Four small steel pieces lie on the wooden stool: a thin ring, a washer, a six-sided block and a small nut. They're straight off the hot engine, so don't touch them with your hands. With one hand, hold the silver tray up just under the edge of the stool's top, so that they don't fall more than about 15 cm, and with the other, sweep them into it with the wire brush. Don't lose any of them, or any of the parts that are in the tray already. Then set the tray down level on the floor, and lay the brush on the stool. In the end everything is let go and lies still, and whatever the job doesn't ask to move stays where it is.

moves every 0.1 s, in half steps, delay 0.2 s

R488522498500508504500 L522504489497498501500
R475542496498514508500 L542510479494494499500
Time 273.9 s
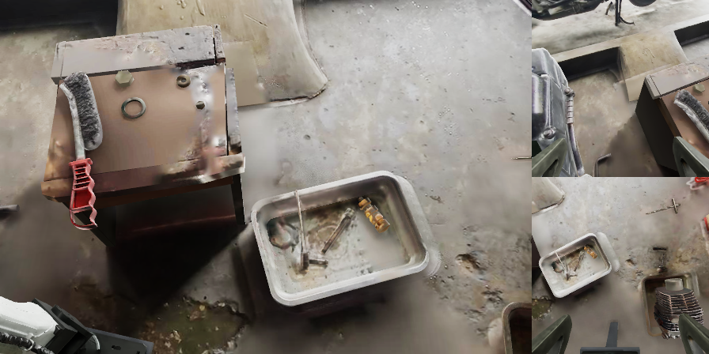C565 R595628303510588546598500478094 L376628355520556580597501475094

R463564492498522512500 L566510464491490500493
R458562494502528514500 L582496459494488503493
R464556495507534513500 L581488461495488504500
R467556499507536513500 L576494463494486503495
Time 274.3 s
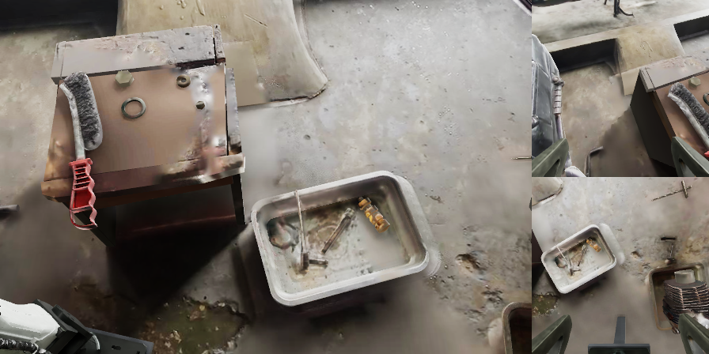C565 R591638302507591540596505474094 L382632351519560577597498477090

R468560501507538513500 L571504463492484503495
R467560503507538513500 L571512463490482502500
R467562503507540513495 L570510460490480502495
R467560503509540514495 L568506461490480502495
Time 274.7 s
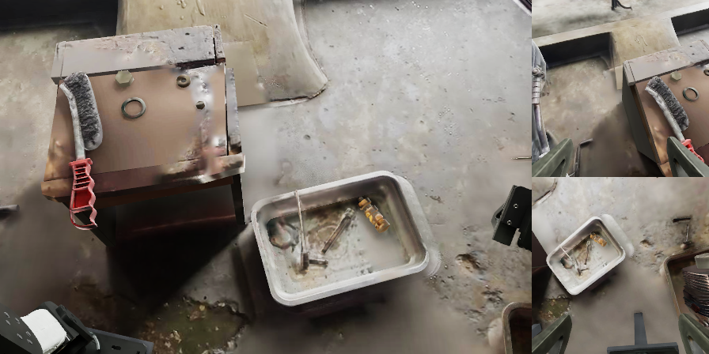C565 R584650300505593537591511461094 L396633345516564575598499481083

R467560503509540514500 L563508461491478500500
R466562505509540514500 L564512459489478499495
R466562505509540514500 L564518455488476498495
R466562505506540514500 L563518454486474497500
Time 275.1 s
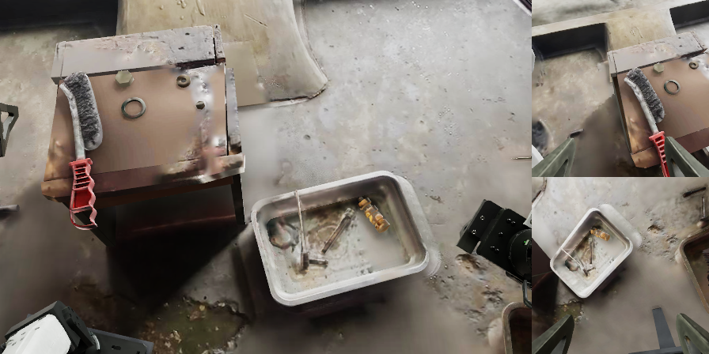C565 R577662298503594535583517447090 L409634339511567573599500485078

R466562505508540515500 L557520451486472497495
R465564507508540515500 L553522451485470499495
R465564507508540515500 L546522452485468499500
R465564507508540515500 L528520458487468500500
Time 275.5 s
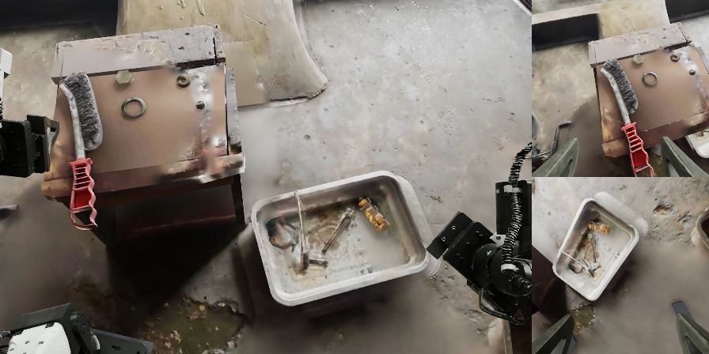C565 R570675297500595532573522435090 L424636334510571570599499487071

R464564508508540515500 L510516467488468501500
R464568508506540514500 L501514471492470503500
R462572507503540515495 L493508478495476502500
R464576508503540515495 L485504485499480502500
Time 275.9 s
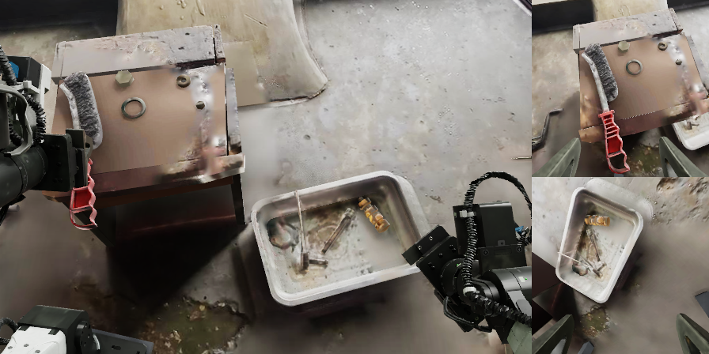C565 R563686296498595532560527425090 L433638329507575566600498492070

R464574508503538515500 L481502490499482502500
R467574512504536513500 L484500492501486503500
R468576517504534513500 L484500492501490503500
R471574521505532512500 L489500492501492503500
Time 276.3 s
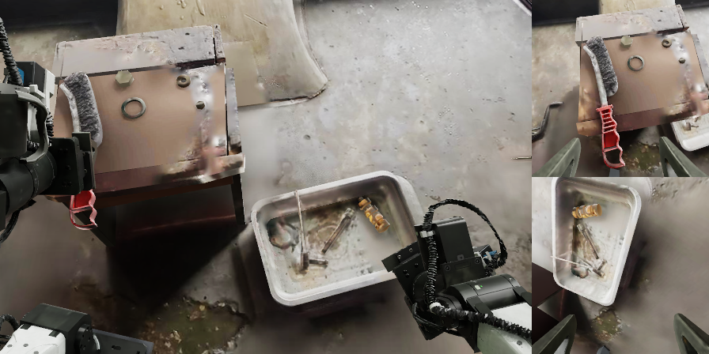C565 R556699294495595530546529416085 L434639328503576565600498498070

R474574525508528511500 L489500492501494503500
R474574529509524509500 L489500492501494503500
R478568529510520507500 L490500493501494503500
R482564534511516506500 L490500493501494503500
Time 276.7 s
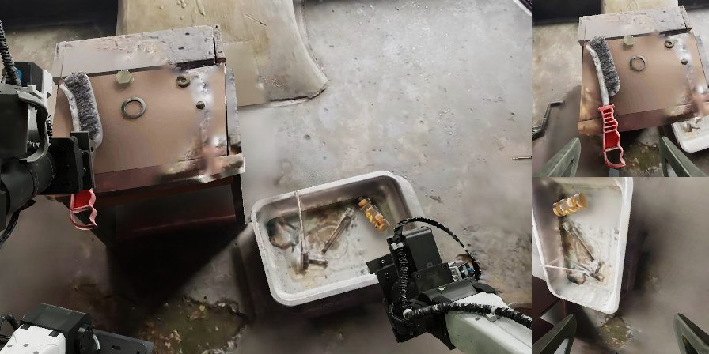C565 R552713295493596528533529410085 L434639328502576565600498499070

R487554534512514504500 L490500493501494503500
R491548531510510503500 L490500493501494503500
R492538525508508502500 L490500493501494503500
R494528520508506502500 L493500492
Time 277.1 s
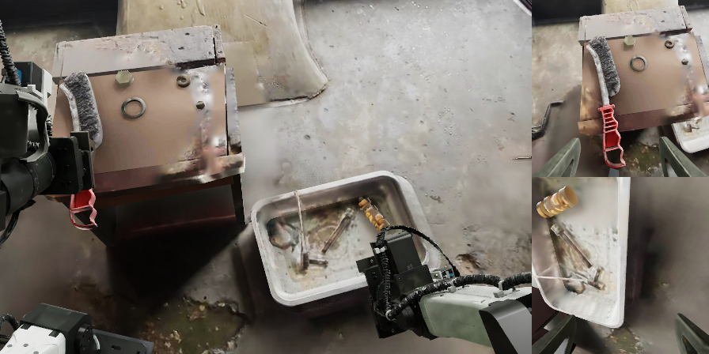C565 R549724298492595529526530408085 L433639328501576565600498500070

R495522518507504499500 L493500492
R496520516505504498500 L493500492
R498520512 L492500494
R500520513 L492500494
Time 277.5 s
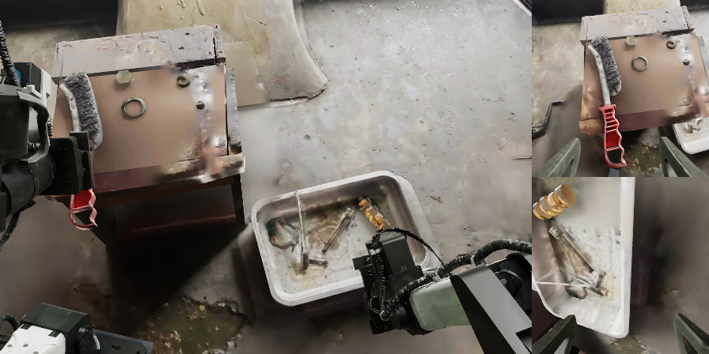C565 R548729300491594532524533409085 L433639327501576565600499501070

R499518515 L494500495
R499518515 L494500495
R501512512 L494500495
R502508510 L494500495
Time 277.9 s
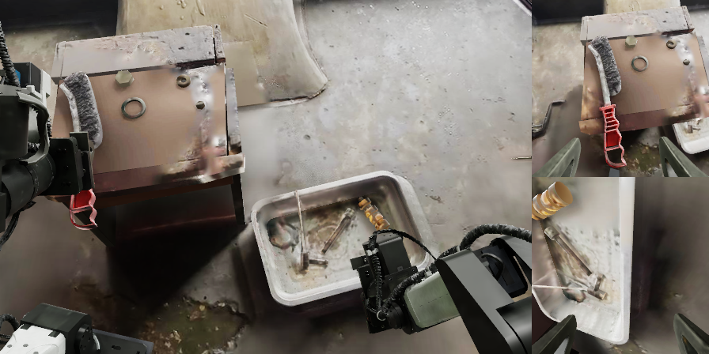C565 R547732301491594532524533409085 L433639327501576565600499501070

R501504507 L494500495
R502504505 L494500495
R504504502 L496500495
R504506500
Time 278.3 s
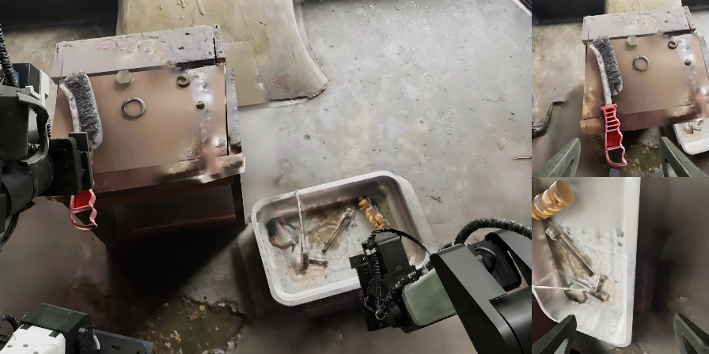C565 R547732302491594533523534409085 L433639327500576565600499501070

R504506500
R504506500
R504506500
R504506500
R503504499
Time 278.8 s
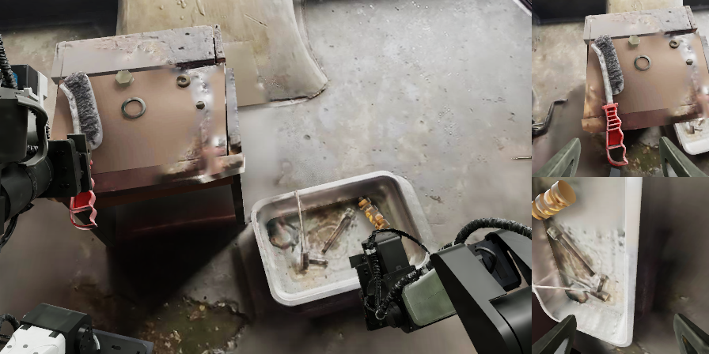C565 R547732302491594533523534409085 L432639327499576565600499502070

hold
hold
hold
hold
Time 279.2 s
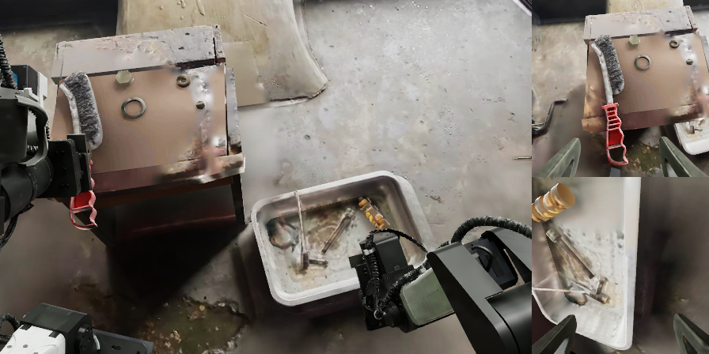C565 R547733302492594533523534409085 L432639327499576565600499502070

R502526505 L498516490498496499500
R501548512 L497534480496492500500
R501572521500498500500 L497550471494486499500
R499574531 L493556469494482499500
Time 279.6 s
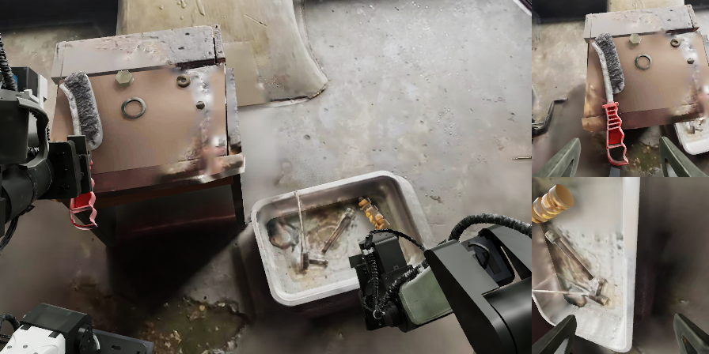C565 R547735302493594532523533408085 L432640326499576565600500503070

R498548535509498505500 L491540477496482498500
R494538537509496505489 L490544477496480498500
R495536536509496505489 L489548474496478498500
R495546531505496503487 L490552472496480500500
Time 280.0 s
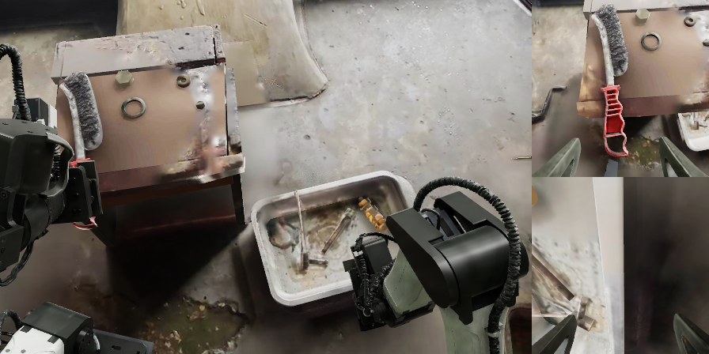C565 R547747304494595530523530408083 L432649321495579562600499508070

R497548523504496502492 L488544476496480500500
R500528513504496502460 L489522487500484500500
R502510510504496502460 L491508495500488500500
R503500504504496502460 L492500498499492502500
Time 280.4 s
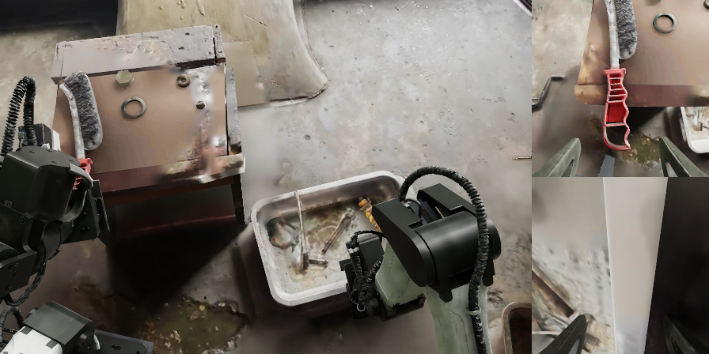C565 R546755308494595532523532408059 L432656316492580560599499515070

R504500502501496503469 L494498499
R505500498499496502480 L496500500
R504500500499496502495
R504500500499496502495
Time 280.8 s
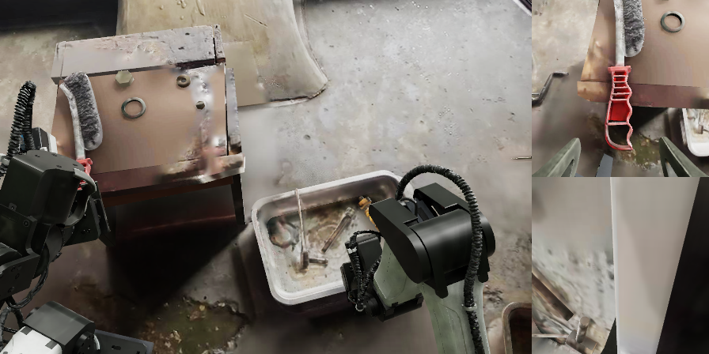C565 R546756309493594533523534409005 L431657316490580560598498519070

R504500500499496502495
R500478522511496506495
R493458544521496507495
R492456545523496508495
R491430561528496510495
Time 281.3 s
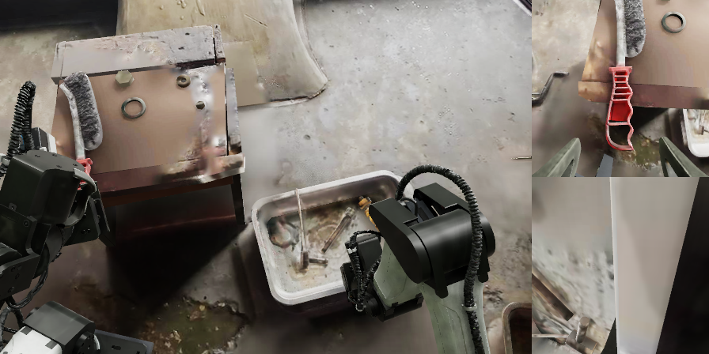C565 R546756309493594533523534409005 L431657316489580560598499520070

R485404580538496513495
R482386595544498514495
R478396603545496512495 L502496501
R473408608545496512495 L502496501
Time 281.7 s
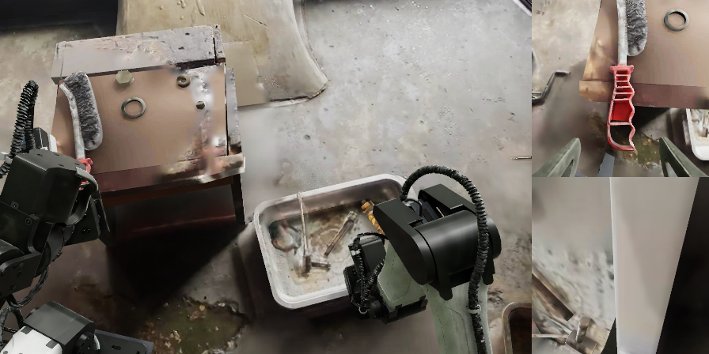C565 R547754307493595531523532408005 L431658316488580559598500520070

R476394607545496512495 L502496501
R478374608547496513495 L500494500
R478378606547496513495 L500494500
R479394602545496512495 L500494500
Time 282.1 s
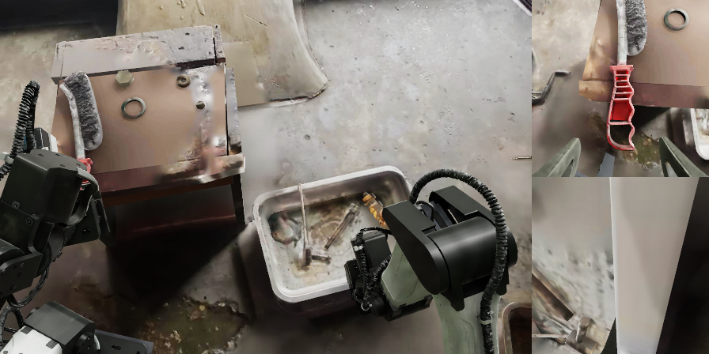C565 R546749309492594534522535409005 L431658316488580559598500520070

R481396596544494512495 L501494503
R486382592540494510495 L501494503
R484384591540494510495 L501494503
R482392595545494510495 L501494503
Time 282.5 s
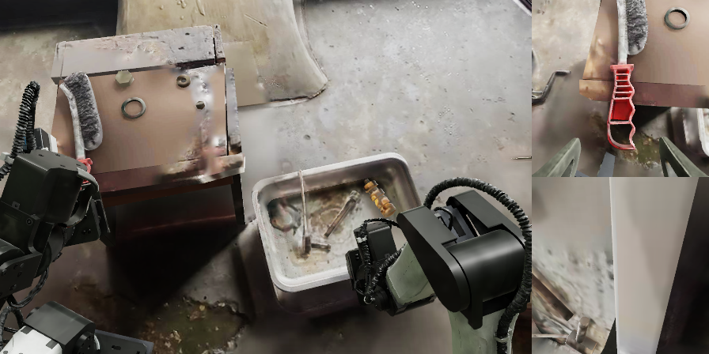C565 R546742313491592538521539410005 L431658316488580558598500520070

R483384597545494510495 L501494503
R487382590540494510495 L501494503
R487386590540494510495 L501494503
R485378598545494510495
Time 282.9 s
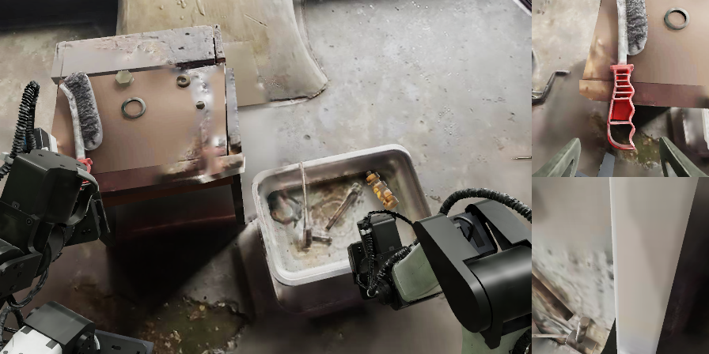C565 R546736314490592539521540411005 L431658316488580559598500520070

R481394596543492509495
R482388595541492508495
R481396596543494509495
R482386603545494510495
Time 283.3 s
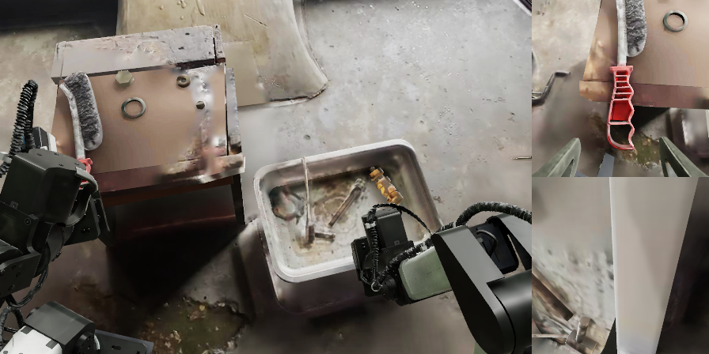C565 R547731315491592538521540411005 L431657316489580559598500520070

R480392607546494511495
R480396607546494511495
R479402604548494512495
R479396604546494511495
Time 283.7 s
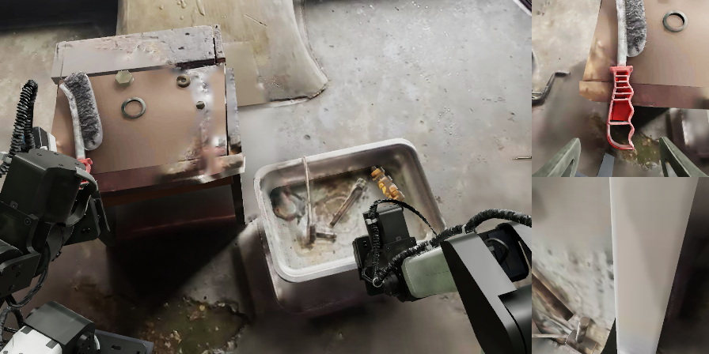C565 R547729315491593537521538410005 L431657316489580559598499520070

R480398603546494511495
R479398604548494512495
R478400606550494513495
R478402606548494512495
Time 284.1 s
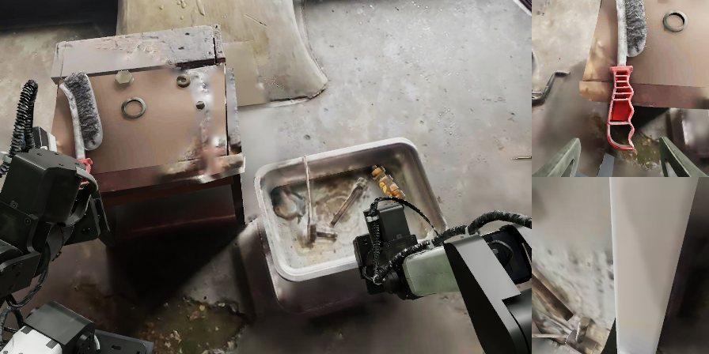C565 R547728315491593536521537410005 L431657316489580559598500520070

R477402605548494512495
R477402605548494512495
R477402605550494513495
R477402605550494513495
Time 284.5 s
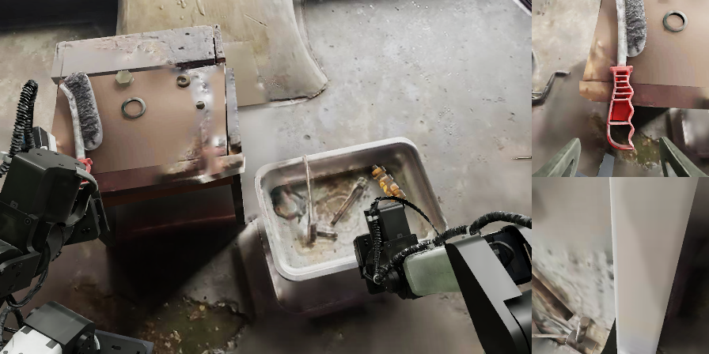C565 R547728315491593536521537410005 L431657316489580559598500520070

R477402605550494513495
R476402607550494513495
R478402606550494513495
R478402608550494513495
R478402608550494513495
R500500500500500500495
hold
R499496506
R496484525512500504495
R491470547522500505495
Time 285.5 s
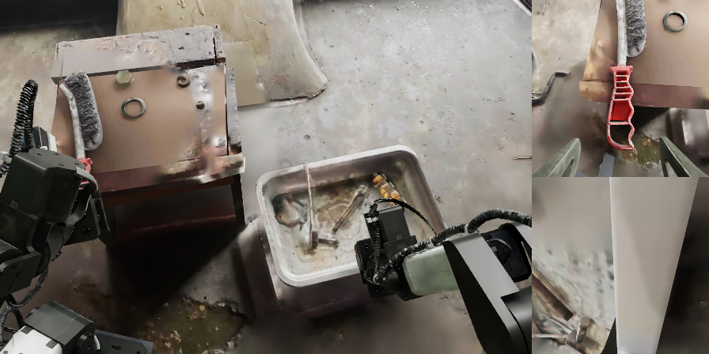C565 R549730310493595529522530407005 L431657316489580559598500520070

R487466559528500508495
R486464561528500508495
R486464561528500508495
R483448577528500508495 L497522514500500500494
R478432594530502507495 L494542529500500500494
R471412616530504507495 L493558535
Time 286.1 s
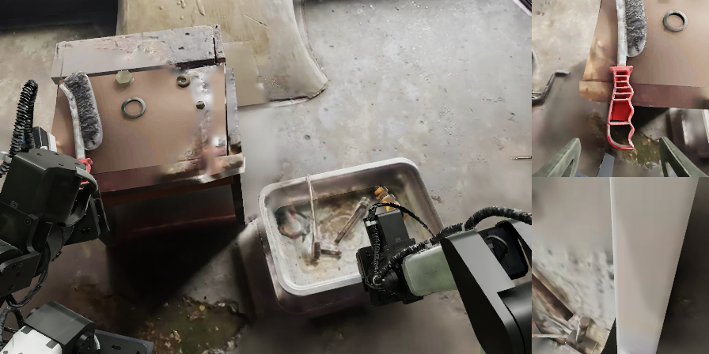C565 R549732307494597525522525406005 L431657316489580559598499520069

R471414616534502509495 L500550525
R469400628537502508495 L507542526501508498500
R472402614535502507495 L506532523504508497500
R472390618533504506495 L502540522
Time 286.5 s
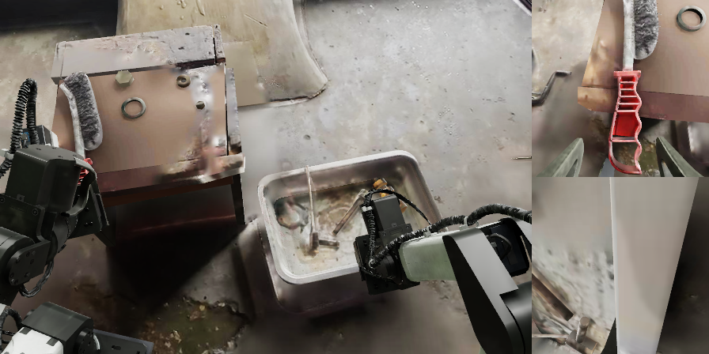C565 R548729312495597523520524405005 L429663320487580558598500522065

R477400605535502507495 L503530515
R474390615537502506495 L504532518
R477400601537502506495 L505526512
R479396602536502505495 L503528508
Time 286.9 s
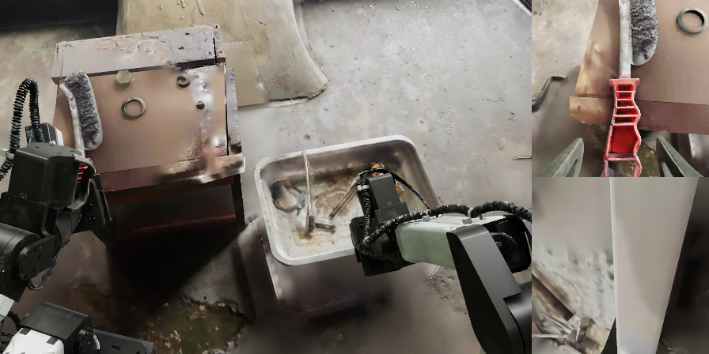C565 R546725319495597523519524405005 L429666323488579560598500521065

R474384615537504506495 L504522505
R477390610537502506495 L502520501
R480398603540502505495 L503520499
R478394606540502505495 L502522496
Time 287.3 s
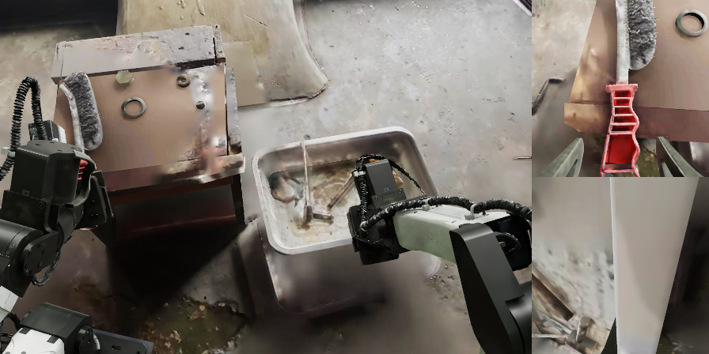C565 R545721323495597522518523404005 L429667325488579561598499520065

R480394603537502503495 L502522496
R481396601538502504495 L500522496
R476384619541504503495 L500520496
R480398603538502504495 L500520496
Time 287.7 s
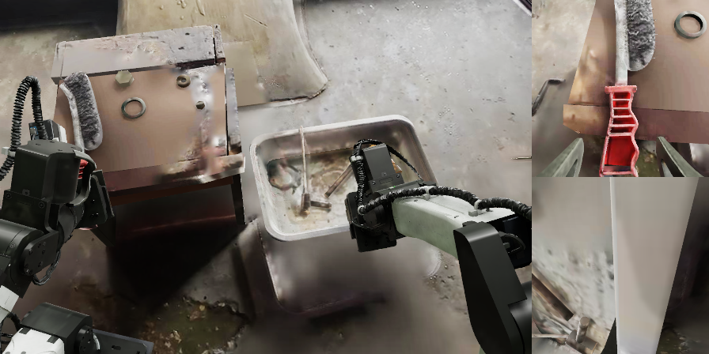C565 R543716328495597523517524404005 L429667325489578561598499520065

R477386612537504503495 L503520495
R481394610537504503495 L503520495
R472392614535504502495 L502520496
R467398616536504501495 L500520496
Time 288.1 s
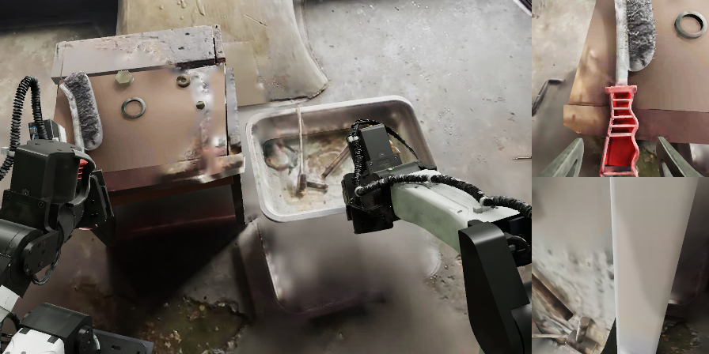C565 R541710334494596526516527405005 L429667325488578561598499520064

R470412600531502501495 L503520495
R468420592531502501495 L503520495
R467426584529502501495 L503520495
R472428580529504501495 L500520496
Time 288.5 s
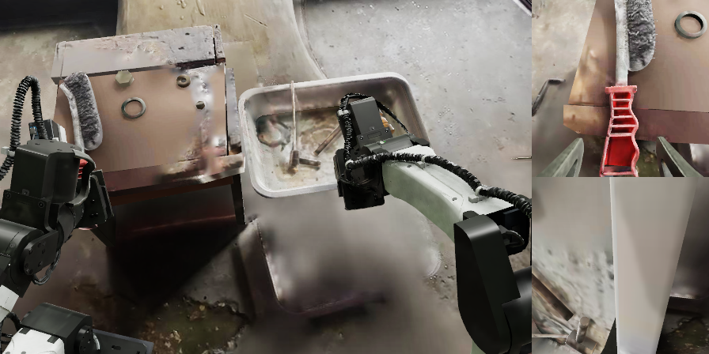C565 R537704342494596529515529406005 L429667325488578561598499520064

R471428582533502501495 L500520496
R472426580535502502495 L502516496
R473424583535502502495 L501512498
R478424581535504502495 L501512498
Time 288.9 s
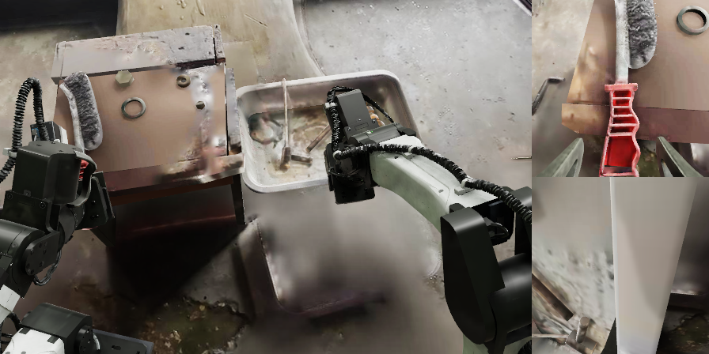C565 R534704344495596526515527405005 L429668325489579560598499519064

R478424581535504502495 L502512496
R479424579535504502495 L502512496
R476426580535502502495 L502512496
R472426580537502503495 L502512496
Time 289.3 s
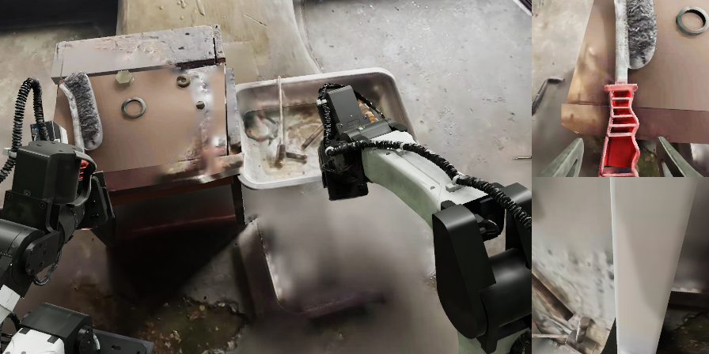C565 R531704346496596526515527405005 L429668325489579560598499519064

R474424576536500505495 L500512496
R473424574536500505495 L501510498
R474424572535498507495 L501506498
R474424572537498508495
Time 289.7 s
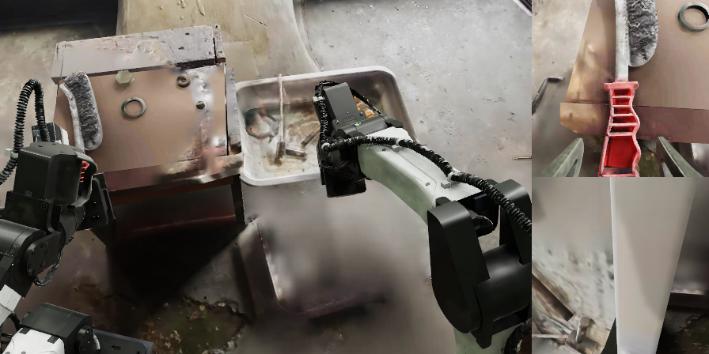C565 R531704347497597526514526404005 L429669324489579560598499519064

R472424571537498508495
R472424571537498508495
R472424571537498508495
R472424571537498508495
R474424572537498508495
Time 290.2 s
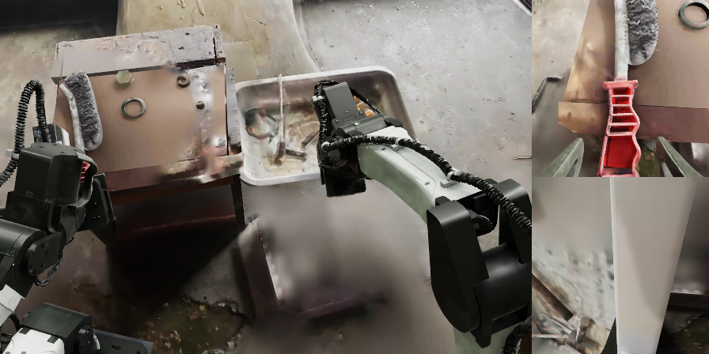C565 R531704347498597526514526404005 L429669324489580559598499519064

R473426569537498508495
R475434561532498508495
R475442552529498509495
R474442550528498510495
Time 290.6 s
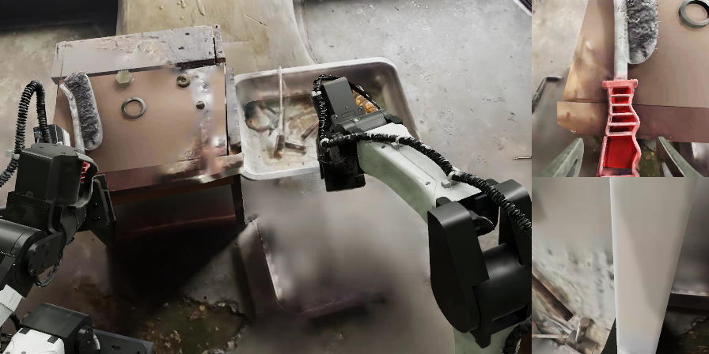C565 R531702350499596529514529405005 L429670324489580559598499519064

R476444551528498510495
R476444551528498510495
R476444551528498510495
R476444551528498510495
R476444551528498510495
R476444551528498510495
R475444548527498509495
R478448543524498510495
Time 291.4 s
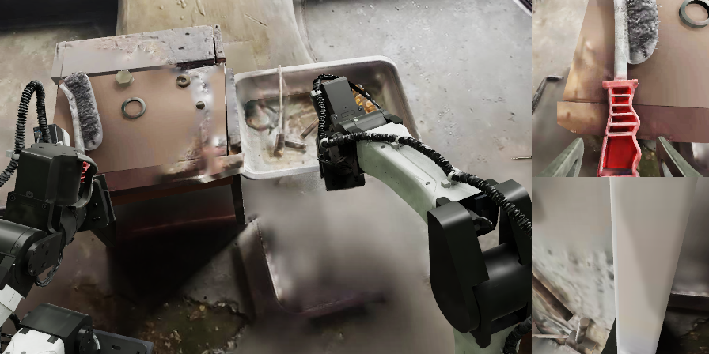C565 R531702350499595530514530406005 L429670324489580559598499519064

R477452535522498509495
R479458527518498509495
R478460525515498510495
R479460523515498510495
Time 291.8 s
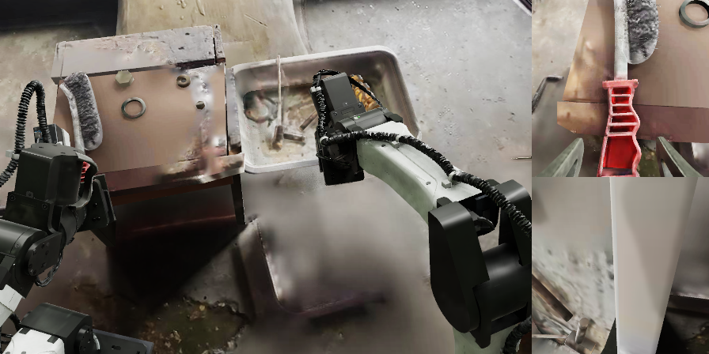C565 R531700353499594534515534407005 L429670324489580559598499519064

R479460523515498510495
R480462521515498510495
R480462521515498510495
R480462521515498510495
R480462521515498510495
R480462521515498510495
R480464521515498510495
R480470517511498510495
R482482509507498508495
R483494502503498508495
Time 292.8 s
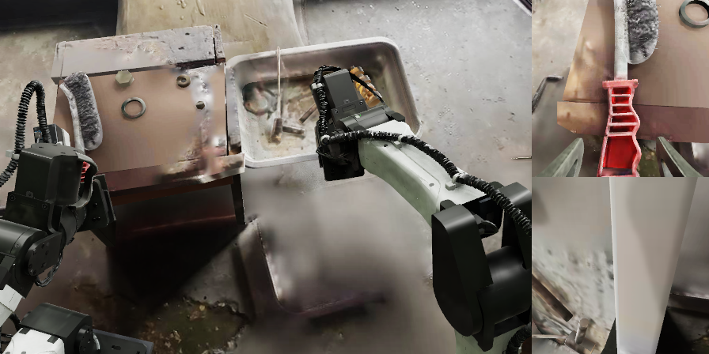C565 R530697355499592539514538409005 L429670324489580559598499519064

R484498501501498507495
R484498501501498507495
R484498501501498507495
R484498501501498507495
R484498501501498507495
R484498501501498507495 L500500500500500500460
R487498500501498507495 L500500500500500500460
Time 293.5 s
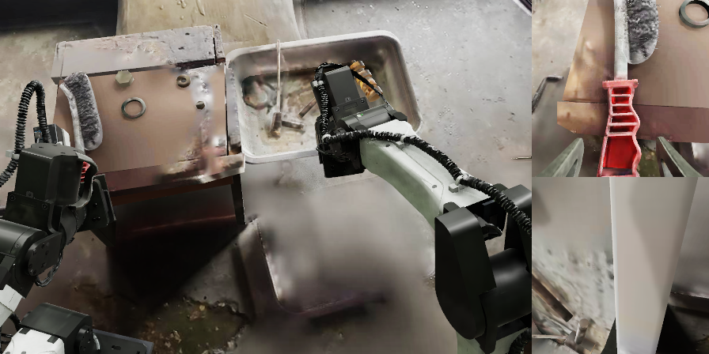C565 R530696356498591540514540409005 L429670324489580559598499519064

R487498500501498507495 L500500500500500500460
R487498500501498507495 L500500500500498500468
R487498500499498506495 L500500500500498500468
R487498500501498507495 L500500500500498500468
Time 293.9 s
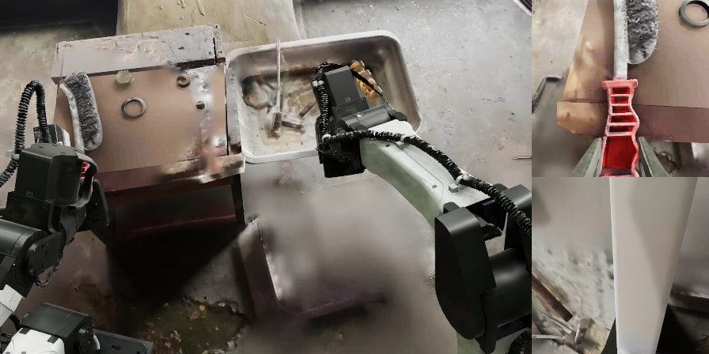C565 R530696356498591540514540410005 L429670324489580559598499519032

R487498500501498507495 L500474500
R487498500501498507495 L500452500
R487498500501498507495 L484436514500510500490
R487498500501498507495 L471430530498520499490
R487498500499498506495 L455456542496534498490
R487498500499498506495 L465480545494550499490
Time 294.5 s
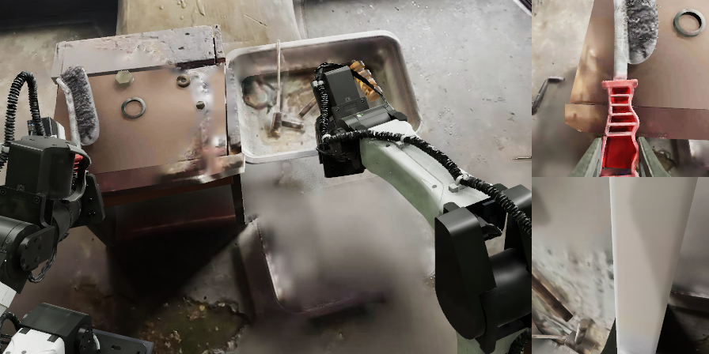C565 R530696356498591540514540410005 L427665325489580559598499519032

R487498500501498507495 L485490542496554498490
R487498500501498507495 L503490547505554498490
R487498500501498507495 L508484549514548498490
R487498500499498506495 L508492540513540498490
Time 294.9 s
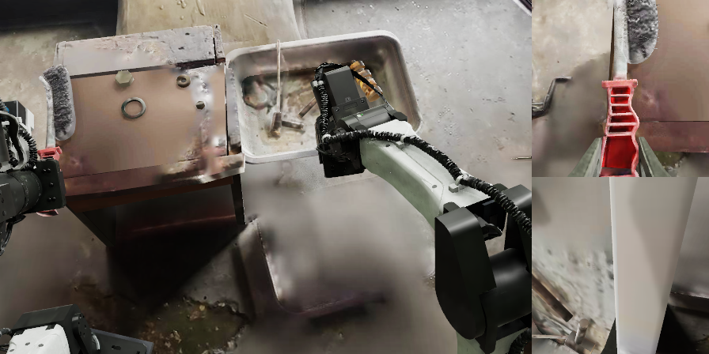C565 R530696356498591540514540410005 L417665329495585552599499511032

R487498500501498507495 L506494537511534497490
R487498500501498507495 L512496538513528498490
R487498500501498507495 L516500538513524496490
R487498500499498506495 L519500537515520497490
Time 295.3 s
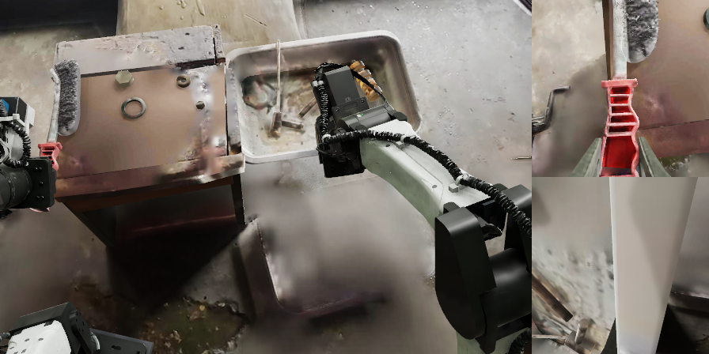C565 R530696356498591540514540410005 L415667331501586552600500499032

R487500500499498506495 L520502540516518495490
R487498500501498507495 L520502540518518496490
R487498500501498507495 L520498540518518496490
R487498500499498506495 L518492539518516496490
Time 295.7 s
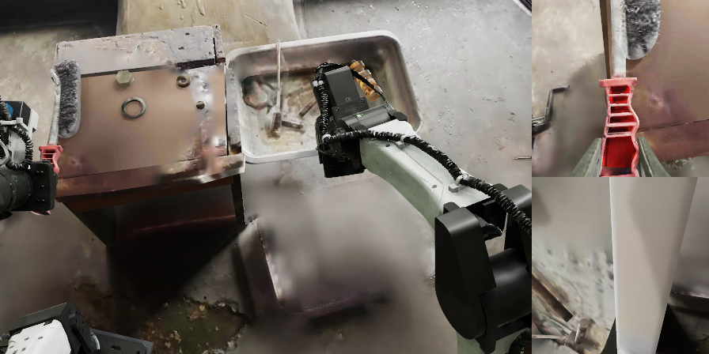C565 R530696356498591540514540410005 L414669331502586551600500497032

R487498500499498506495 L517496523509512496490
R487498500501498507495 L515496515505510496490
R487498500501498507495 L514498512505508496490
R487498500499498506495 L514498512505508496490
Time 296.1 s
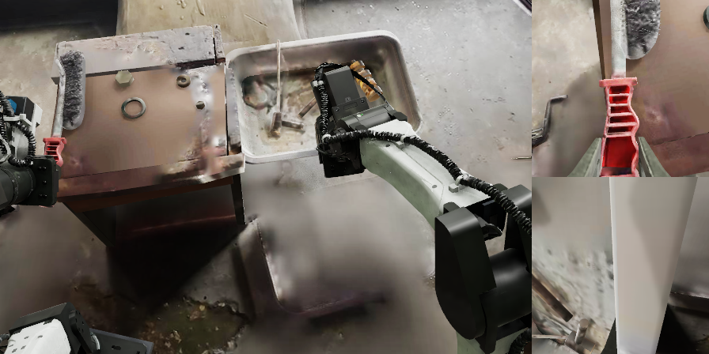C565 R530696356498591540514540410005 L415670334504584555600500493032

R487498500501498507495 L514498512505508496490
R487498500501498507495 L515498510505508496490
R487498500501498507495 L515498510503508495490
R487500500499498506495 L515498510503508495490
R487498500501498507495 L513498509503508495490
R487498500499498506495 L513498509503508495490
R487498500499498506495 L513498509503508495490
R487498500499498506495 L513498509502506496490
R487498500501498507495 L513498509502506496490
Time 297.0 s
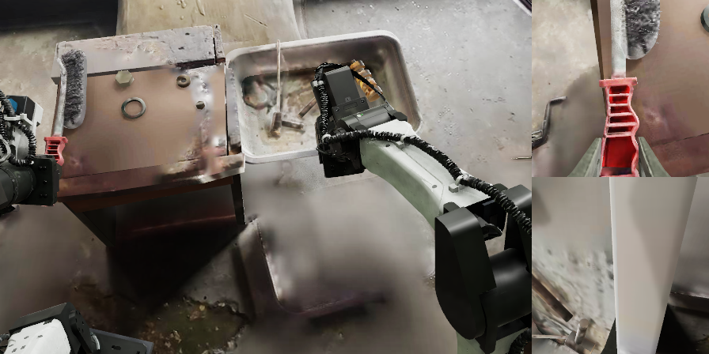C565 R530696356498591540514540410005 L415670335505583555600500492032

R487498500501498507495 L511498508502506496490
R487498500499498506495 L511498508502506496490
R487498500499498506495 L510498507502506496490
R487498500499498506495 L511498506502506496490
R487498500501498507495 L511498506502504496490
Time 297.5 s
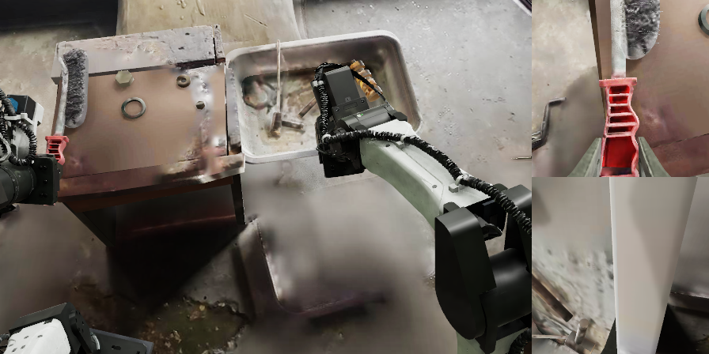C565 R530696356498591540514540410005 L415670335506583555600499491032

R487500500499498506495 L511498506
R487498500499498506495 L509498505
R487500500499498506495 L509498505
R487500500499498506495 L509498505
R487498500499498506495 L509498505
R487500500499498506495 L511498506
R487500500499498506495 L508498506
R487498500499498506495 L506498505
R487500500499498506495 L504498505
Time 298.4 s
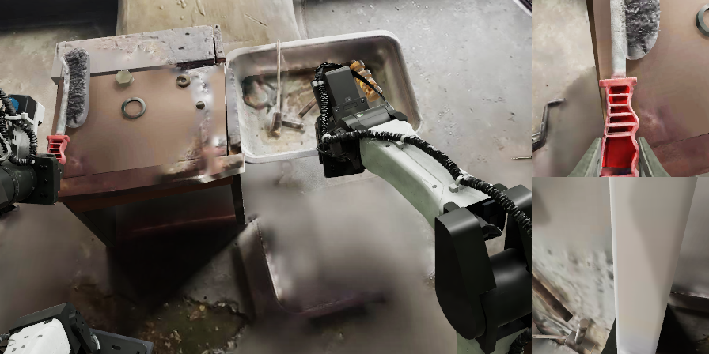C565 R530696356498591540514540410005 L416670335506583555600499491032

R487498500501498507495 L505498503
R487498500499498506495 L505498503
R487498500499498506495 L504498505
R487500500499498506495 L505498503
R487498500499498506495 L505498503
R487500500499498506495 L504498505
R487500500499498506495 L505498503
R487498500499498506495 L505498503
R487500500499498506495 L505498503
R487498500499498506495 L516500504491504500490
R487498500499498506495 L529500501482504500490
R487500500499498506495 L543498500474504502490
R487500500499498506495 L545496492469498504490
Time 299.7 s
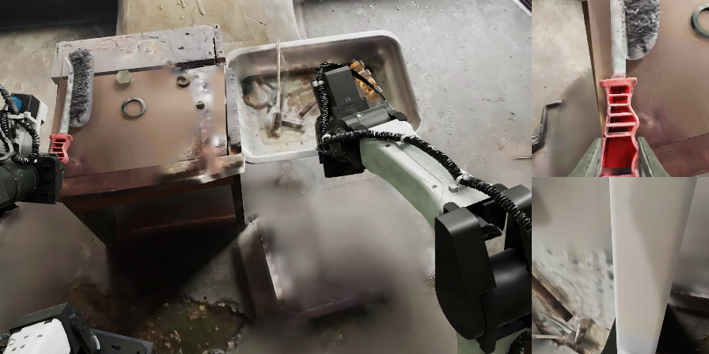C565 R530696356498591540514540410005 L418670336508583555599498488032

R487500500499498506495 L554500483471494503490
R487498500499498506495 L559506474476488503490
R487498500501498507495 L562508472479486505490
R487498500499498506495 L562508472481484506490
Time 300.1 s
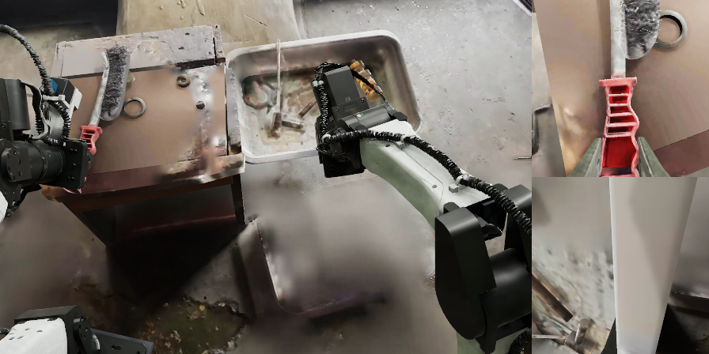C565 R530696356498591540514540410005 L429668339513587547598497480032

R487500500499498506495 L560506475483484507490
R487500500499498506495 L557506478485482508490
R487498500499498506495 L556504480487482507490
R487500500499498506495 L554502483487482507490
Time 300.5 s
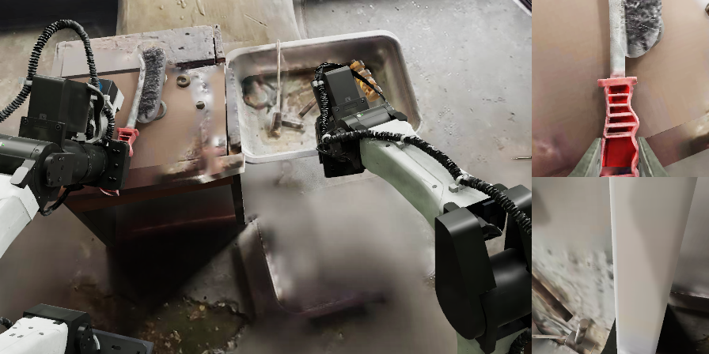C565 R530696356498591540514540410005 L443669338514589544598495479032

R487500500499498506495 L555500486489482508490
R487500500499498506495 L556500488491482509490
R487500500499498506495 L557498489493484510490
R487500500499498506495 L557496489493484510490
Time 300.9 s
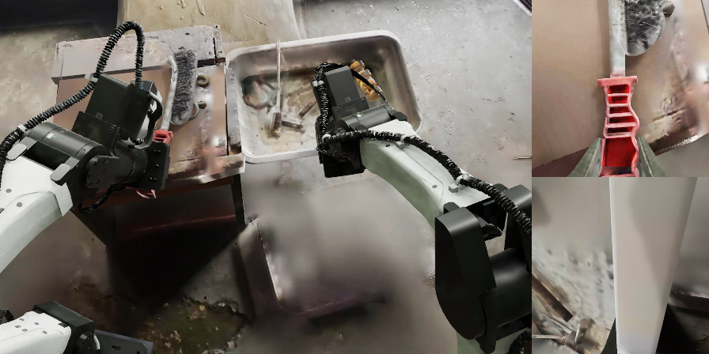C565 R530696356498591540514540410005 L457669337514590541598494480032

R487500500499498506495 L556496493493484510490
R487500500499498506495 L556496493494484511490
R487500500499498506495 L556494496495486509490
R487500500499498506495 L556494496497486510490
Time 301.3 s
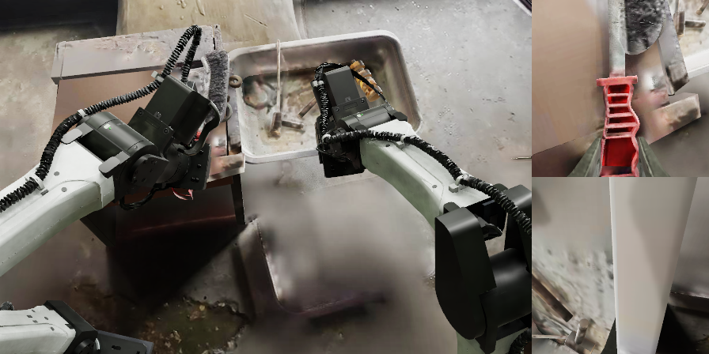C565 R530696356498591540514540410005 L471669336513591539598494481032

R487500500499498506495 L556490497497486510490
R487498500499498506495 L555486499499486511490
R487500500499498506495 L528456503506486510490
R487498500501498507495 L501426507513486509490
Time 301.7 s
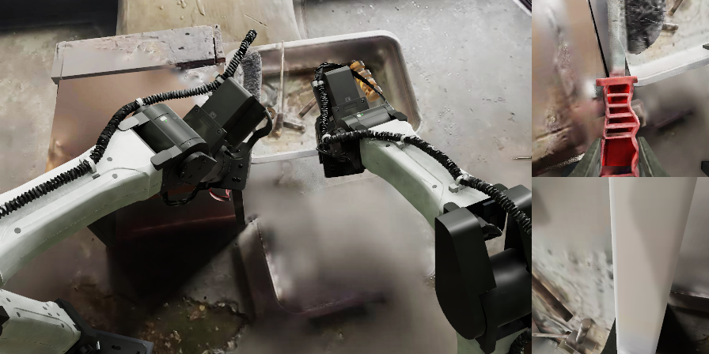C565 R530696356498591540514540409005 L485669335514592536598493481032

R487498500501498507495 L449428516517482511490
R487500500499498506495 L411446523516480513490
R488500501499498506495 L385464521513480514490
R487498500502498505495 L370472525511480513490
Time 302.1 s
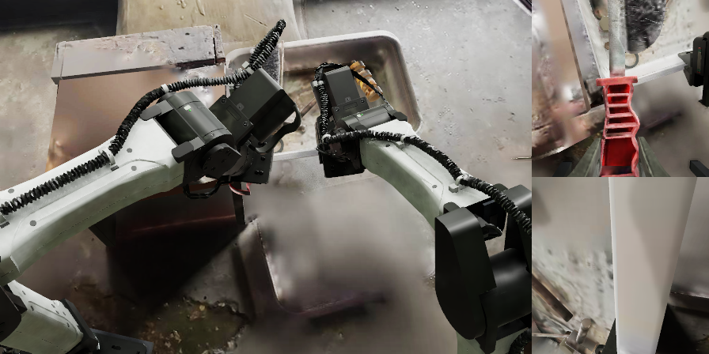C565 R530696356498591540514540409005 L490663335514591538598492482032

R487498500501498507495 L369482522511484513490
R488500501499498506495 L376488521510490514490
R487498500499498506495 L407490514510494512490
R487498500502498505495 L417486516509496509490
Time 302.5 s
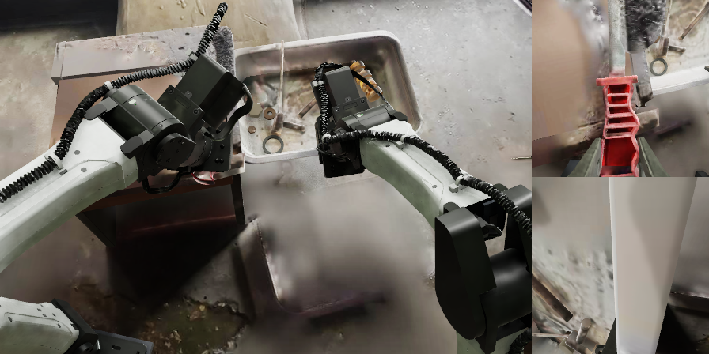C565 R530696356498591540514540409005 L474661339509590542599494492032

R487498500502498505495 L416486517511496506490
R487500500499498506495 L403486522512494504490
R487498500501498507495 L421484517512496504490
R488498501501498507495 L430482518512498504490
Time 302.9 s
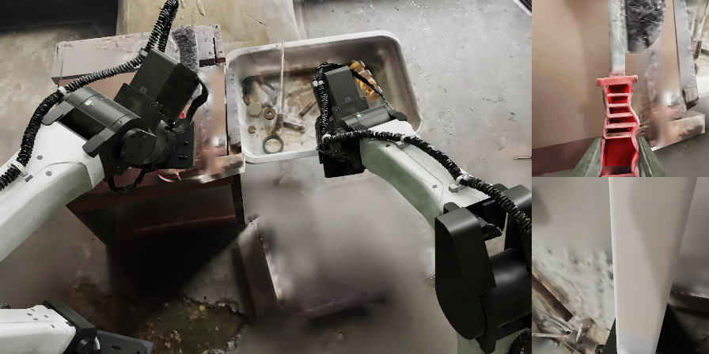C565 R530696356498591540514540409005 L461662341505590542600497496032

R487500500500498504495 L436486519512500504490
R487498500502498505495 L435488516510498503490
R487500500499498506495 L438486515509498505490
R487498500501498507495 L452482513510500503490
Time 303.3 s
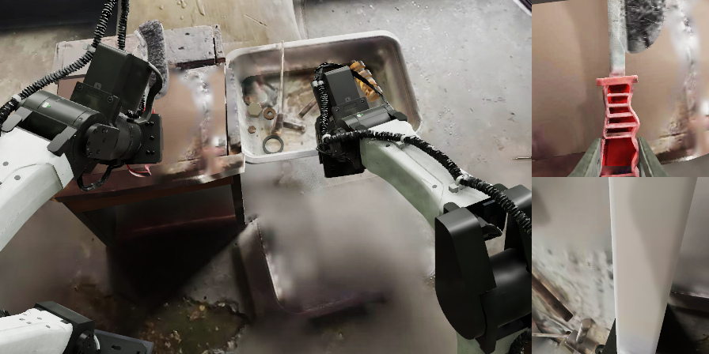C565 R530696356498591540514540409005 L450662343503590544600497499032

R487500500502498505495 L468482510510502503490
R487500500500498504495 L471484508510500503490
R487500500499498506495 L472484506510500503490
R488498501501498507495 L469484507510498503490
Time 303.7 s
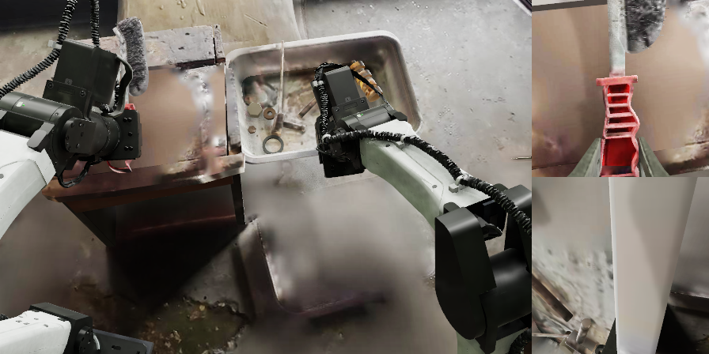C565 R530696356498591540514540409005 L444662344503590545600497501032

R487498500501498507495 L469484507510498503490
R487500500499498506495 L471482508510498503490
R487500500499498506495 L471482508509498505490
R487498500501498507495 L471482508509498505490
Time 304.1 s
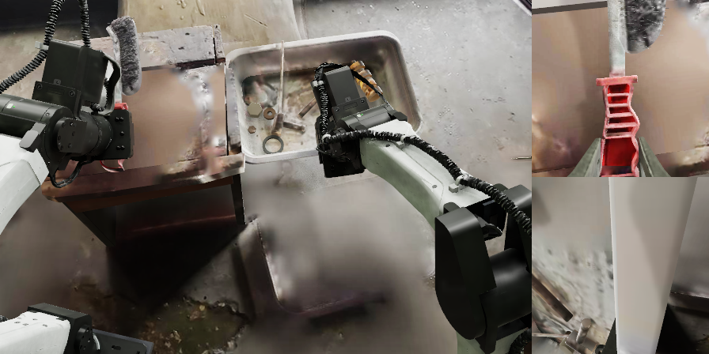C565 R530696356498591540514540409005 L441663345502589545600497501032

R487498500502498505495 L478484507509498505490
R487498500501498507495 L484484505508498502490
R488500501499498506495 L487484502508498502490
R487500500499498506495 L487484502508498502490
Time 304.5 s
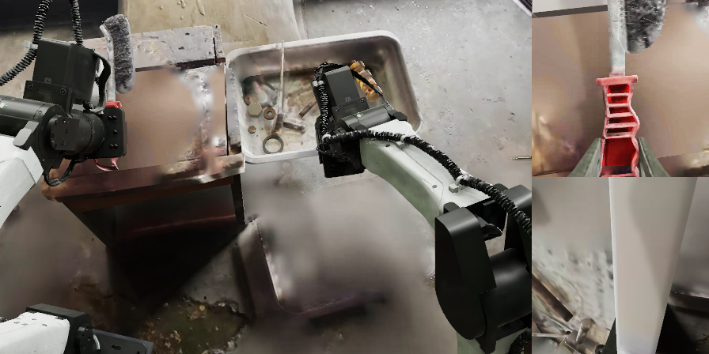C565 R530696356498591540514540409005 L439663346502589545600497501032

R487500500501498507495 L487484502507498504490
R487498500502498505495 L487482504507496504490
R487500500499498506495 L485482503507496504490
R487498500499498506495 L485482503507496504490
R487500500501498507495 L487482504507496504490
R487498500502498505495 L485482503507496504490
R487498500501498507495 L485482503507496504490
R488500501501498507495 L487482502507496504490
R487500500499498506495 L487482502507496504490
R508506497502498505495 L487496502505498503490
R531514493503498506495 L487510502501498503490
R554528483505496507495 L487522502496498503490
R577538473504496505495 L487530504495498502490
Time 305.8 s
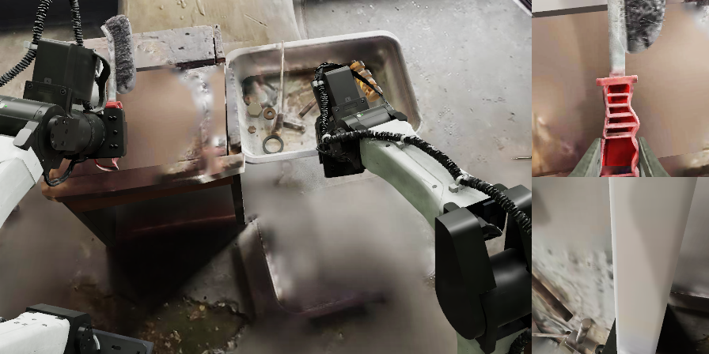C565 R530696356498591541514541410005 L439663345503589545600497500032

R577532477 L487522507
R582544468499498488495 L488524505496498503490
R587554459499498484495 L488522505495498504490
R587552455498498483495 L488520505
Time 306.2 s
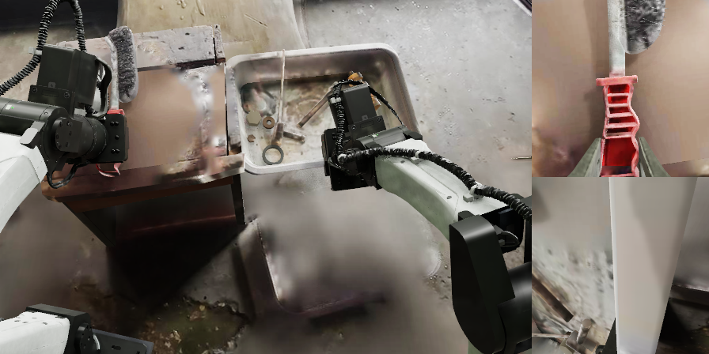C565 R531699351487590542512543411005 L439667345503591542600496501032

R587560442494500481495 L488516505
R583564440494500481495 L487506504
R578560441496500482495 L486506502
R576562436495498484495 L487504500
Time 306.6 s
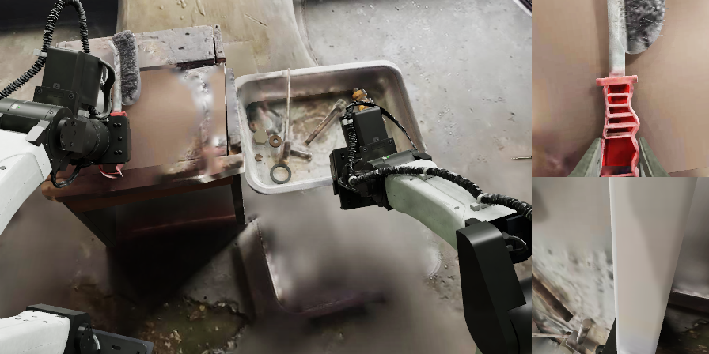C565 R535705344486590541515542411005 L439670346503591541600496500032

R578564433495498484495 L487506500
R575560438495498484495 L487504500
R575564433493500483495 L487504500
R576570429493498483495 L487506500
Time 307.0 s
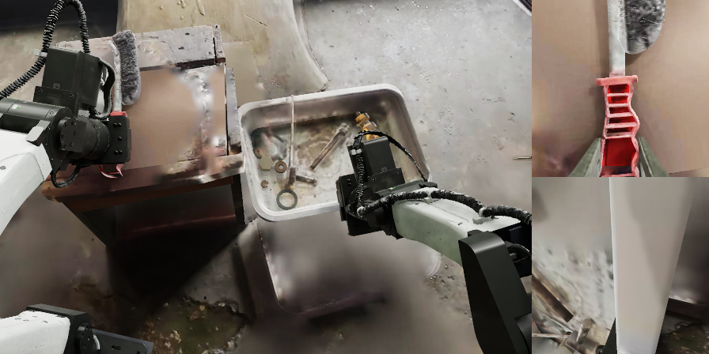C565 R538711335485591539517541410005 L439670346503591541600496500032

R572566431492498485495 L487504500
R574570423490498484495 L487504500
R574572419490498484495 L487504500
R569568423490498484495 L487504500
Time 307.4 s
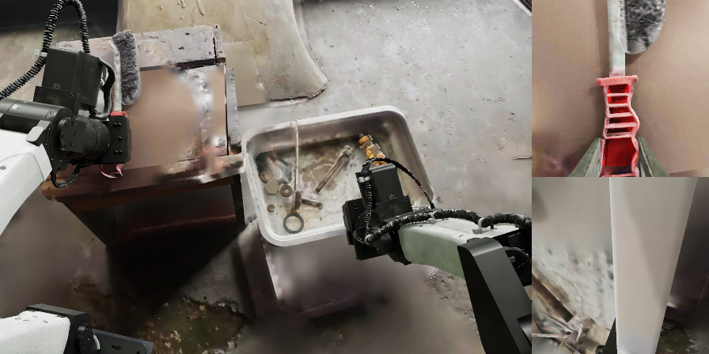C565 R541718326484592537519540410005 L439670346504591541600496500032

R569576421489498483495 L487504500
R565580423488498485495 L487504500
R563578431490498486495 L491504500
R561590435486500484495 L492504498
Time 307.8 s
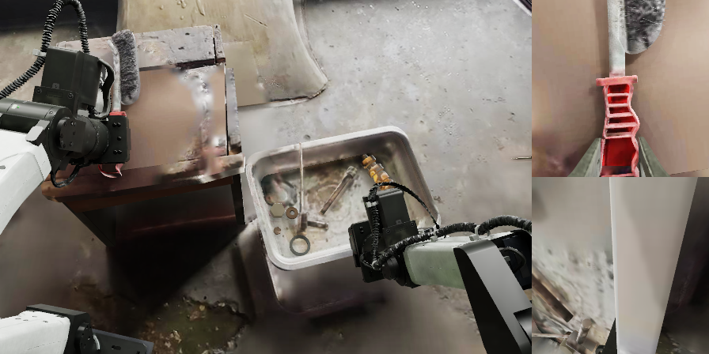C565 R543723318484592537521539411005 L438670346503591541600496500032

R561600435482502482495 L495504497
R560604432480502483495 L495504497
R560598428478502482495 L495504497
R559582429478502482495 L495504497
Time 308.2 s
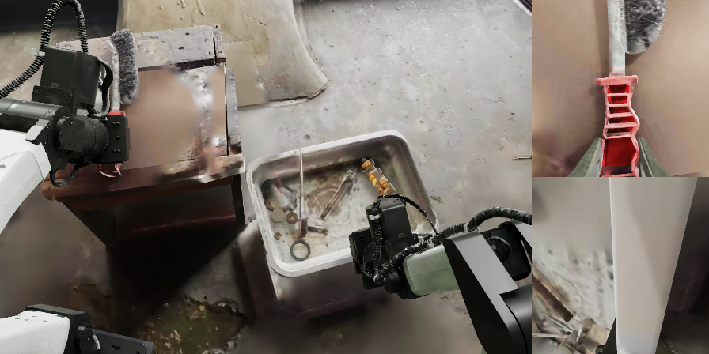C565 R544728317483590540522543412005 L438670346503591541600496501032

R558574433480502483495 L495504497
R556572437481502481495 L493504496
R557576435480502483495 L493504496
R558580429476502481495 L494504495
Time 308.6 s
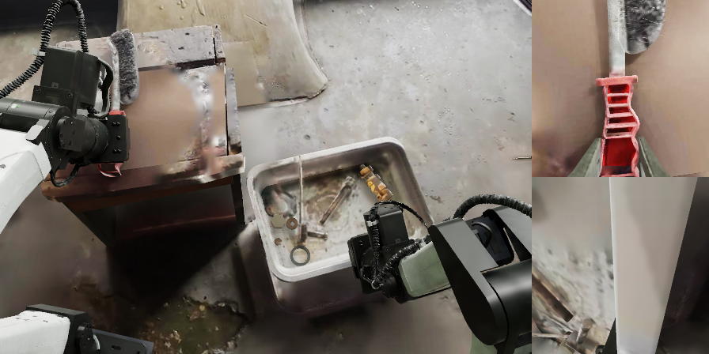C565 R544732317483590540522543412005 L438670346503591541600496501032

R560580428476502481495 L496502495
R558578429476502481495 L494504495
R558570433478502482495 L494502495
R557562435478502482495 L494502495
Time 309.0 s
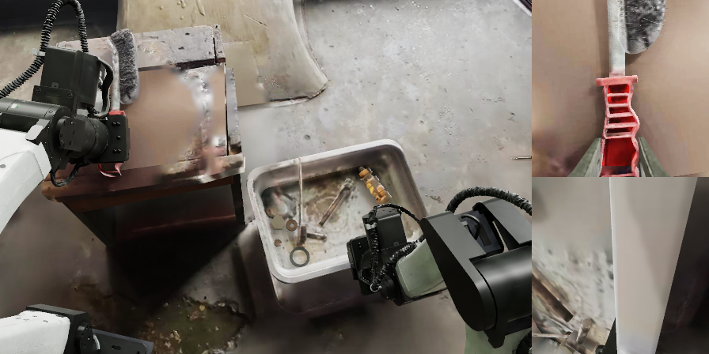C565 R544736317483590540522543412005 L438670346503591541600496501032

R557558438480502483495 L494502495
R557556438480502483495 L496504495
R557556435478502482495 L494502495
R556558432478502482495 L493504496
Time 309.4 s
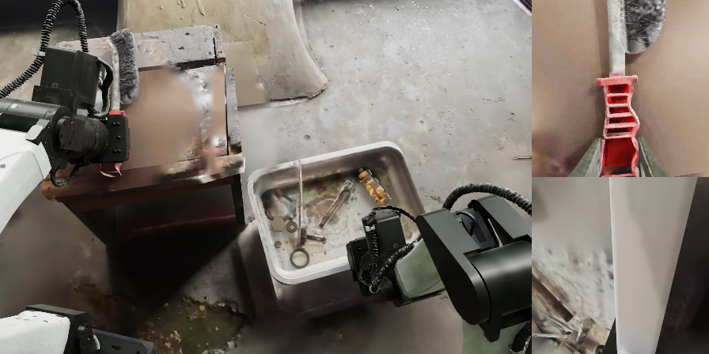C565 R544737317483590540522543412005 L438670346503591541600496501032

R557558430476502481495 L496502495
R558558431476502481495 L496502495
R558560431476502481495 L496502495
R558560431476502481495 L496502495
R558560431476502481495 L496502495
R558560431476502481495 L496502495
R558560431476502481495 L496502495
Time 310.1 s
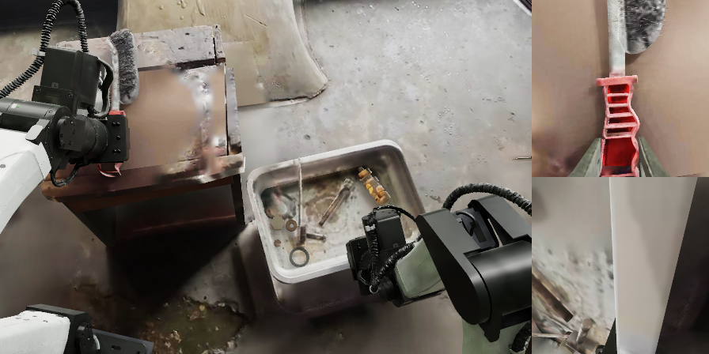C565 R544737317482590541522544413005 L438670346503591541600497501032

R554554431477502483495 L497502496
R545542440479504484495 L497502496
R531528458486502488495 L498502495
R517516475491502491495 L497502496
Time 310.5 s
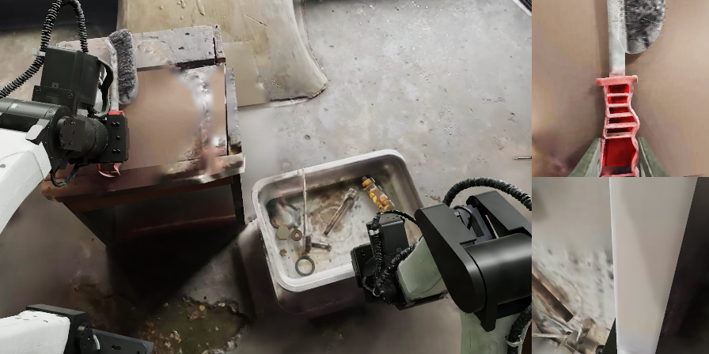C565 R547741313485592536523538411005 L438670346502591541600497501032

R516514479493500492495 L497502496
R516514479493502492495 L497502496
R516514479493502492495 L497502496
R516514479493502492495 L497502496
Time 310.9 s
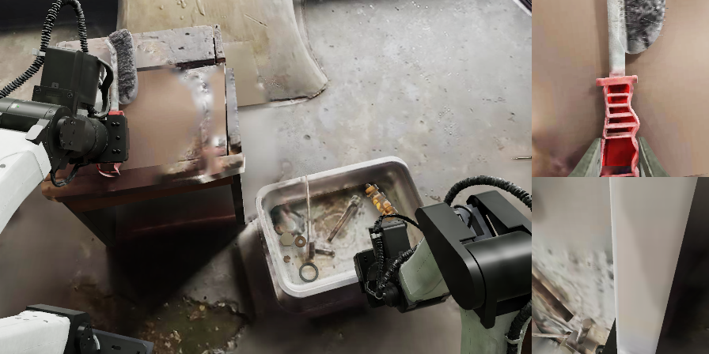C565 R549742311486593534524536410005 L438670346502591541600497501032

R516514479493502492495 L497502496
R516514479493502492495 L500502496
R516514479493502492495 L500502496
R516514479493502492495 L500502496
R516514479493502492495 L500502496
R513512480494502495495 L500502496
R508510484493502496495 L500502496
R504506488 L500502496
R505504491 L500502496
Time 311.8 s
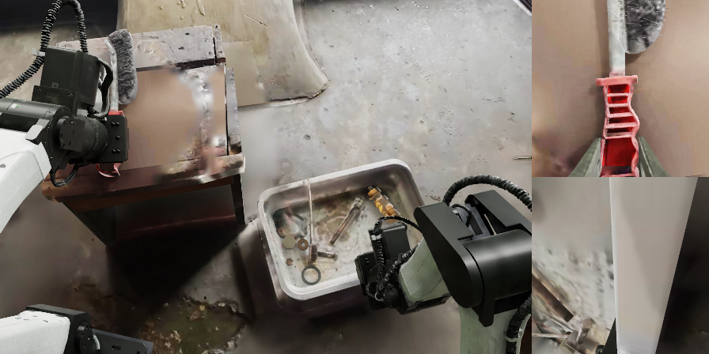C565 R550743310489594533524535409005 L438670346502591541600498501032

R505504491 L499502497
R505504491
R505504491
R505504491
R505504491
R505504491
R502504492
R502504492
R503504495
hold
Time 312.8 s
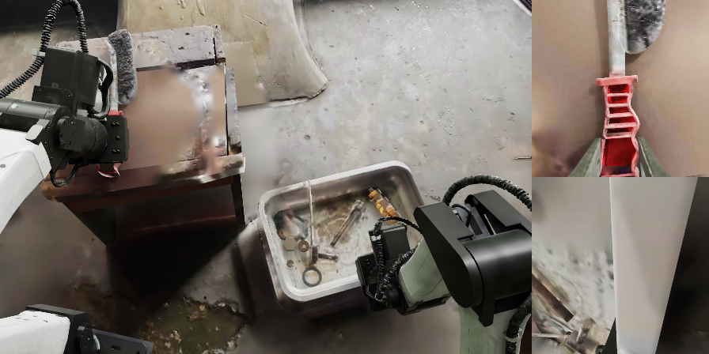C565 R550743309490594532524533409005 L437670346502591541600498501032

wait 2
R501516498
R501530498501500498495
R499540502
R498540512505500498495
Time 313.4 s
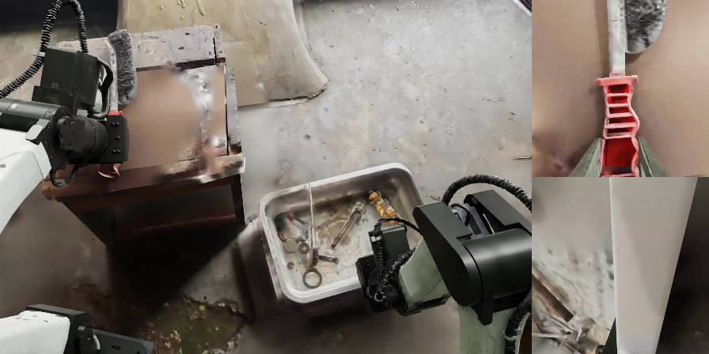C565 R551745308490595530524532408005 L437670346502591541600498501032

R492534528512500499495
R491530538516500499495
R493524517507502499495
R499518488495502497495
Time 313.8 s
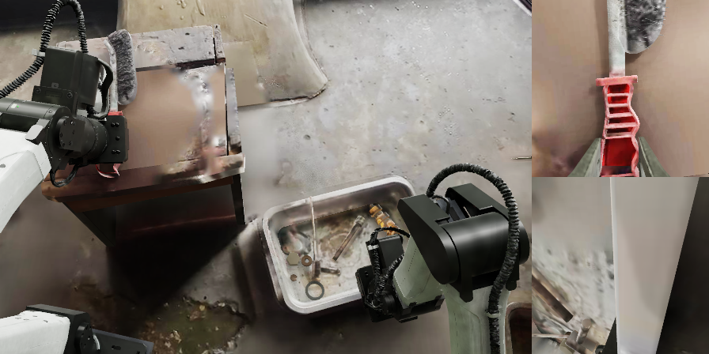C565 R552753305493596527525528407005 L437670346502591541600498501032

R505514464484502496495
R508516450478502495495
R508516450479502493540 L501500498500500500529
R508516450479502493540 L501500498500500500529
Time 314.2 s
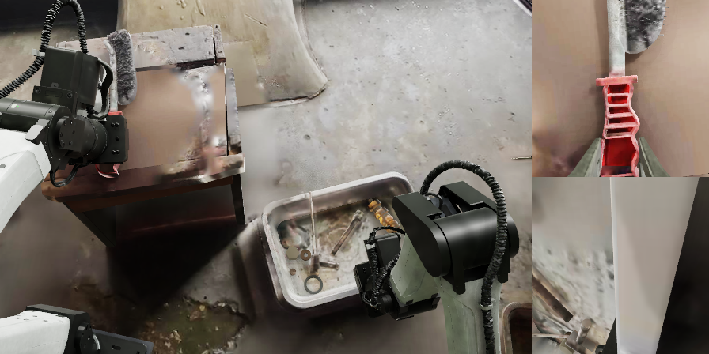C565 R552755308493595530525531408005 L437670346502591541600498501032

R509516448478500495527 L502500501500500500525
R508518437473500495500 L502496505
R509520430471500494500 L503494508
R510520429471500494500 L503494511
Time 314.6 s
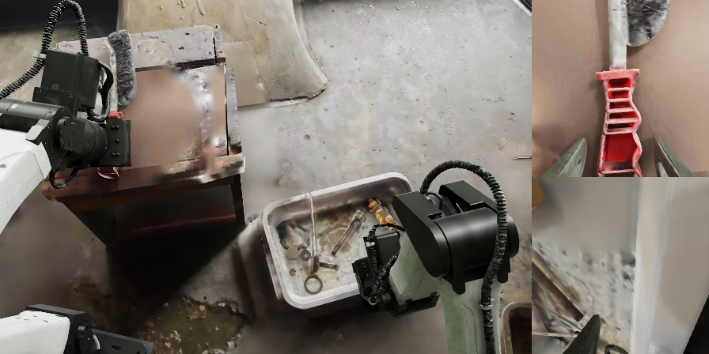C565 R552754310493594533525534409044 L437671345501592538600498501059

R510520429471500494500 L503494511
R511496422471500494500 L504476502
R514472417471500494500 L503458495
R515432406471500494508 L502428479
R520406393467500494508 L504396471508502497500
R522398389465500493509 L503374468513500498500
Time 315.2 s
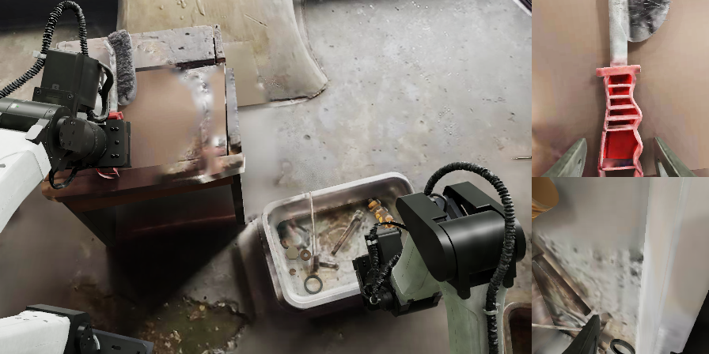C565 R552749311493593536524536410046 L437671343501593536600499501059

R521402387463500492505 L502372465513500498500
R525438371455500490505 L504400466508500497500
R528474356447500488500 L505424469
R528516356443500488500 L505450478
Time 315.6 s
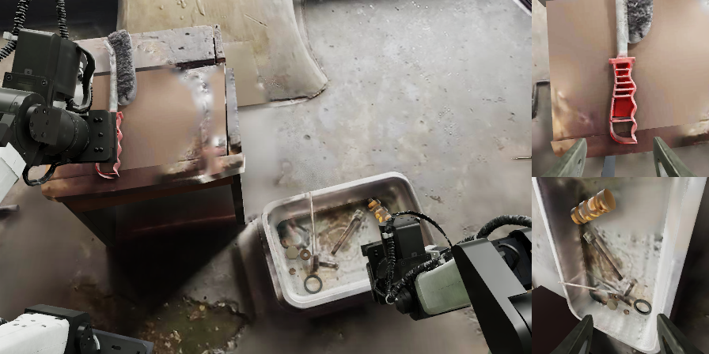C565 R551726312491589544524545414057 L436655339501592538600498502059

R526538364445500489500 L506462489508500497500
R523546379449500489500 L507466499511500497500
R519542390453500491500 L509464505515500497500
R519536399457500491500 L509464509515500497500
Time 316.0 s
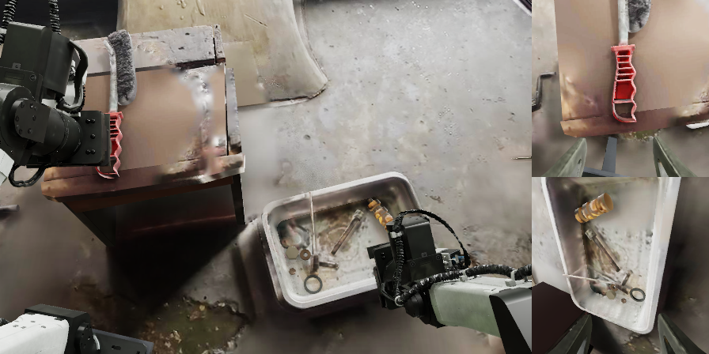C565 R552720307492591540524541412058 L436652335501594534600499501059

R517536403459500492500 L509464509515500497500
R516534405461500493500 L508464511515500497500
R515534406461500493500 L510462512517500498500
R515534406461500493500 L510462512517500498500
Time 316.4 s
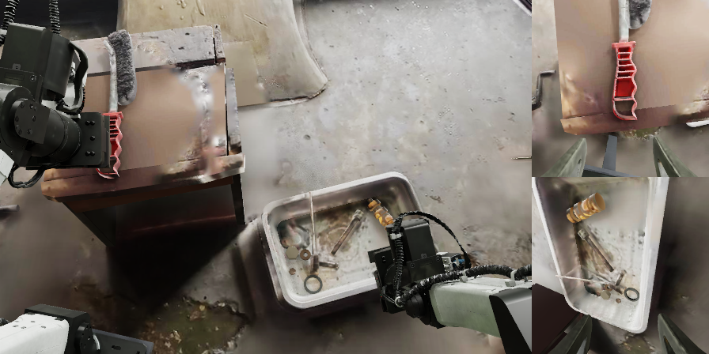C565 R553721306492592538524538411058 L436652334500594533600499502059

R517534407461500493500 L510462512518500496500
R517534407461500493500 L507462513518500496500
R515534406461500493500 L507462513518500496500
R515534406461500493500 L507462513517500498500
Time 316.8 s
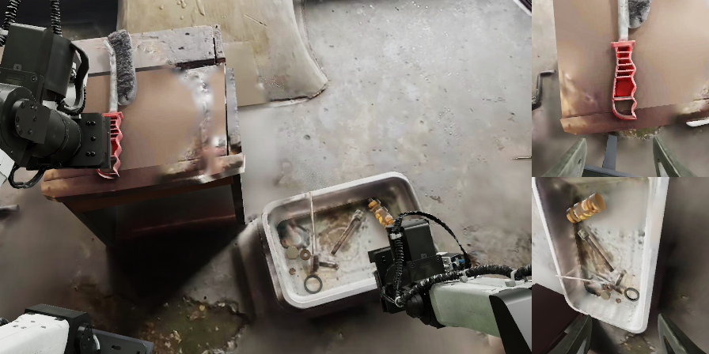C565 R553721306492592538524538411058 L436652334500594533600499501059

R517534407461500493500 L507462513517500498500
R515534406461500493500 L507464513517500498500
R515534406461500493500 L509462514518500496500
R500500500500500500500 L500500500500500500500
hold
R501502494
R503512472488500498500 L504498505
R508520459482498495500 L504496505
R508522455478498495500 L503496506
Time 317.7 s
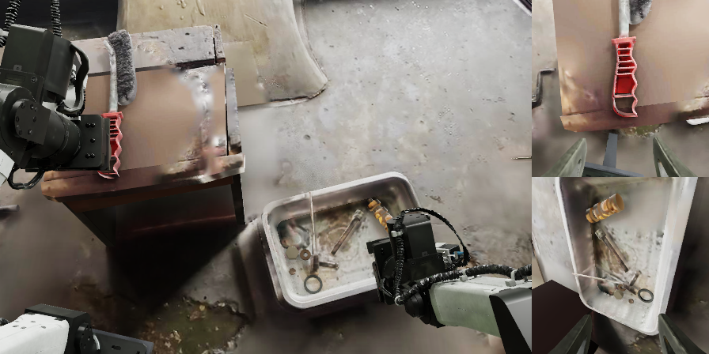C565 R552718311491589545523546414058 L436652333500595532600499501059

R507524452478498495500 L503496506
R508524450476498494500 L503496506
R508524450476500494500 L505496507
R508524450476500494500 L505496507
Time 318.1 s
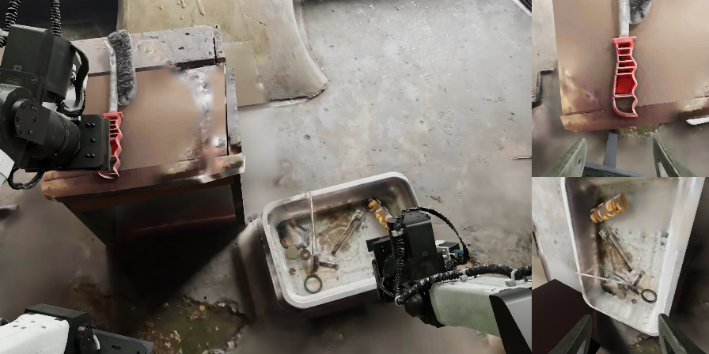C565 R552718312491588547523548415058 L436652333500595532600499501059

R508524450476500494500 L503496506
R510524451476500494500 L503496506
R510526451475500496500 L503496506
R510524451475500496500 L503496506
R508526450475500496500 L503496506
R507526447475498496500 L503496506
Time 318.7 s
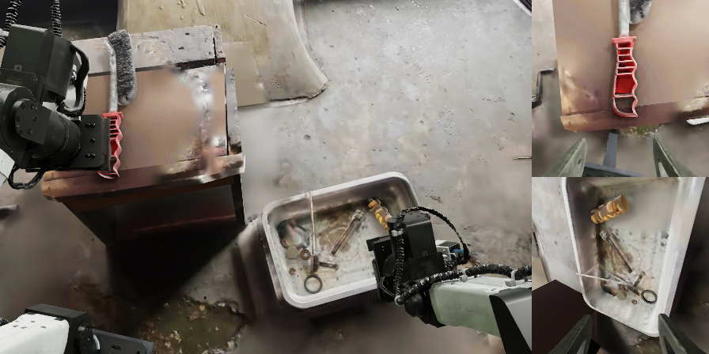C565 R552718312491588547523548415058 L436652333500595532600499501059

R507526447475498496500 L503496506
R509526448475500496500 L503496506
R507526447475500496500 L503496506
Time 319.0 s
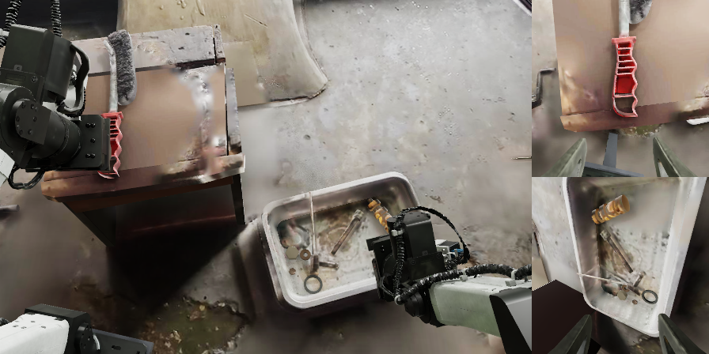C565 R552718312491588547523548415058 L436652333500595532600499501059

done
